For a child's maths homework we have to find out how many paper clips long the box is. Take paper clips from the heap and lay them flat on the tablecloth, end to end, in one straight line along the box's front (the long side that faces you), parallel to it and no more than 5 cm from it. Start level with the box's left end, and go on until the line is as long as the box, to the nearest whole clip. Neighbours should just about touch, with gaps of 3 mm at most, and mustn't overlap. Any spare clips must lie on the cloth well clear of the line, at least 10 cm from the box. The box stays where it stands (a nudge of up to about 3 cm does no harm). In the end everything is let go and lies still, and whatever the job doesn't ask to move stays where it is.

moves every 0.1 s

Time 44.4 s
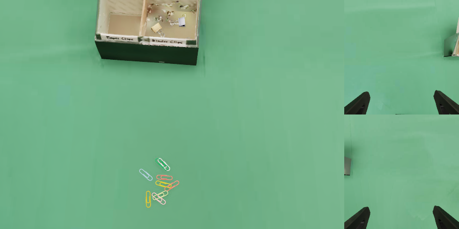C570 R584594317502586550600500496092 L405598323497587549600504500092

R496500499500499500460
R493501497499498500460
R483503492498496499460
R473505488497494499473
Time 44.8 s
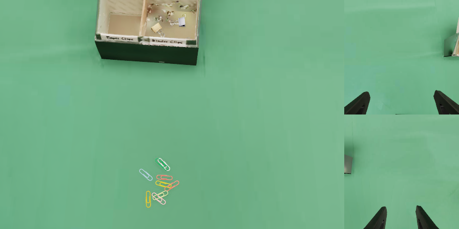C570 R581595317499587549600501500037 L405598323497587549600504500092

R465507482496492499483
R464507477496493498500
R470506476496496498500
R471509476495496497500
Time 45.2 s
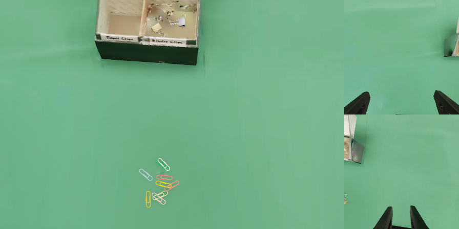C570 R568598313494589546599500513027 L405598323497587549600504500092

R472513476494497497500
R473514476494497497500
R474514476495497497500
R474514476495497497500
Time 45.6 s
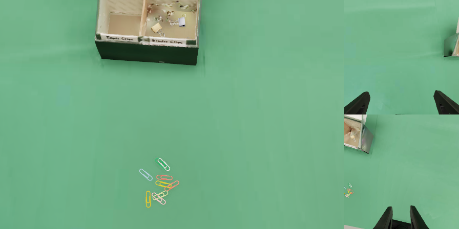C570 R556603308492591540597499523027 L405598323497587549600504500092

R475514477496498497500
R475515479496498497500
R475516480496498497500
R476515482497498497500
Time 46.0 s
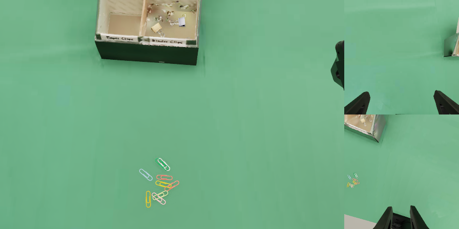C570 R545609301490594533594498533027 L405598323497587549600504500092

R474516485498497498500
R473518487498497498500
R472519489498497498500
R470521490498497498500
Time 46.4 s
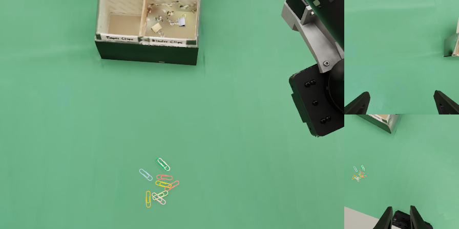C570 R536614296489595529591499540027 L405598323497587549600504500092

R469522490498497498500
R469522490498497498500
R469523490498497498500
R469524490498496498500
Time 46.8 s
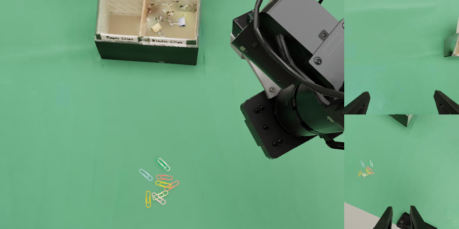C570 R524623291488597523587499549027 L405598323497587549600504500092

R469524489498496498500
R468525489498495498500
R467525489498495498500
R467527488497495498500
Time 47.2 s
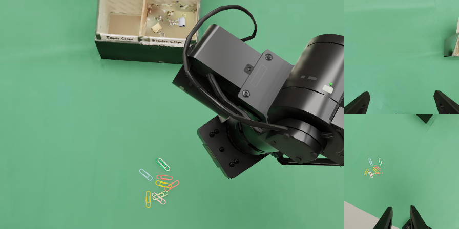C570 R513631288489598518582499557027 L405598323497587549600504500092

R477518492498497499500
R477519490498497499500
R475520488497496499500
R469527484495494499500
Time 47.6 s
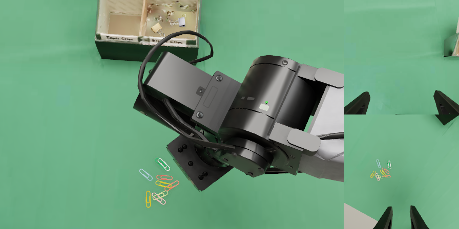C570 R505638285489598516579498562027 L405598323497587549600504500092

R477522488496496499500
R476521488496496499500
R475521487496495499500
R472525485495494499500
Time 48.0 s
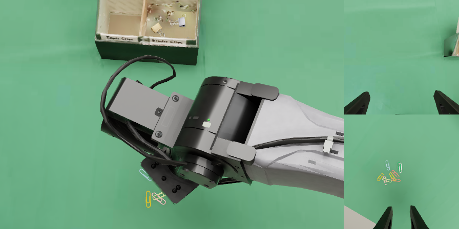C570 R498646282491599512574499567027 L405598323497587549600504500092

R475519487496495500500
R476512490497496501500
R478508491498497501500
R480507492498497501500
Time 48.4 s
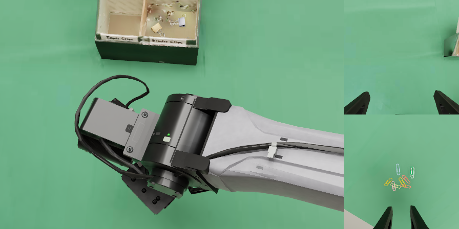C570 R492651279491599509572500570027 L405598323497587549600504500092

R483506493498497501500
R486504494498498501500
R487503494498498500500
R490501495
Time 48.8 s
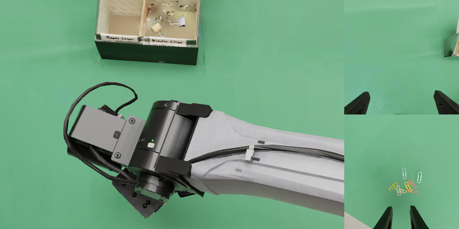C570 R488654278491599507570501571027 L405598323497587549600504500092

R491501494
R491501494498498500500
R490502494498498500500
R490502494498498500500
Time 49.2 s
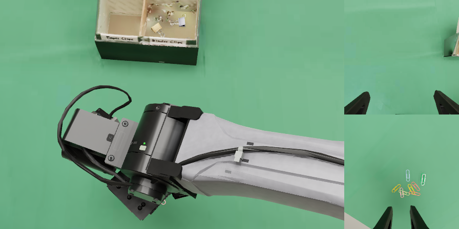C570 R487656277490599506569502572027 L405598323497587549600504500092

R492501495
R494499496
R495498496
R496497497
R496497497
R496498496
R496498496
R496498497
R497498496
R497498496
R497498496
R497498496
R497498496
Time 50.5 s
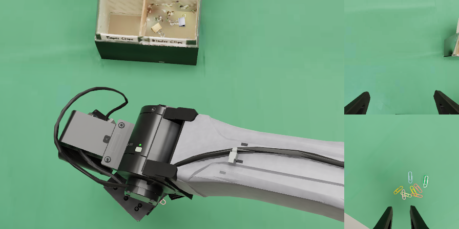C570 R485656277490599506569503572027 L405598323497587549600504500092

R498498497
R499499498
hold
R502501499
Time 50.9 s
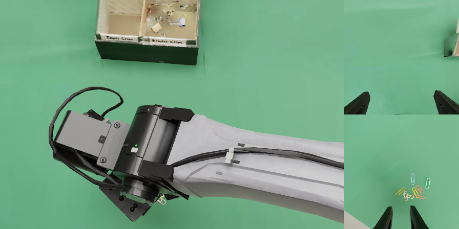C570 R484655277489599506568503573027 L405598323497587549600504500092

R503501499
R503501499
R503500499
R503500499
R503501499
R503500499
R503501499
R503501499
R502502509501499500500
R502504519502499501500
R498513520501498503500
R496523518500498504500
R499532515501498501500
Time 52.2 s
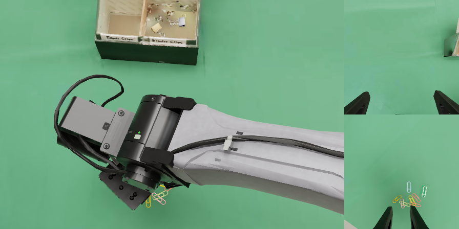C570 R483658281486599507567504574027 L405598323497587549600504500092

R504536513501497499500
R505527511
R507522513502499498500
R508518513502500498500
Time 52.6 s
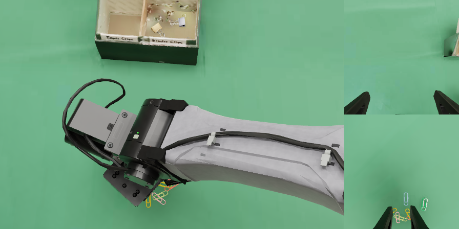C570 R483666283486599507566504575027 L405598323497587549600504500092

R509517511502500497500
R512517509501500495500
R512516508501500495500
R512513507501500495500
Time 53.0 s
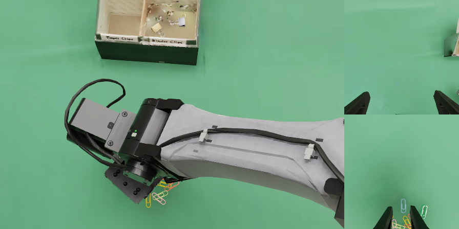C570 R483669284488599507566503575027 L405598323497587549600504500092

R512513506501501495500
R512513506501501495500
R512513506501501495500
R513513505501501495500
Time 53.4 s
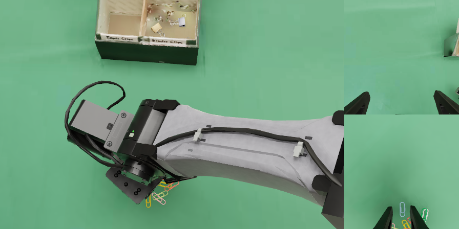C570 R484671284490599506565502576027 L405598323497587549600504500092

R513513505501501495500
R513512505501501495500
R513512505501501495500
R513511505501501495500
R513511505501501495500
R513511505501501495500
R513511505501501495500
R513511505501501495500
R513511505501501495500
R513511505501501495500
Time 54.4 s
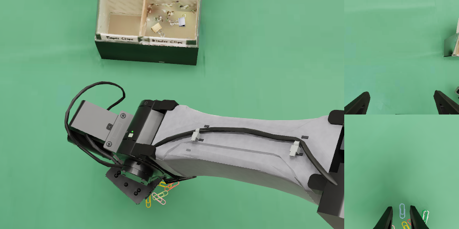C570 R484672284490599506565502576026 L405598323497587549600504500092

R514513504501501494481
R514515504500501494481
R513516501499500494491
R511517497498499495500
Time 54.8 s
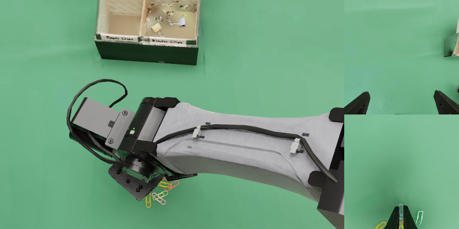C570 R485672286491599508566500575007 L405598323497587549600504500092

R511517497498500495500
R511517497498500495500
R511517497498500495500
R511517497498500495500
R511517497498500495500
R511517497498500495500
R511517497498500495500
R511517497498500495500
R505496500500500500495
R500475502502500505495
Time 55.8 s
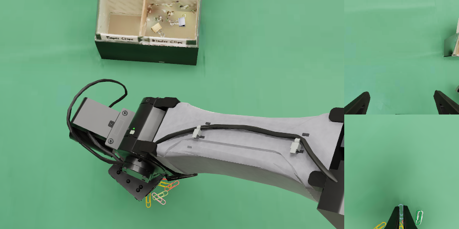C570 R485672286491599508566500575007 L405598323497587549600504500092

R496464508503497505495
R493453514503494506508
R485451526504489505500
R480455534504486504500
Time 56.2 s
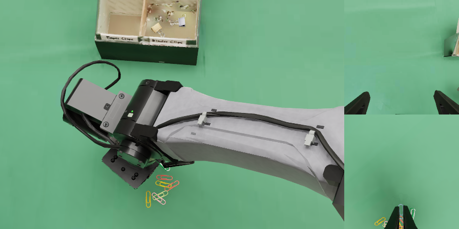C570 R481664292487599510562500578007 L405598323497587549600504500092

R482465531503485501500
R486482529502483497500
R489495527500482494500
R489497527500482494500
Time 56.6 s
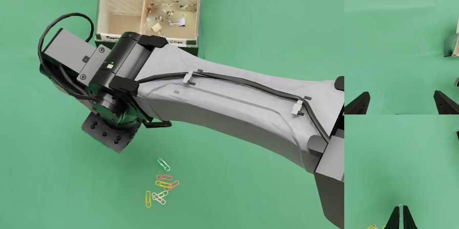C570 R474659303485598513550497586007 L405598323497587549600504500092

R485494530501482496500
R483492530501482497500
R483492528501482498500
R484493528501481498500
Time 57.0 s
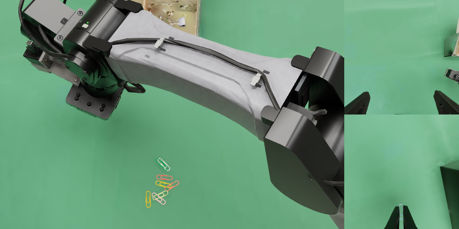C570 R466658315484598514536492593007 L405598323497587549600504500092

R484494528501481497500
R487494524500483498500
R492504517499482497500
R500513510498481496500
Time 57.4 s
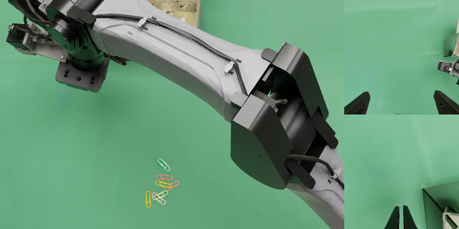C570 R461659326483597516521488597007 L405598323497587549600504500092

R506521508498484496500
R510525509499488496500
R511521509499493497500
R509520510500496498500
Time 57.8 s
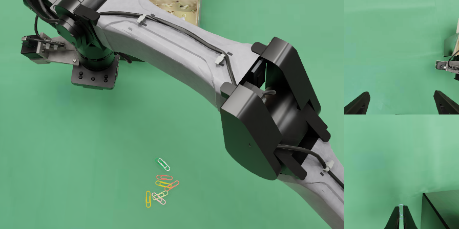C570 R464666328488598513511489599007 L405598323497587549600504500092

R505516509501498498500
R504513506
R502511503500499499500
R503510502499499499500
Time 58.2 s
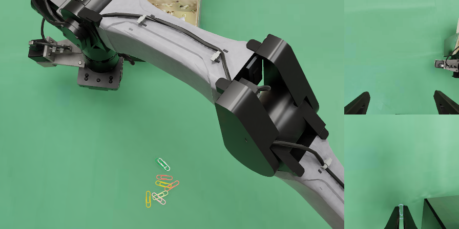C570 R466671329489599512509489599007 L405598323497587549600504500092

R503511502499499498500
R504512501
R504515501498500498500
R505518500498500497500
R505520500497500496500
R506523499497500496500
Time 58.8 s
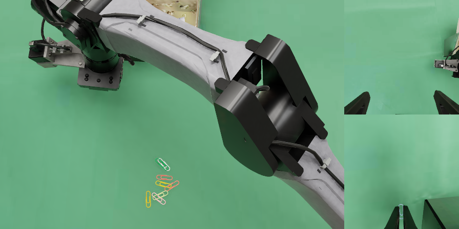C570 R466672329490599512509489599007 L405598323497587549600504500092

R506524499497500496500
R506524499497500497500
R506524499497500497500
R506524499497500496500
R506524499497500497500
R506524499497500497500
R506524499497500497500
R506524499497500497500
R505524499497500497500
R502503502499500500500
R499482504502500503500
R495468500502500504500
R492454496502500506500
R488449489501500507500
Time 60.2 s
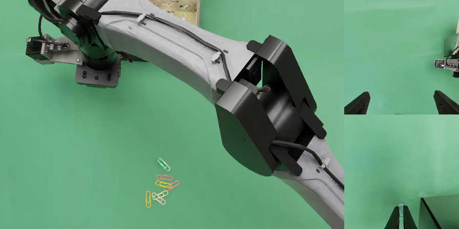C570 R465669330488598513509488599007 L405598323497587549600504500092

R487451482499500506500
R489467478498500505500
R489481478497500505500
R497497487498501503500
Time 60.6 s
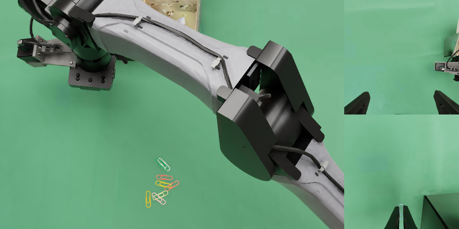C570 R464667326489599511507489599007 L405598323497587549600504500092

R501502499500502503500
R501498508502503504500
R500494513504502504500
R501495513503502503500
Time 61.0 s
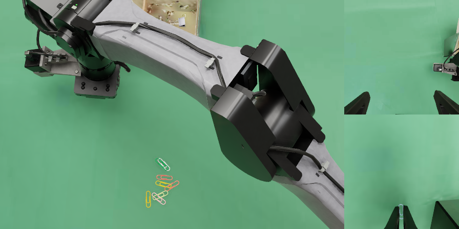C570 R465672326491599510507491599007 L405598323497587549600504500092

R502498511502502502500
R504502508
R504505505
R505509502500501499500
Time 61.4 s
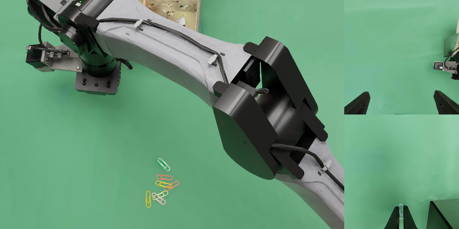C570 R465672327489599511508490599007 L405598323497587549600504500092

R505512502499501498500
R506514501499501497500
R507517501498501497500
R507520500498501496500
R508523500498501496500
R508524500498501496500
R508524500498501496500
R508524500498501496500
R508524500498501496500
R508524500498501496500
R508524500498501496500
R508524500498501496500
R508524500498501496500
R508524500498501496500
R508524500497501495514
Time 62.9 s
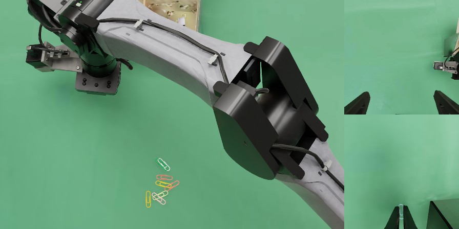C570 R465672327489599512508489599010 L405598323497587549600504500092

R508524500497501495512
R508525498497501495507
R508525495496500495500
R508525494495500495500
R508526494495500495500
R508525494495500495500
R508525494496500495500
R508525494496500495500
R508525494495500496500
R508525494495500495500
R508525494496500495500
R504505497498500499500
R501484499500500502500
R501469497501502503500
R502455494501504504500
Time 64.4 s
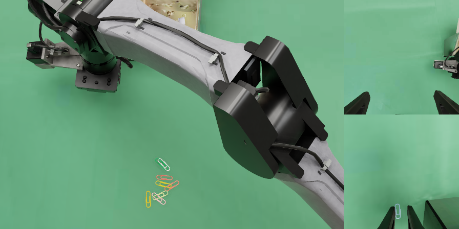C570 R465671329489599513509488599019 L405598323497587549600504500092

R503451487501509505500
R505447480500515505500
R509452470499521506500
R510462460498525506500
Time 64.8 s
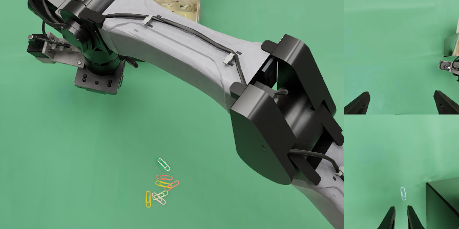C570 R468665323491599512522490597019 L405598323497587549600504500092

R511472453498527505500
R507475455499529507500
R500474472502523508500
R501473474502524509500
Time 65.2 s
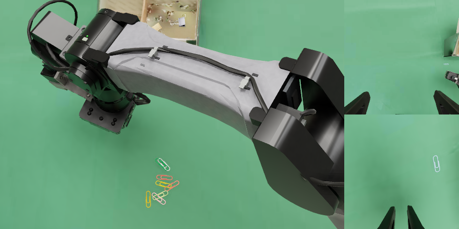C570 R473664309495599509542494591019 L405598323497587549600504500092

R502473473502526510500
R503475477502521508500
R502474472502522509500
R502475469501524509500
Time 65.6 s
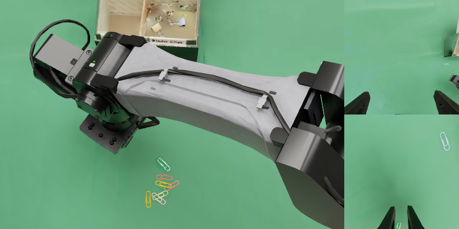C570 R475663302494599509557496582019 L405598323497587549600504500092

R504477474501521508500
R504477471501522508500
R505478468500525508500
R505479474501521507500
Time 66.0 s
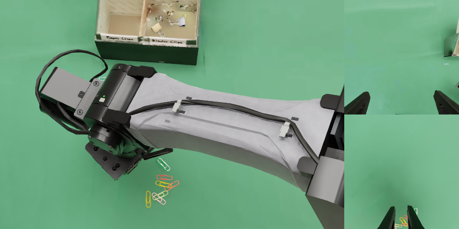C570 R479663290494600508573499568019 L405598323497587549600504500092

R505478470500522508500
R508480468500524508500
R507481474500521507500
R506480471500522507500
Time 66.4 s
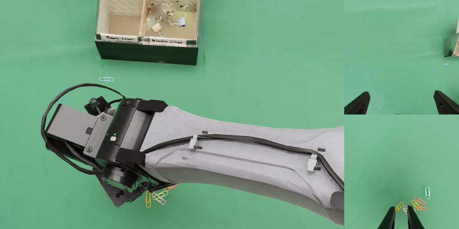C570 R482662281494599508584501554019 L405598323497587549600504500092

R507481470499526508500
R510483469499529507500
R509482471499530507500
R504491482500530506500
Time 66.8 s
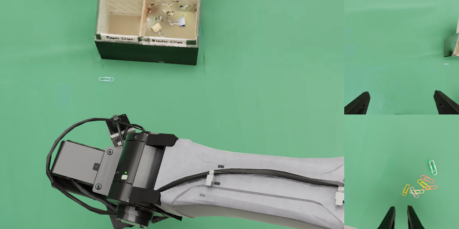C570 R485661272493600507594504533019 L405598323497587549600504500092

R504501490500530504500
R503510502502525502500
R502515508503520501500
R501513509504514501500
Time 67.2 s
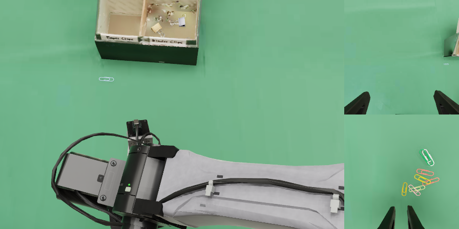C570 R486665271494599508599505513019 L405598323497587549600504500092

R504515510504509499500
R505512511504506498500
R505508510504505498500
R506507510503504498500
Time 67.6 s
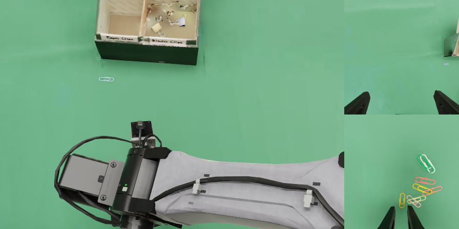C570 R486670272496599510600503510019 L405598323497587549600504500092

R508507508502504497500
R508507506502503496500
R508508504502503496500
R508507503502503496500
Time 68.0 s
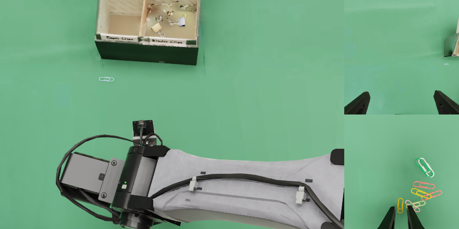C570 R486671273497599510600502509019 L405598323497587549600504500092

R509510503501503495500
R510512503501503494500
R511514503501503494500
R511514503501503494500
R511513503501503494500
R511513503501503494500
R511513503501502494500
R511513503501503494500
R511513503501503494500
R511513503501502494500
R511513503501502494500
R511513503501503494488
R511514502501503494488
R510514502501502495495
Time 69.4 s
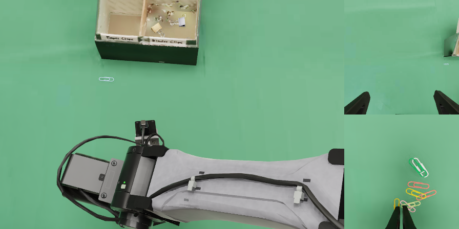C570 R488671273500599511600499509005 L405598323497587549600504500092

R506514502500502496500
R506514502500503496500
R506514502500503496500
R506514501500502496500
R506514502500502496500
R506514502500502496500
R506514502500502496500
R506514501500503496500
R506514502500502496500
R506514502500502496514
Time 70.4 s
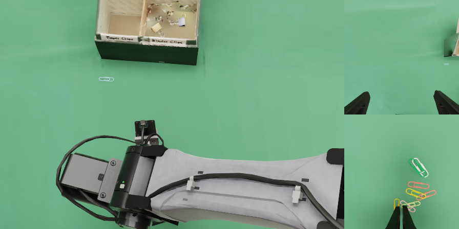C570 R488671273501599511600498509005 L405598323497587549600504500092

R507514501500502496514
R508515502501503496508
R511515502501502495500
R511515502501502494500
R512515502501503494500
R512515502501503494500
R511515502501503494500
R511515502501503494500
R511515502501503495500
R512515502501502494500
R512515502501502494500
R506494504502503500500
R499473505504503507500
R498464502503503507500
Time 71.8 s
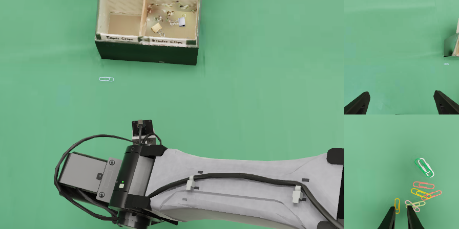C570 R486670273498599511600502509019 L405598323497587549600504500092

R497455498502503507500
R495456493501503505500
R495459488499503503500
R497477486498502502500
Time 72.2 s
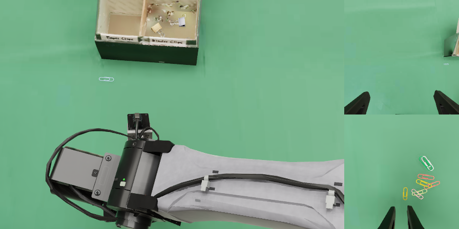C570 R483663273493599512600506507019 L405598323497587549600504500092

R500493485497502500500
R504506494499502499500
R505514500
R506515501500502498500
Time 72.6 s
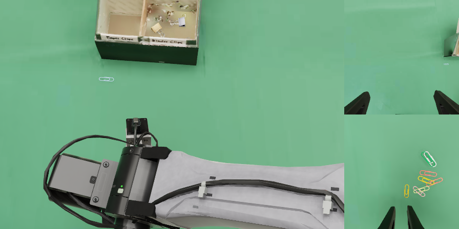C570 R484665271494599511600505507019 L405598323497587549600504500092

R506516504501502497500
R504512507502502498500
R504509508502501498500
R506508508502501497500
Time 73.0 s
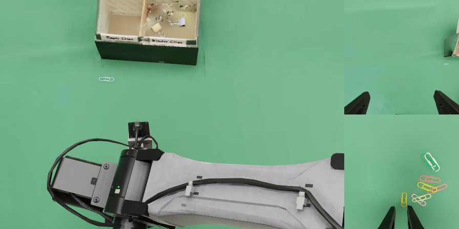C570 R484669272496599511600503506019 L405598323497587549600504500092

R507507507502501497500
R507504505502501497500
R507505504502500497500
R508505504502500496500
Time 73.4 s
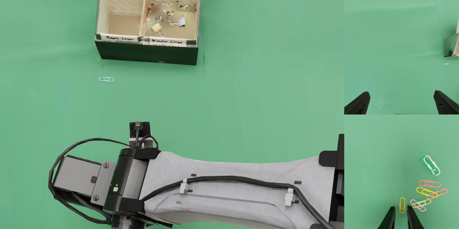C570 R485671273498599511600501506019 L405598323497587549600504500092

R508505504501500496500
R509507503501500496500
R510509503501500495500
R510509503501500495500
R510509503501500495500
R510509503501500495500
R510509503501500495500
R510509503501500495500
R510509503501500495500
R510509503501500495500
R510509503501500495500
R510509503501500495500
R510510503501500495488
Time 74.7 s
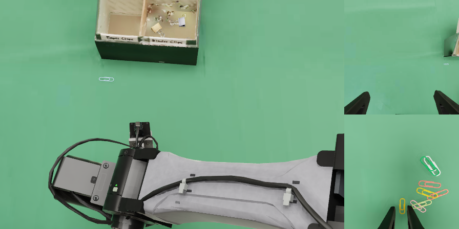C570 R485672273498599511600501506016 L405598323497587549600504500092

R510510503501500495488
R509510503501500495495
R507510502500500496500
R507510502500500496500
R506510503501500496500
R506510503501500497500
R506510503501500497500
R506510503501500496500
R507510502500500496500
R506510502501500496500
R506510503501500496500
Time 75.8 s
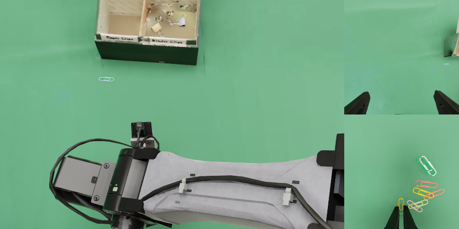C570 R486672273500599511600499506008 L405598323497587549600504500092

R500491504502501502495
R495472505503501507495
R495463507503499507495
R496454508503497507508
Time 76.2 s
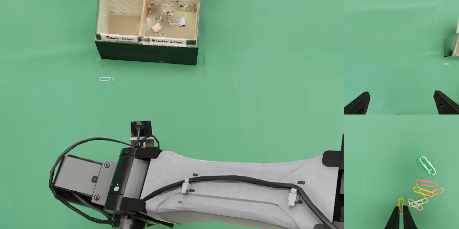C570 R485670273498599511600501506007 L405598323497587549600504500092

R496453513503491505500
R497456517503487502500
R499466522503481500500
R500474525503476498500
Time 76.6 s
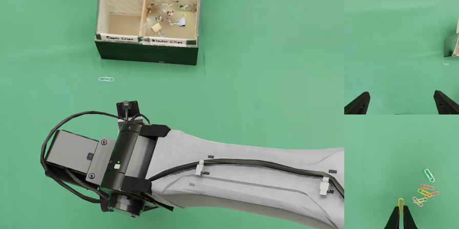C570 R482661279493599513598505518007 L405598323497587549600504500092

R499480529503473497500
R496484531502471497500
R494490532502470496500
R495495531501469495500
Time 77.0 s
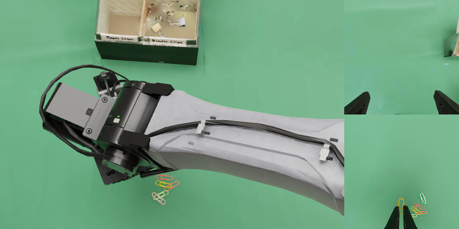C570 R480659290491598515591502541007 L405598323497587549600504500092

R494495529501469495500
R493493528501469497500
R492492528501469497500
R491492528501469498500
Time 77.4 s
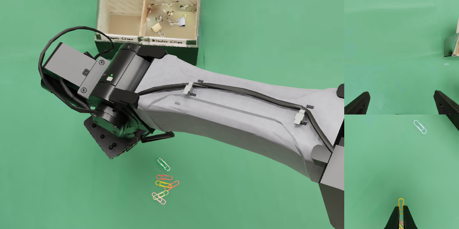C570 R477659301490598515577498564007 L405598323497587549600504500092

R490492528501469498500
R490493528501469498500
R490493528501469498500
R490493527501469498500
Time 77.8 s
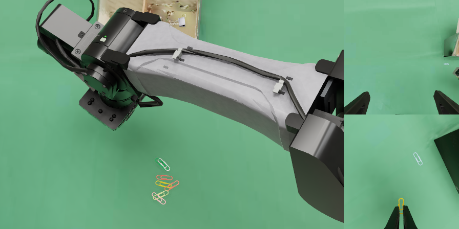C570 R474659312488598516556493582007 L405598323497587549600504500092

R491493525501469498500
R491493522500469499500
R493493517500469499500
R494493513500470499500
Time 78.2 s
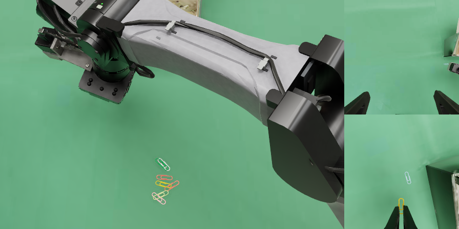C570 R471659321485598516532490594007 L405598323497587549600504500092

R497502507499474499500
R499511504499478499500
R504520504499485499500
R507524507499490498500
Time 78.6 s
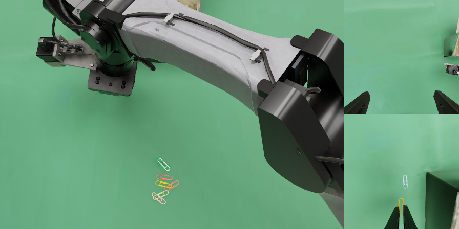C570 R472663324486598513513489599007 L405598323497587549600504500092

R505519506499494499500
R504516508500497500500
R504513508501498500500
R503509507
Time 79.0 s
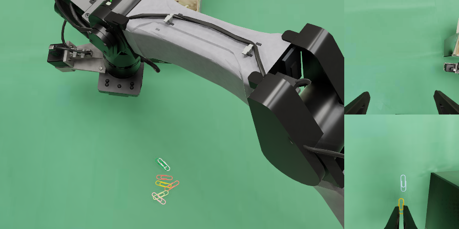C570 R474669326488599512509489599007 L405598323497587549600504500092

R503509506500499500500
R503509504499500499500
R503510502
R503510500499500498500
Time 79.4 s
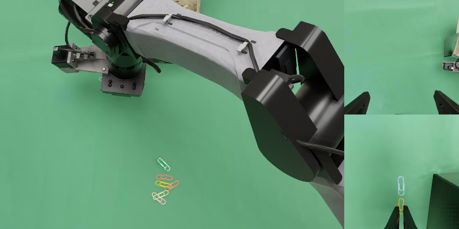C570 R475672327489599511509490599007 L405598323497587549600504500092

R502506501
R502508500
R503511500499500498500
R504514499498500498500
R504517499498500497500
R504517499498500497500
R504517499498500497500
R504517499498500497500
R504517499498500497500
R504517499498500497500
R504517499498500497500
R504517499498500497500
R504517499498500497500
R504517499498500497500
R501496501500500501500
R498475504503500504500
R495465501502499505500
R493455497502499505500
R488450493501499506500
R485448488499499507500
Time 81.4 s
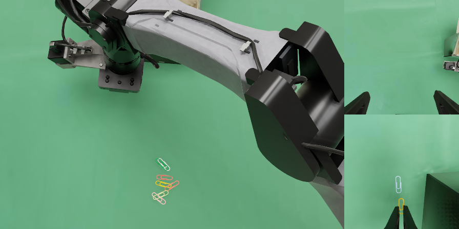C570 R474668327488599512509489599007 L405598323497587549600504500092

R488464486498500506500
R489481484497500505500
R496495490498500503500
R501504497499501502500
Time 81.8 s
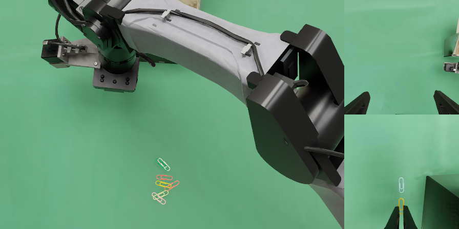C570 R473667326488599511508490599007 L405598323497587549600504500092

R502503498
R502503504501501502500
R502503507502501502500
R502502507
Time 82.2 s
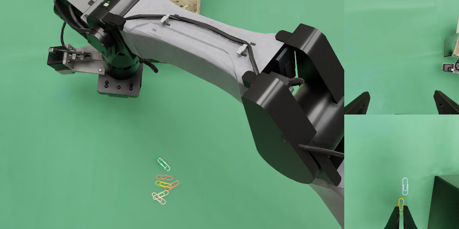C570 R474670325489599510508491599007 L405598323497587549600504500092

R503503506501501501500
R503503506501501500500
R502505503500500499500
R503508502
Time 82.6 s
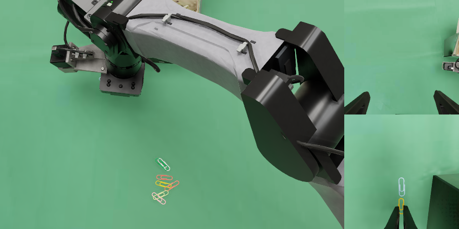C570 R474671326489599511509490599007 L405598323497587549600504500092

R503507501
R503508501499500498500
R504511500
R505514500498500497500
R505517500498500497500
R505517500498500497500
R505517500498500497500
R505517499498500497500
R505517499498500497500
R505517500498500497500
R505517500498500497500
R505517499498500497500
R505517499498500497500
R505517500498500497500
R505518499498500496514
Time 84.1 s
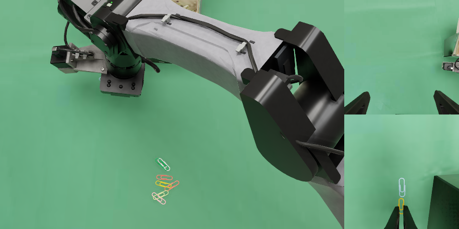C570 R474672327489599511509490599010 L405598323497587549600504500092

R506519499497500496508
R506520498497500496500
R506521495496500496500
R506521495496500496500
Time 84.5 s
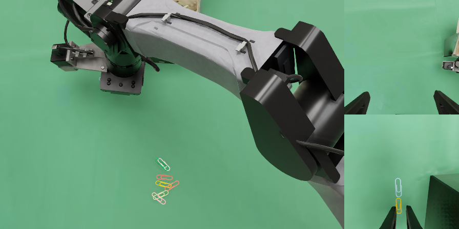C570 R474671327489599512509489599016 L405598323497587549600504500092

R506521495496500496500
R506521495496500496500
R506521495496500496500
R506521495496500496500
R506521495496500496500
R506521495496500496500
R506521495496500496500
R502500498498500500500
R499479500501500503500
R501467493501500504500
R503455486501499505500
R507453473500499505500
R510452463499499506500
R510458454498499506500
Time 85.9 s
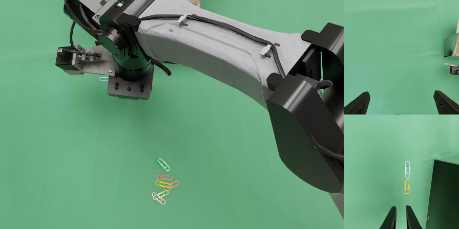C570 R479665321489599511508489599016 L405598323497587549600504500092

R508468450497499506500
R506475450496500507500
R506479452496501508500
R500478466498502509500
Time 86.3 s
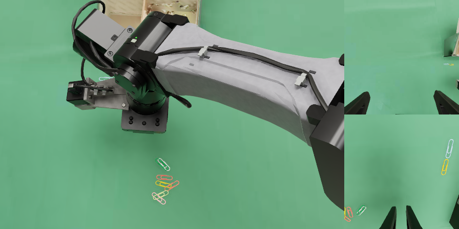C570 R485663306491599506506494600016 L405598323497587549600504500092

R499477467498502510500
R499477465498501510500
R504479456497501509500
R500479464497501509500
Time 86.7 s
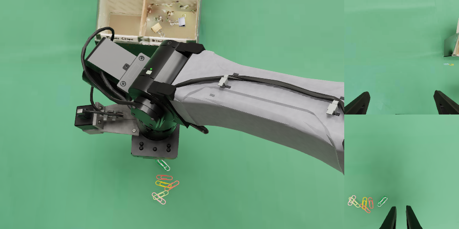C570 R489662296489599504505497600016 L405598323497587549600504500092

R501480464497501509500
R503481463496502509500
R507483458496501508500
R503490463496501508500
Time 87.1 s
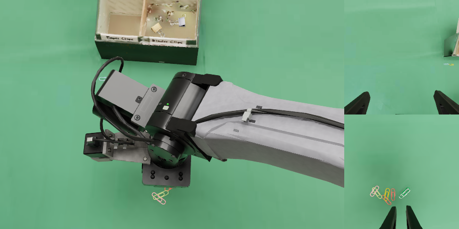C570 R492662285488599501504499600016 L405598323497587549600504500092

R501499472497501507500
R499509488498502505500
R498512498500502505500
R494506502500502505500
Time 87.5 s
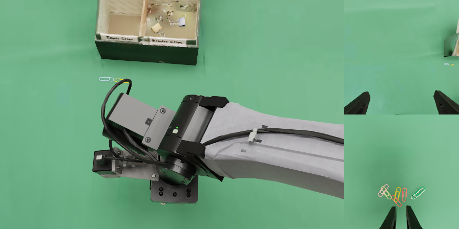C570 R494666281487599500504500600016 L405598323497587549600504500092

R496508504501502503500
R498510505
R501510505500501500500
R503509504500501499500
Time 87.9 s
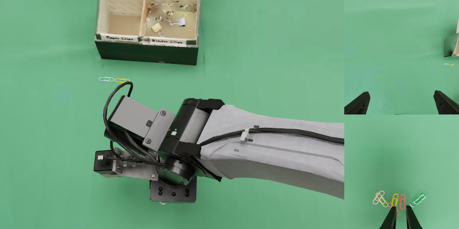C570 R494670282487599500504500600016 L405598323497587549600504500092

R502506504500501499500
R502503502
R503504502500500499500
R504507501499500498500
R504507501
R505509501
R506511500498500497500
R506511500498500497500
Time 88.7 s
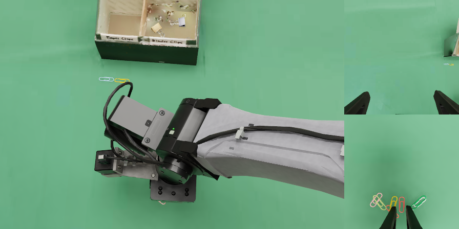C570 R494671282488599500505501600016 L405598323497587549600504500092

R506511500499500497500
R506511500499500497500
R506511500499500497500
R506511500499500497500
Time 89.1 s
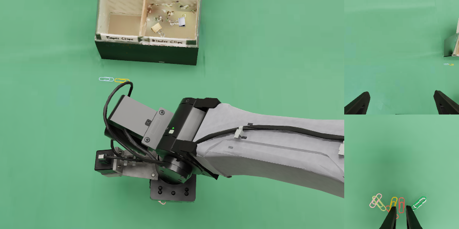C570 R494671282488599500505501600016 L405598323497587549600504500092

R506510500499500497500
R506510500499500497500
R506510500499500497500
R506510500499500497500
R506510500499500497500
R506511500499500497492
R506510500499500497492
R506511501500500496500
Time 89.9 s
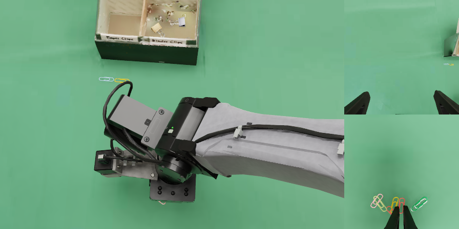C570 R494671282488599499505502600007 L405598323497587549600504500092

R507511501500500496500
R507511501500500496500
R507511501500500496500
R507511501500500496500
R507511501500500496500
R507511501500500496500
R507511501500500496500
R507511501500500496500
R507511501500500496500
R502491504502500502495
R496472506505501507495
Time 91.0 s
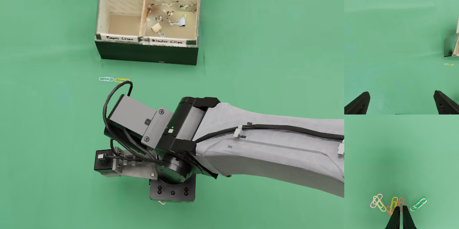C570 R494671282487599499505501600003 L405598323497587549600504500092

R495464511505500506495
R493456515504500506500
R489456527504500505500
R500500500500500500500
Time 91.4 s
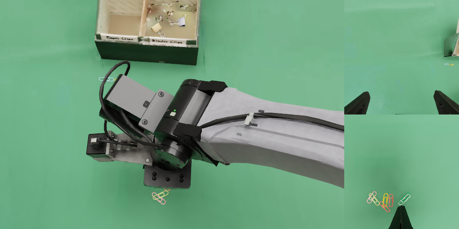C570 R491664288482598503506498600000 L405598323497587549600504500092

R500500500500500500508
R505506493
R498495499
R496492500
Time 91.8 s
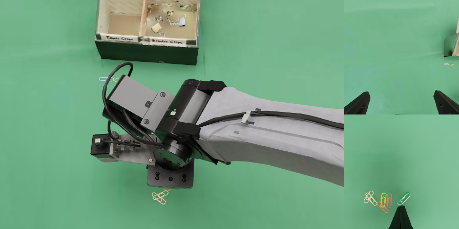C570 R493667287486599502506499600000 L405598323497587549600504500092

R496492500
R496479483501500504490
R497467467501500506500
R496477466500500506500
R499489475499501505500
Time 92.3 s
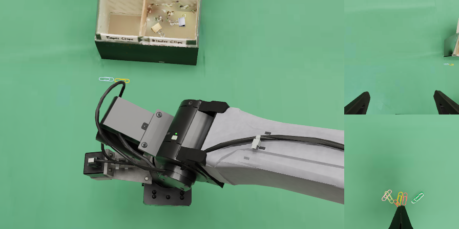C570 R491663279482598502502498600000 L405598323497587549600504500092

R502500489498503502500
R504506497498504500500
R501506502500504500500
R501508503500503500500
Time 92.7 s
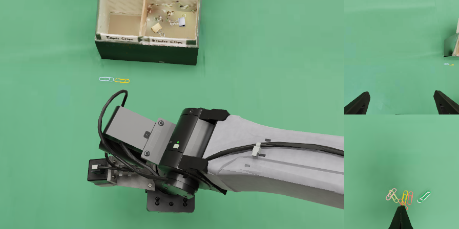C570 R492666278484599501503499600000 L405598323497587549600504500092

R502506502
R503505503500503500514
R502504503500503499506
R503504503
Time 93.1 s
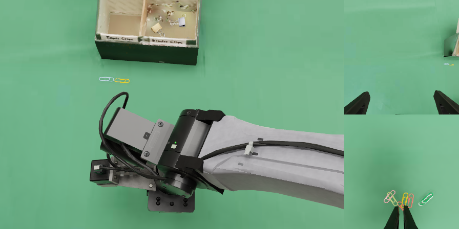C570 R493668278486599500503500600005 L405598323497587549600504500092

R503505502500502498500
R503504501500502499500
R503503501
R502502501
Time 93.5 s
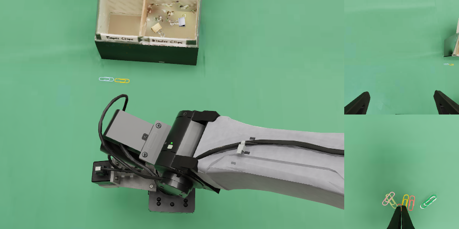C570 R494670278488599500503500600003 L405598323497587549600504500092

R502501501500502500500
R502500501
R502499501
R501498501
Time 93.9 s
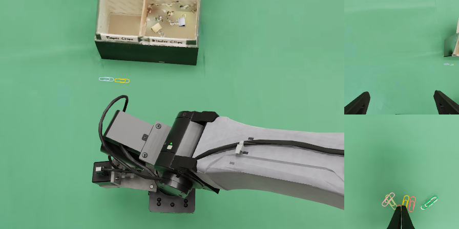C570 R494671278488599500504501600003 L405598323497587549600504500092

R501498501
R501498501
R501498501
R501498502
R501498501
R501498501
R501498501
R501498501
R501498501
R501498501
R501498501
R501498500
R501498500
R500498500
R500498500
R500498500
R500498500
R500497500
R500498500
R500497500
R499497500
R499497500
R501501499499500499500
R502504499
R502506499499500498500
R503507498499500497500
R505507497499500497500
R506507497499500497500
R510507496499500497500
R514507495499500497500
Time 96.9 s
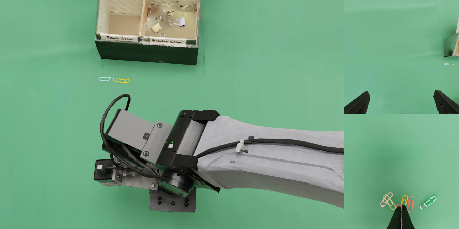C570 R494671279488599500505501600003 L405598323497587549600504500092

R519507493498500497500
R522506492498500496500
R526506491498500495500
R529507490497500494500
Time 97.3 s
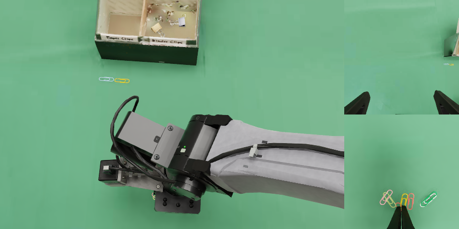C570 R496671278485599502506499600003 L405598323497587549600504500092

R528506490497499493500
R526506490496499493500
R526505489496499492500
R528505489496499492500
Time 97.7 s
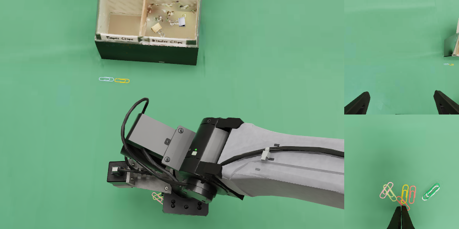C570 R499672278485599502507499600003 L405598323497587549600504500092

R526505489496498493500
R525504490497498493500
R522504490497498493500
R519504491497498493500
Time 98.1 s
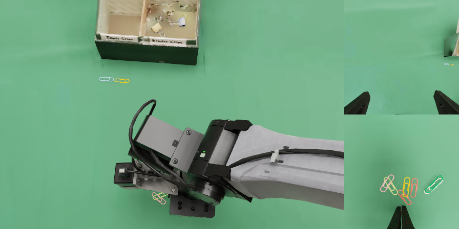C570 R501672277485599502507499600003 L405598323497587549600504500092

R518504491497498493500
R518504491497498493500
R518504491497498493500
R518504491497498493500
R518504491497498493500
R517504492497498493500
R515504492497498494500
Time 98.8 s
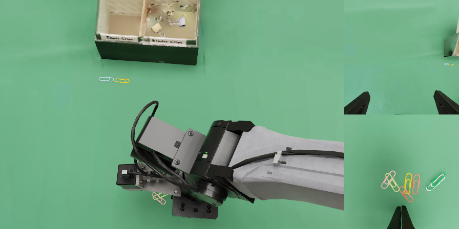C570 R502672277486599501507500600003 L405598323497587549600504500092

R513504494497498494500
R512504494497498495500
R511504494497499495500
R510504495498499495500
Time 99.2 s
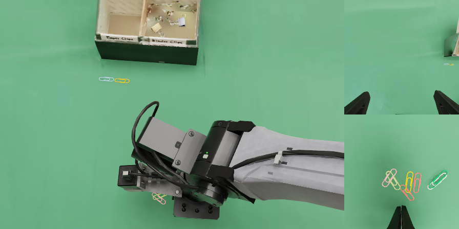C570 R502672276487599501506500600003 L405598323497587549600504500092

R510504495498499495500
R503483498501499502500
R496462501504499509500
R489452501504498510500
R476447504503497512500
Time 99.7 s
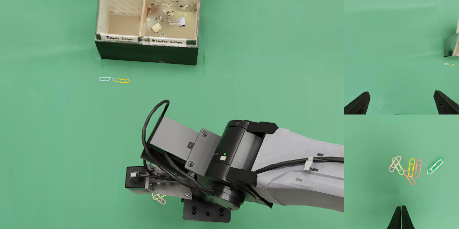C570 R506666275486599501506500600003 L405598323497587549600504500092

R468458502501495510500
R463466500499494508500
R466485498498493507529
R467502497497492505529
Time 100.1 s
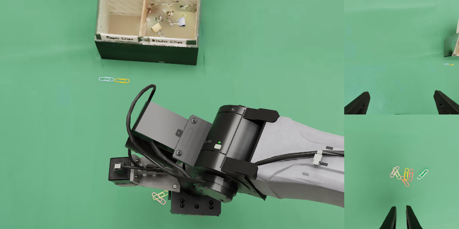C570 R500657277483598502505499600016 L405598323497587549600504500092

R476516501499492504515
R478519506501492505500
R477510507502493508500
R479510510503495507500
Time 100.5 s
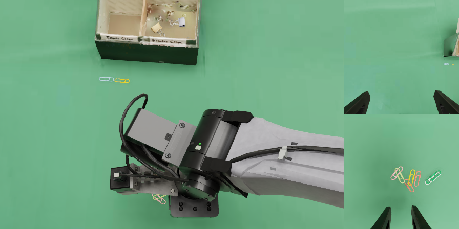C570 R501665276489599498499502600031 L405598323497587549600504500092

R480509512503496507500
R481507512503497507500
R483507511503498506500
R483506510502498505500
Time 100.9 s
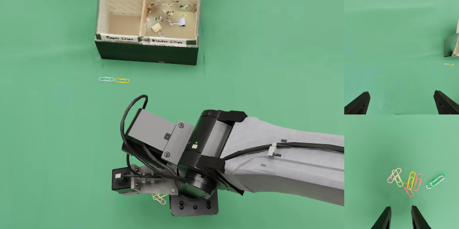C570 R502668276491600498497502600031 L405598323497587549600504500092

R483507508502499504500
R484507508501499504500
R482503508502499505500
R482503508502499505500
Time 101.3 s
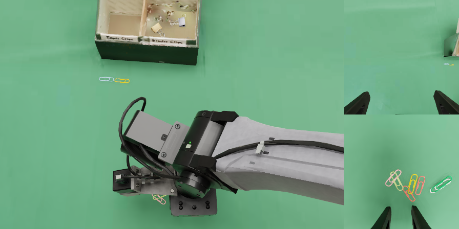C570 R502671276493600497497503600031 L405598323497587549600504500092

R483504507502499505500
R483505507502499505500
R483505507502499505500
R483505507502499505500
R483505507502499505500
R483505507502499505500
R483505507502499505500
R483505507502499505500
R483505507502499505500
R483505507502499505500
R484505507502499505500
R477484510504499511500
R471464513507499517500
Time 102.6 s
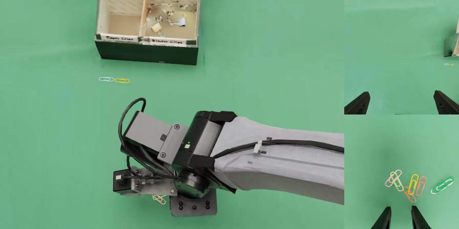C570 R502671276494600496497503600031 L405598323497587549600504500092

R468455511506499517500
R466448508505499516500
R464453504502499513500
R465461499500499510500
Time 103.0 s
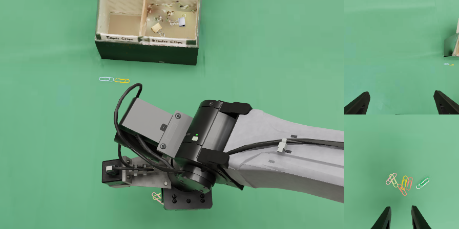C570 R497661279486599500497499600031 L405598323497587549600504500092

R469480497499499508500
R471496495498499507500
R477511500499500505500
R480520506500500505500
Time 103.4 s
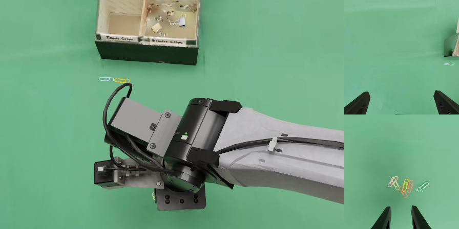C570 R496662278488599499496501600031 L405598323497587549600504500092

R479513507501500506500
R481512510502500506500
R481510513503500506500
R481507512503500507500
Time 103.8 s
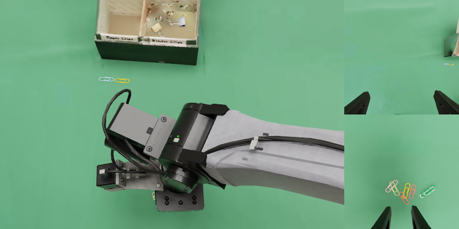C570 R496666278490599498496502600031 L405598323497587549600504500092

R483507511502500506500
R483506510502499505500
R483507509502499505500
R484508508502499504500
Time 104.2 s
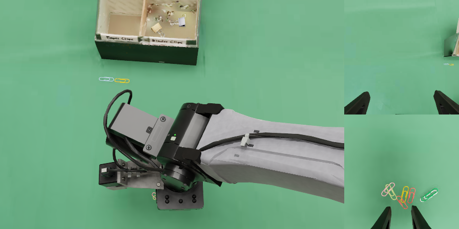C570 R497670279492600497497503600031 L405598323497587549600504500092

R484507508502499504500
R485507507501499504500
R485508507501499504500
R485508507501499504500
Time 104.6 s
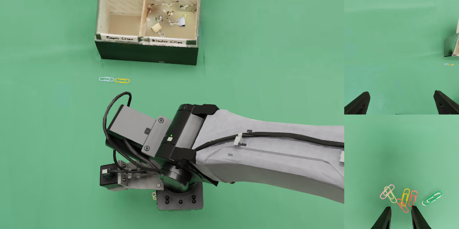C570 R497671278493600496497503600031 L405598323497587549600504500092

R486511506501499503500
R486510506501499503500
R486510506501499503500
R486510506501499503500
R486510506501499503500
R486510506501499503500
R486510506501499503500
R486510506501499503500
R486510506501499503500
R486510506501499503500
R487510506501499503476
R487511506501499503476
R487511502499498503489
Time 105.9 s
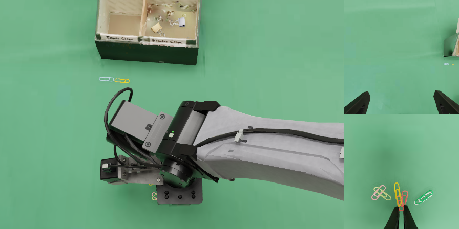C570 R497672281493600500498500600008 L405598323497587549600504500092

R488511498498498502500
R488511498498498502500
R488510498498498502500
R488510498498498502500
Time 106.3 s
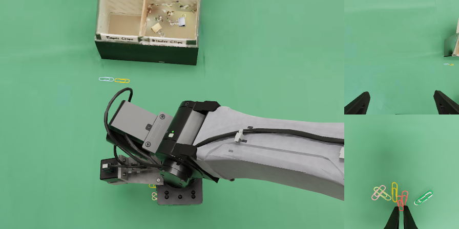C570 R497672281493600500498500600008 L405598323497587549600504500092

R488510498498498502500
R488510498498498502500
R488510498498498502500
R488510498498498502500
R488510498498498502500
R482490501501498508495
R476469504503498514495
R473457511504499514495
R471446517505500515508
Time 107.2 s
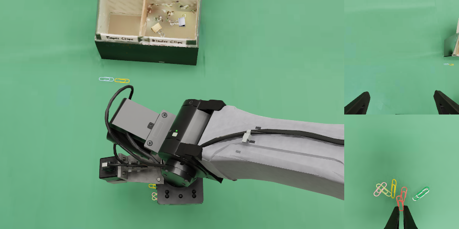C570 R496668281490600501498499600008 L405598323497587549600504500092

R467450530505501513500
R467459540505502511500
R471469541504503508500
R472482541503503506500
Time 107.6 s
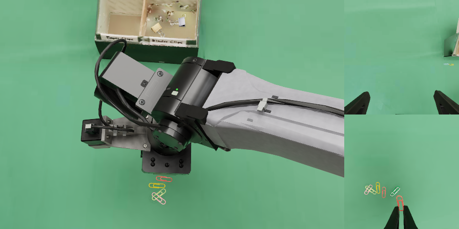C570 R490657292483598506503495600008 L405598323497587549600504500092

R472491541502502504500
R472493543503502504500
R470491546504503505500
R469490547505503505500
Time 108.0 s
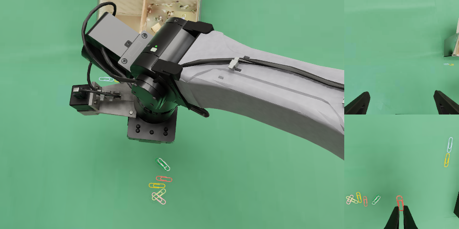C570 R486657304485599506509495600008 L405598323497587549600504500092

R468491546505503505500
R469493547505503505500
R471494547505503504500
R474494543505503504500
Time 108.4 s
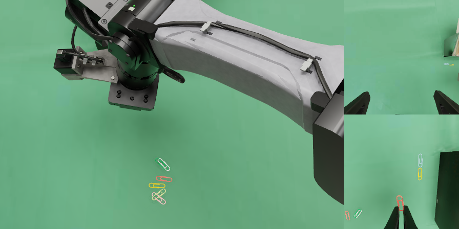C570 R479657317484598509514493599008 L405598323497587549600504500092

R478502536504504503500
R483511530504505503500
R490520526504506501500
R494524526505506501500
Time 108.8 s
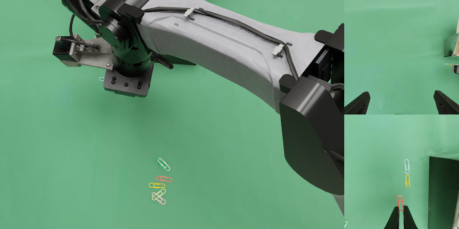C570 R479662322488599509517493598008 L405598323497587549600504500092

R495520527506506502500
R496518526507505502500
R494516523506503503500
R491515519505502503500
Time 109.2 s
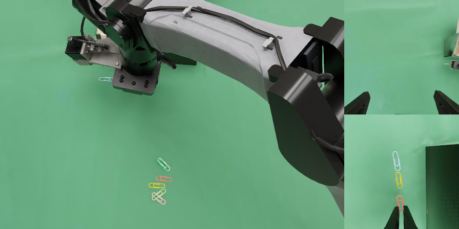C570 R482667326493599511520491598008 L405598323497587549600504500092

R489513516504501503500
R488512514504501503500
R488514512503501503500
R488515512503501503500
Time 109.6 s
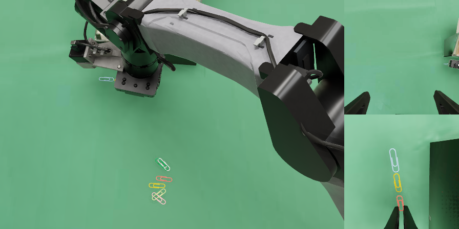C570 R483671326495599509520492598008 L405598323497587549600504500092

R489516511503501503500
R489514511503501503500
R489516511503501503500
R490519510502501502500
R490522510
R491524509
R491524509501501501500
R491524509
R491524509
R491524509
R491524509
R491524509
R491524509
R491524509
R491524509
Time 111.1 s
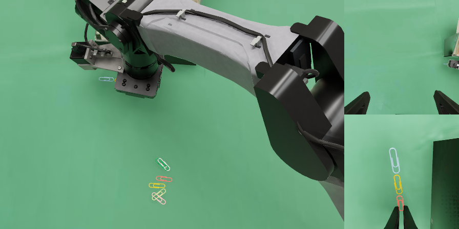C570 R483672326496600509520492598008 L405598323497587549600504500092

R491525509501501501514
R491525509501501501508
R491526508
R490526505
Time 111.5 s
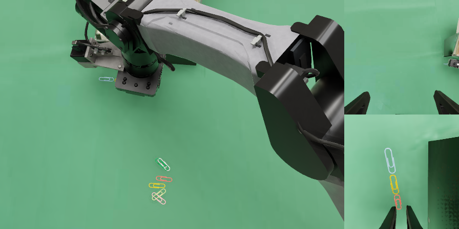C570 R483672327496599510520491597016 L405598323497587549600504500092

R490526505
R491527505
R491527505
R491527505
R491526505
R491526505
R491526505
R491526505
R487506508502500505500
R483485512505500508500
R482466505506500510500
R482448499507499512500
R483445485506499513500
R486447473504499513500
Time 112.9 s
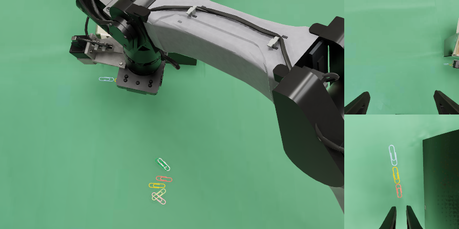C570 R484665325493599512520489597016 L405598323497587549600504500092

R486457463502498512500
R486472459500498511500
R487481458498498511500
R485483459498499512500
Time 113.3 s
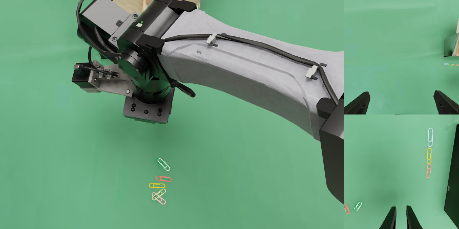C570 R488661309494600508517493598016 L405598323497587549600504500092

R480480475501500513500
R477478475501500515500
R477479473501500515500
R480481464499499515500
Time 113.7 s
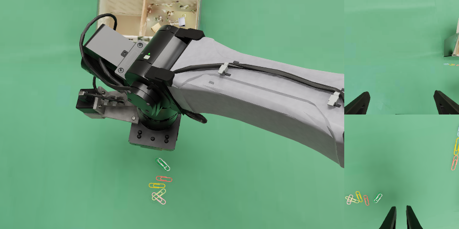C570 R490660299493600505516496599016 L405598323497587549600504500092

R478480473500500515500
R478481472500500515500
R478481471499500515500
R480482466499499514500
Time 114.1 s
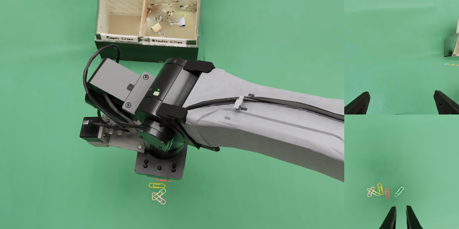C570 R492660288491600502514499599016 L405598323497587549600504500092

R479490471499499514500
R479499479499499513500
R479509495501500512500
R478513507503500511500
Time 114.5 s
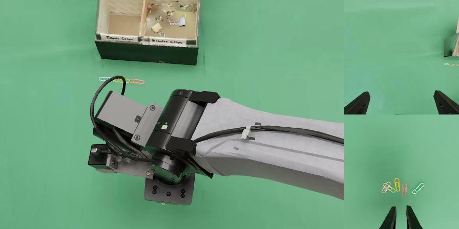C570 R494664280492600499512502599016 L405598323497587549600504500092

R476512513504500510500
R477512516504500508500
R480512515503499506500
R484511513502499505500
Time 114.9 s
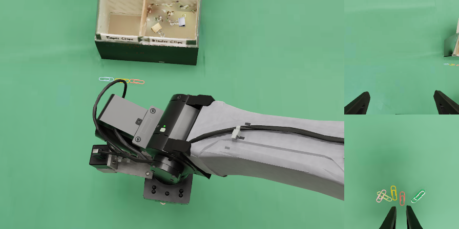C570 R494668282492600499513502599016 L405598323497587549600504500092

R484509510502499505500
R484508508502499505500
R484508507502499504500
R485508507502499504500
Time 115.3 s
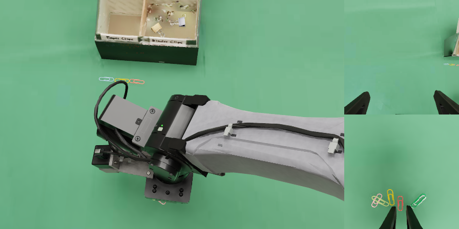C570 R494671282493600499513502599016 L405598323497587549600504500092

R484508507502499504500
R485508507502499504500
R486510506501499503500
R486511506501499503500
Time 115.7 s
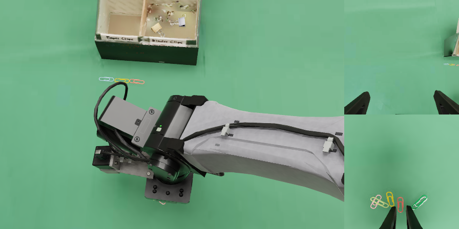C570 R494672282494600498513502599016 L405598323497587549600504500092

R486511506501499503500
R486511506501499503500
R486511506501499503500
R486511506501499503500
R486511506501499503500
R486511506501499503500
R486511506501499503500
R486511506501499503500
R486511506501499503491
R486512506501499503491
R486512504500498503500
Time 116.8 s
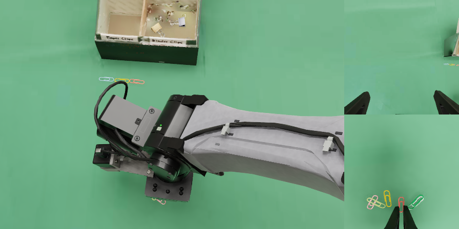C570 R495672283494600500513501599007 L405598323497587549600504500092

R486512503500498503500
R486512503500498503500
R486512503500498503500
R486512503499498503500
R486512503499498503500
R486512503500498503500
R486512503500499503500
R486512503500499503500
R486512503499499503500
R480491505502499509495
R474470508505499514495
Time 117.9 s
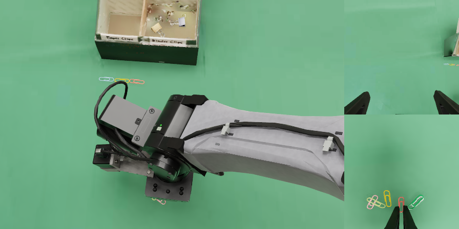C570 R495672283494600500513501599007 L405598323497587549600504500092

R473458515506498515495
R472446521506498515508
R471448534507498513500
R472455544507498511500
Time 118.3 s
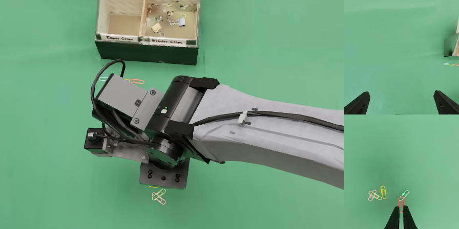C570 R491662289487599504513498599007 L405598323497587549600504500092

R478468538505498509500
R480479539504497506500
R479489540504496504500
R478493539504496504500
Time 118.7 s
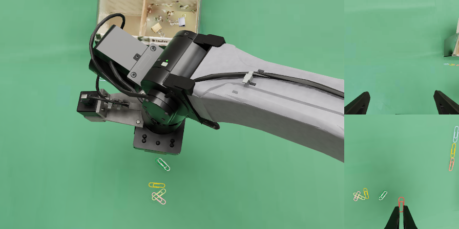C570 R489657300485599507513495599007 L405598323497587549600504500092

R477493543505496505500
R476491545506496505500
R475491543506496506500
R476492546506496506500
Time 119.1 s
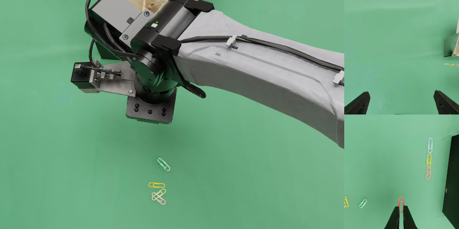C570 R486657311485598509512493599007 L405598323497587549600504500092

R477493547506496505500
R478493541506497505500
R481502533505497504500
R485510526505496503500
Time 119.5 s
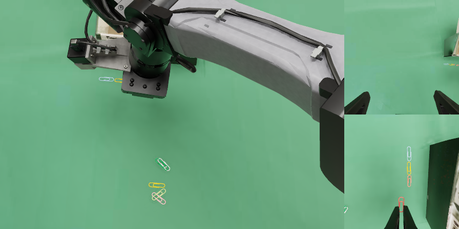C570 R484658321485598510511492599007 L405598323497587549600504500092

R489518525505497502500
R492522528506498502500
R494519528507498502500
R495518527508498503500
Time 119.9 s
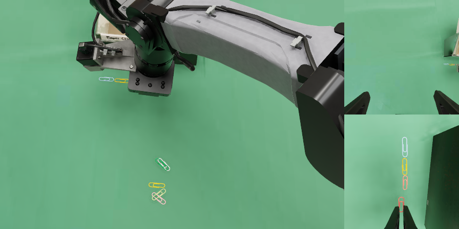C570 R487665324489599509510492599007 L405598323497587549600504500092

R493516522507498502500
R491513519506498503500
R488511517505499503500
R487510515504499504500
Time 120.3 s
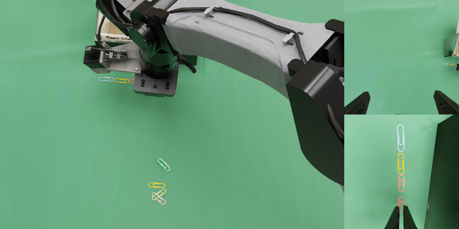C570 R489669325492599510509491599007 L405598323497587549600504500092

R488513513503499503500
R488514513503499503500
R489513512503499503500
R488512513503499503500
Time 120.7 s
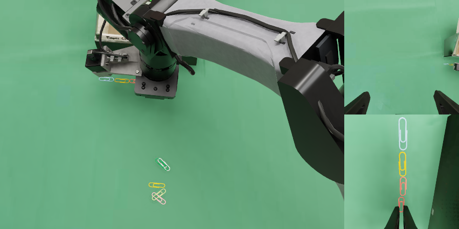C570 R489672325493599508509492599007 L405598323497587549600504500092

R489515512503499503500
R490517511502499502500
R490520511
R491522510
R491521510
R491521510
R490521510
R491522510
R491521511
R490521510
R491521510
R491521510
R491522510502499501514
R491522510502499501507
R491522509
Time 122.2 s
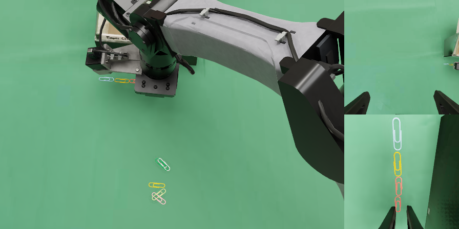C570 R489672326494599510509491599016 L405598323497587549600504500092

R490523507
R491523507
R491523506
R491523506
R491523507
R491523507
R490523507
R490523506
R491523507
R487502510503499505500
R483481514506499508500
R481464507507499510500
R478447500508499512500
R476444486506499512500
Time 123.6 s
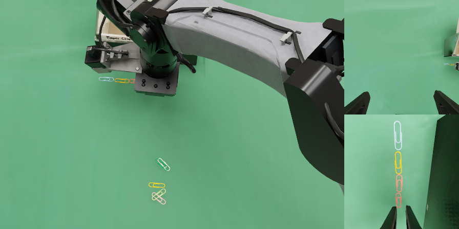C570 R489670326493599510509490599015 L405598323497587549600504500092

R476448473504499512500
R477461461501499510500
R482476470500500508500
R482483470499501508500
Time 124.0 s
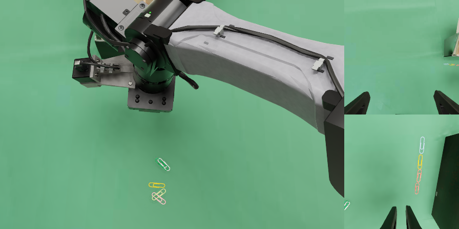C570 R487660315490599511507489599015 L405598323497587549600504500092

R481483469498502509500
R478481461498502511500
R475478468499501512500
R475478468499502512500
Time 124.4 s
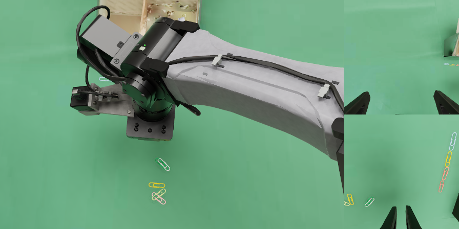C570 R487660303491599507507493600015 L405598323497587549600504500092

R475480467498502513500
R477482460497502512500
R475482468498502513500
R473480469498502513500
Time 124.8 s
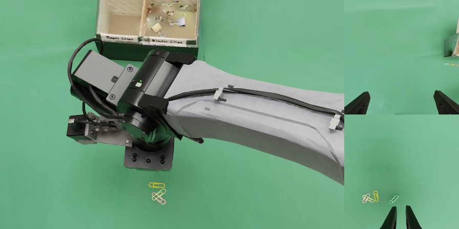C570 R487660291491600503507498600015 L405598323497587549600504500092

R473481467498503513500
R474482462497502513500
R474490466498502513500
R474498475498503513500
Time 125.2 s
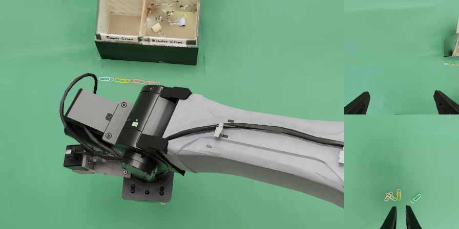C570 R487661280492600499507501600015 L405598323497587549600504500092

R476507493500503512500
R476512506502503511500
R476512512503502510500
R478513515503502508500
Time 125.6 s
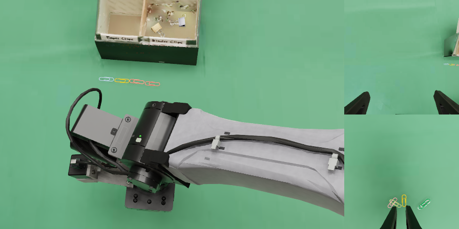C570 R487666279491600499508501600015 L405598323497587549600504500092

R481513514503501506500
R483512512502501505500
R483509509502500505500
R483509508502500505500
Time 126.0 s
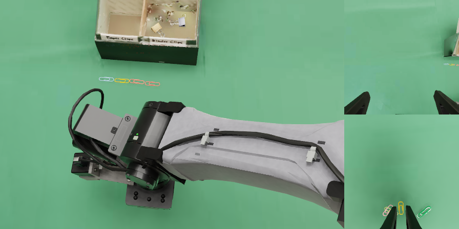C570 R487670280492600499510502600015 L405598323497587549600504500092

R485509507502500504500
R485510507502500504500
R485509507502500504500
R485509507501500504500
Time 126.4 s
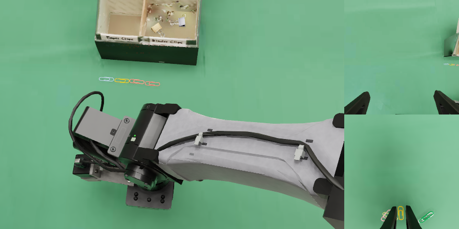C570 R487672280494600498510502600015 L405598323497587549600504500092

R486510506501500503500
R486512506501500503500
R486512506501500503500
R486512506501500503500
R486512506501500503500
R486512506501500503500
R486512506501500503500
R486512506501500503500
R486512506501500503500
R486512506501500503500
R486512506501500503493
R487512506501500503493
R487513505
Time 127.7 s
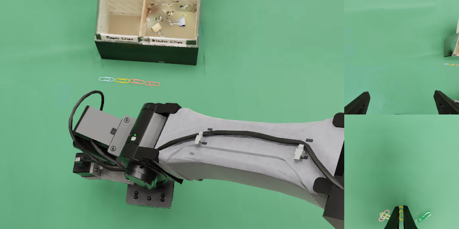C570 R487672280494600500510501600007 L405598323497587549600504500092

R487513503
R487513503
R487513503
R487513503
R487513503
R487513503
R487513503
R487513503
R487513503
R481492505502500508495
R475471508504500513495
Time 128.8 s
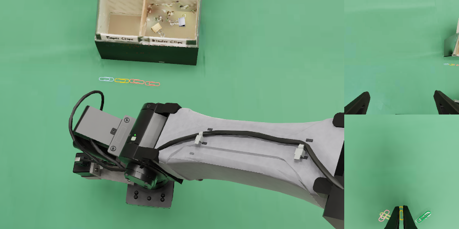C570 R487672280494600500510501600007 L405598323497587549600504500092

R475458514505500514495
R475446521505499515508
R477446534506499514500
R480453544506499512500
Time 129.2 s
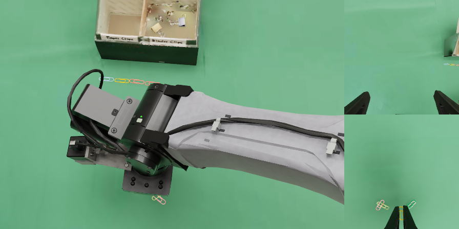C570 R486663286488599503511498599007 L405598323497587549600504500092

R485466540506498509500
R487475541506497508500
R486481543506496507500
R484484543506496507500
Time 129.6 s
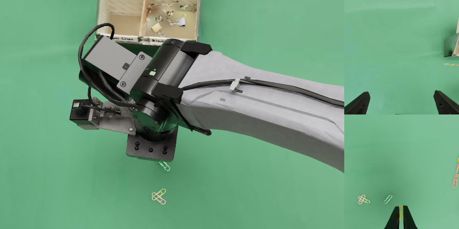C570 R487657298485599506512496599007 L405598323497587549600504500092

R483489547506497506500
R484493548506496505500
R484493545506496505500
R485493548507496505500
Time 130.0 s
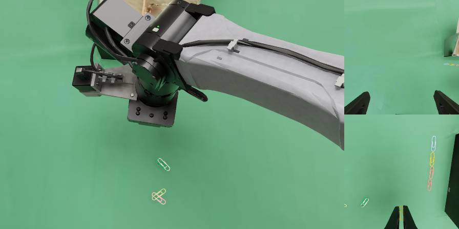C570 R487657310485599508512493599007 L405598323497587549600504500092

R484492550507496505500
R484492544507497505500
R486501537507497505500
R488510530506497504500
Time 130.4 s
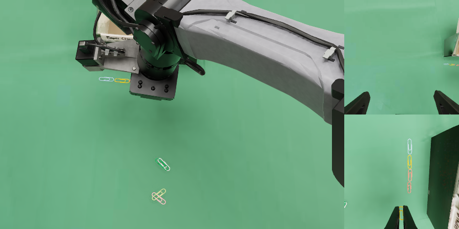C570 R487658320485598510512491599007 L405598323497587549600504500092

R489518527506497503500
R492524528507498502500
R493521529508498502500
R495519527507499502500
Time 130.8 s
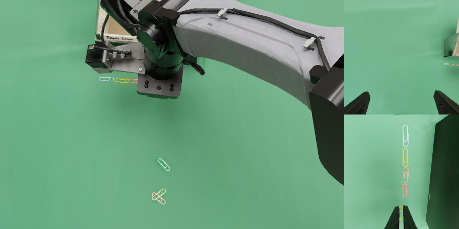C570 R490666323489599510510491599007 L405598323497587549600504500092

R492515524507499503500
R491512520506499503500
R489510516505498503500
R487510515504498503500
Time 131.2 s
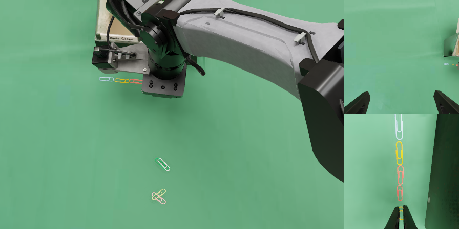C570 R492669325492599510510490599007 L405598323497587549600504500092

R488512513503498503500
R488513513503499503500
R488511513504499503500
R488511513503499503500
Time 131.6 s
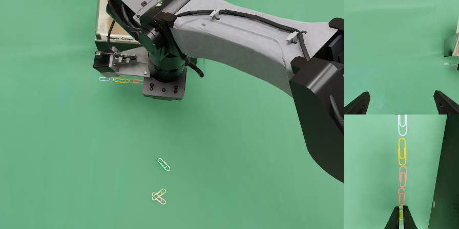C570 R492672324493599509509492599007 L405598323497587549600504500092

R489514512503499503500
R490517512503499502500
R490519511502499502500
R490520511
R490520511
R490520511
R490520511
R490520511
R490520511
R490520511
R490520511
R490520511
R490520511502499502514
R490520511502499501510
R491521509501499501505
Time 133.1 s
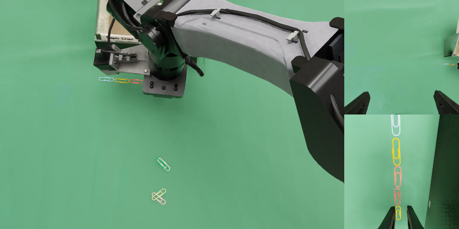C570 R492671326494599511510490599018 L405598323497587549600504500092

R490521507
R489521507
R489521507
R489521507
R489521506
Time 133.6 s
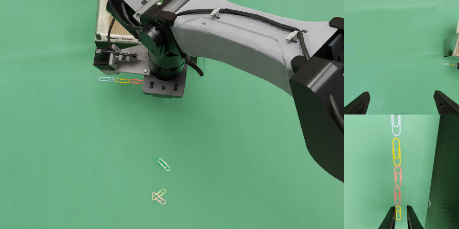C570 R492671326494599511510490599018 L405598323497587549600504500092

R489521506
R490521506
R489521506
R490521506
R486500510503499505500
R482479514507499509500
R480463507507495510500
R478447500508491512500
R477444486506487512500
R477449473504483512500
R477463460501480510500
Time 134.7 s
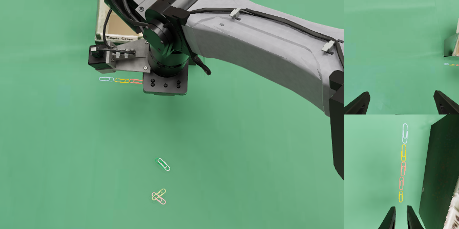C570 R491660321488598514501486599018 L405598323497587549600504500092

R480478468499484508500
R481483469498484508500
R480483468499484509500
R479482459499482509500
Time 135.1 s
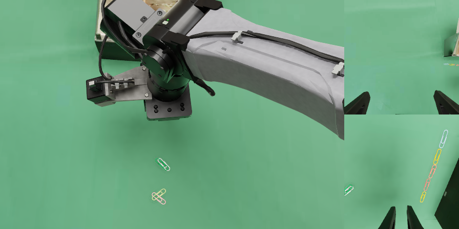C570 R491661310489599507487492599018 L405598323497587549600504500092

R476479466500484510500
R476479466499484511500
R479481465498484510500
R480483457497482509500
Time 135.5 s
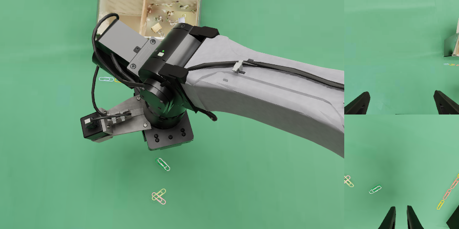C570 R490660298487599501473495596018 L405598323497587549600504500092

R478482464498485510500
R479482463498484510500
R481482462498484509500
R482483456497482509500
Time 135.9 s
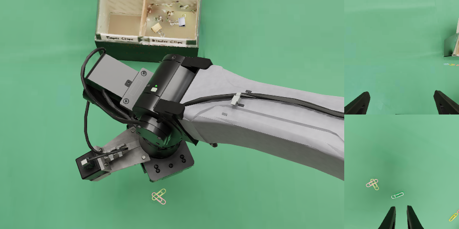C570 R489659287487599497459498591018 L405598323497587549600504500092

R482483464497485509500
R483492469497483508500
R484501472498481508500
R486510483499483507500
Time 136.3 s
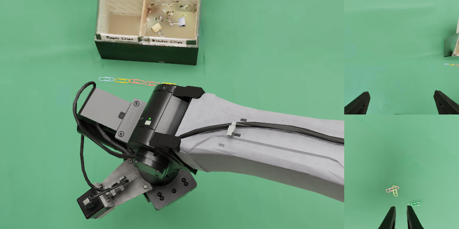C570 R490661277491599492446502584018 L405598323497587549600504500092

R484515495501487507500
R478508504502492510500
R479510508502495508500
R482514510502496506500
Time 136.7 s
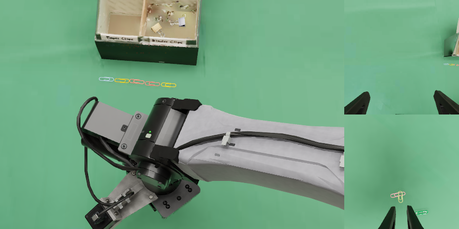C570 R490665276491599491440502580018 L405598323497587549600504500092

R483511510502497506500
R485510509501498505500
R485508509502499505500
R484509508501499504500
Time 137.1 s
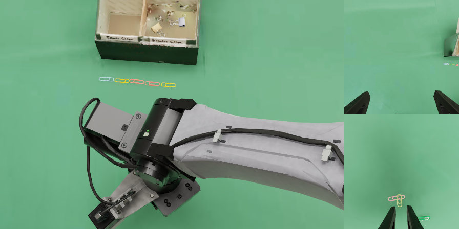C570 R491669276493599490439504579018 L405598323497587549600504500092

R485510506501499504500
R486510506501499503500
R486508506501499504500
R486509505501499504500
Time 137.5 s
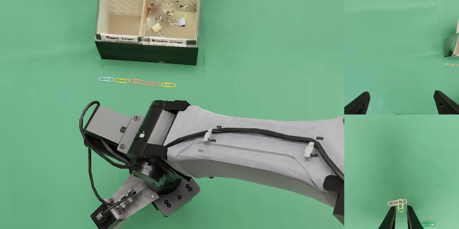C570 R492671276496599489439506579018 L405598323497587549600504500092

R486509505500499504500
R487511505500499503500
R487511505500499503500
R487510505500499503500
R487510505500499503500
R487511505500499503500
R487511505500499503500
R487510505500499503500
R487510505500499503500
R487511505500499503500
R487511505500499503490
R488512504500499502490
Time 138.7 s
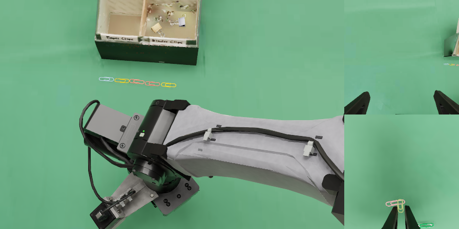C570 R491672277495599490439505579010 L405598323497587549600504500092

R490513502499499502495
R491513501
R491513500
R491513500
R491513500
R491513500
R491513500
R491513500
R491513500
R491513500
R485492503501498506495
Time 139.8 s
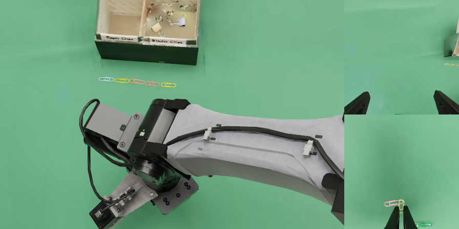C570 R491672277495599490440504580007 L405598323497587549600504500092

R479471506504498512495
R480458511504501513495
R481446516505503514508
R485447529505508514500
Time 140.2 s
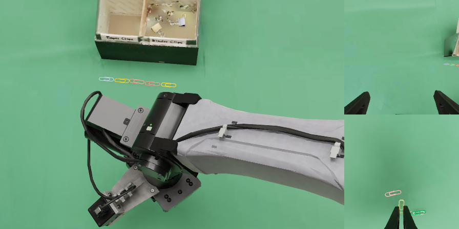C570 R491665279490599492441500581007 L405598323497587549600504500092

R488455540505513513500
R490468534504511510500
R491476537504513509500
R490479540505514509500
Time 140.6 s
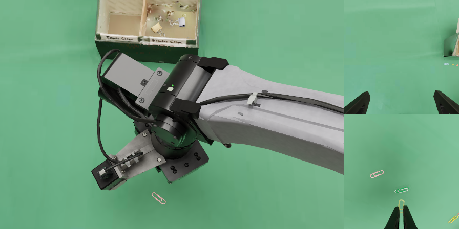C570 R493660288487599495450498586007 L405598323497587549600504500092

R488480540505513510500
R488481546506515510500
R487483549506516510500
R485485545506514509500
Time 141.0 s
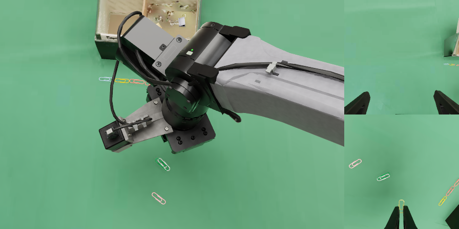C570 R496657300484599500464494593007 L405598323497587549600504500092

R486489549506515509500
R486492551507515508500
R485492548507514508500
R485490552508516508500
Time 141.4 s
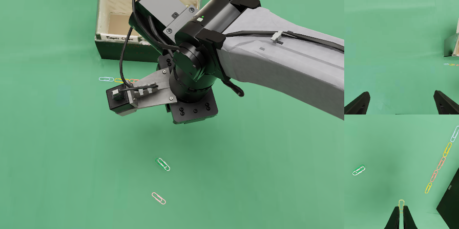C570 R498658310484599504478493597007 L405598323497587549600504500092

R484489554508518509500
R485498550507521508500
R486507543507523507500
R488516534507520505500
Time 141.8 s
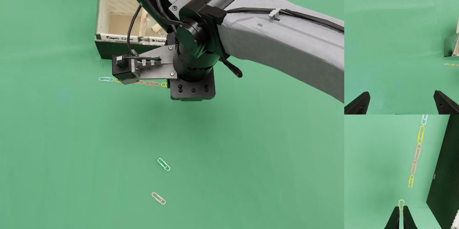C570 R500660320485599508496491600007 L405598323497587549600504500092

R490520532508518504500
R493520530507513503500
R497520528507510502500
R495514524506506503500
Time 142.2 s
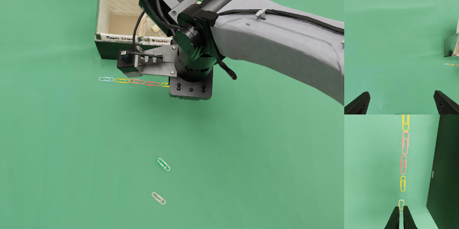C570 R502667323490599510507490599007 L405598323497587549600504500092

R492510521506504503500
R489508518505503504500
R488508516504502504500
R489510514504502503500
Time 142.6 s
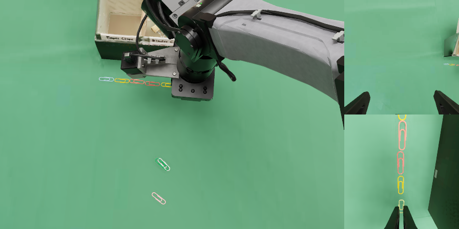C570 R503671324492599510508490599007 L405598323497587549600504500092

R489511513503502503500
R489511513503502503500
R489510513503502503500
R490513512502502503500
R491516511502502502500
R491518511
R491518511
R491518511
R491518511
R491518511
R491518511
R491518511
R491518511
R491518511
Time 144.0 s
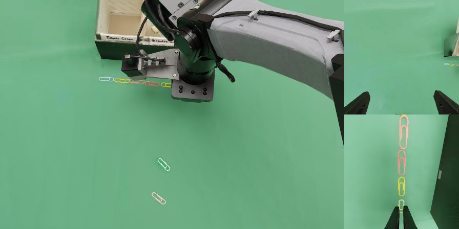C570 R503672324493599510507491599007 L405598323497587549600504500092

R491518511501502502514
R491518511501502502508
R491519509
R490519507
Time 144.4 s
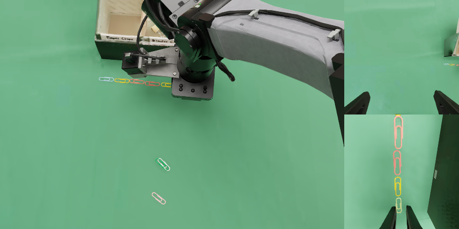C570 R503672325493599511508490599016 L405598323497587549600504500092

R491519507
R491519507
R491519507
R491519507
R491519507
R491519507
R491519507
R491519507
R487498511504502505500
R484477515507501508500
R486463513507501508500
R488449512507501509500
R497433507508501509500
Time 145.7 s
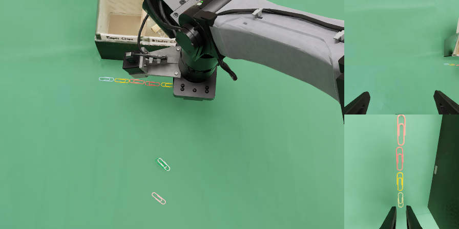C570 R504668324493599511508490599016 L405598323497587549600504500092

R504422504508501509500
R516423496508501508500
R525430489506501507500
R531441483505500506500
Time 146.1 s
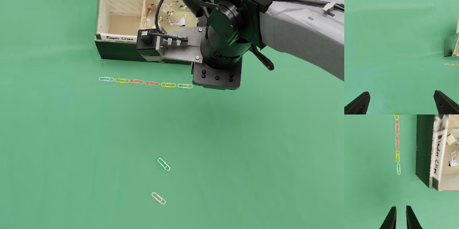C570 R512648321489598516511485598016 L405598323497587549600504500092

R536451478503499504500
R528463482503498503500
R517472488503497504500
R508479494503497504500
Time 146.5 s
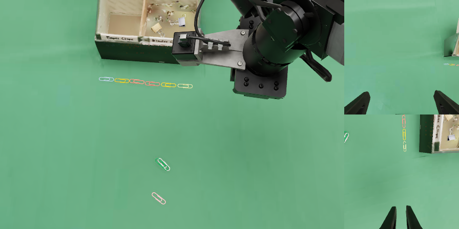C570 R522639314490598516512485598016 L405598323497587549600504500092

R504483498503498505500
R501483500504498505500
R497484502504498506500
R497481501505498506500
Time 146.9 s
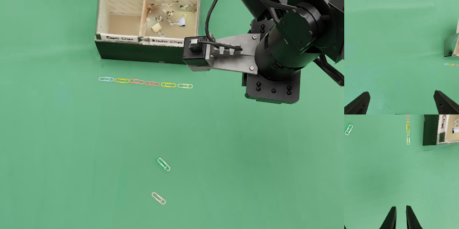C570 R526637312492599515511486598016 L405598323497587549600504500092

R500479500505498506500
R499480501505498507500
R496482504505498507500
R492486505504498506500
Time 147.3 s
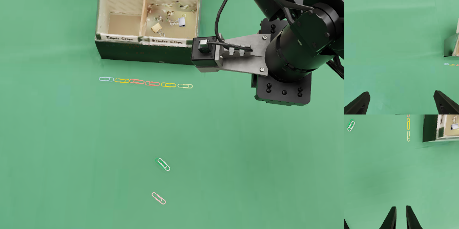C570 R528635310492598516511485598016 L405598323497587549600504500092

R490488506504498506500
R490488506504498506500
R489488507504498507500
R489488507505498507500
R489488507505498507500
R489488507505498507500
R489488508505498507500
R489488508505498507500
R489488508505499507500
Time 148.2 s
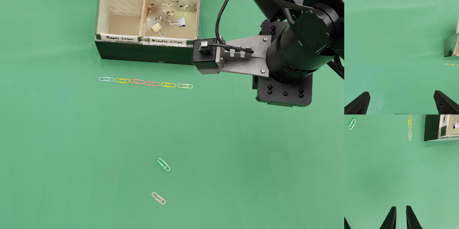C570 R529635310492599515511486598016 L405598323497587549600504500092

R488488508505499507500
R489488508505499507500
R489488508505499507500
R488488508505499507500
R488488508505499507500
R488488508505499507500
R489488508505499507500
R489488508505499507500
R489488508505499507500
R489488508505499507500
R489488508505499507500
R489488508505499507500
R489488508505499507500
R491488508505499506500
R492490508504499504500
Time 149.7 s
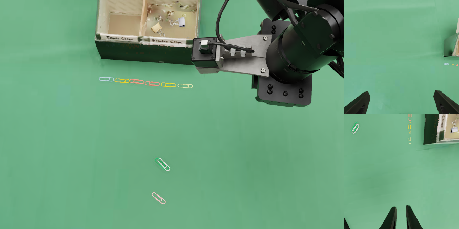C570 R528634310489598515511486598016 L405598323497587549600504500092

R494492507503499503500
R495494507503500502500
R496495506503500502500
R496495506503500502500
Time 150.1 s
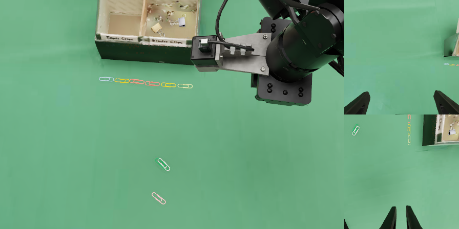C570 R527634310488598516510485598016 L405598323497587549600504500092

R496495506503500502500
R496495506503500502500
R496495506
R496495505
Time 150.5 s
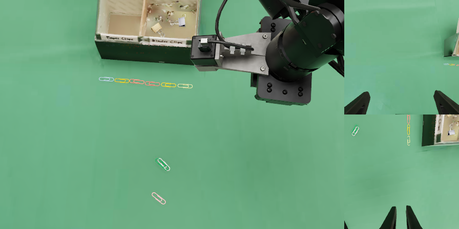C570 R527634310488598516510485598016 L405598323497587549600504500092

R497495505
R497496505
R497495505
R497496505
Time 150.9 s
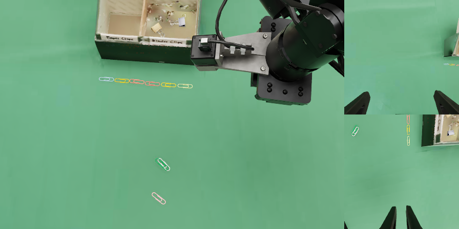C570 R527633310487598516511485598016 L405598323497587549600504500092

R497496505
R497496505
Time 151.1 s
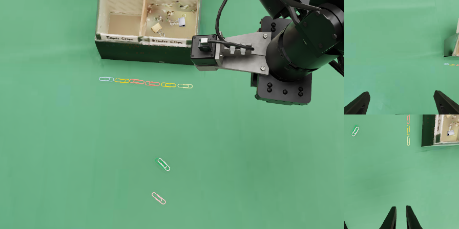C570 R527633310487598516511485598016 L405598323497587549600504500092

done
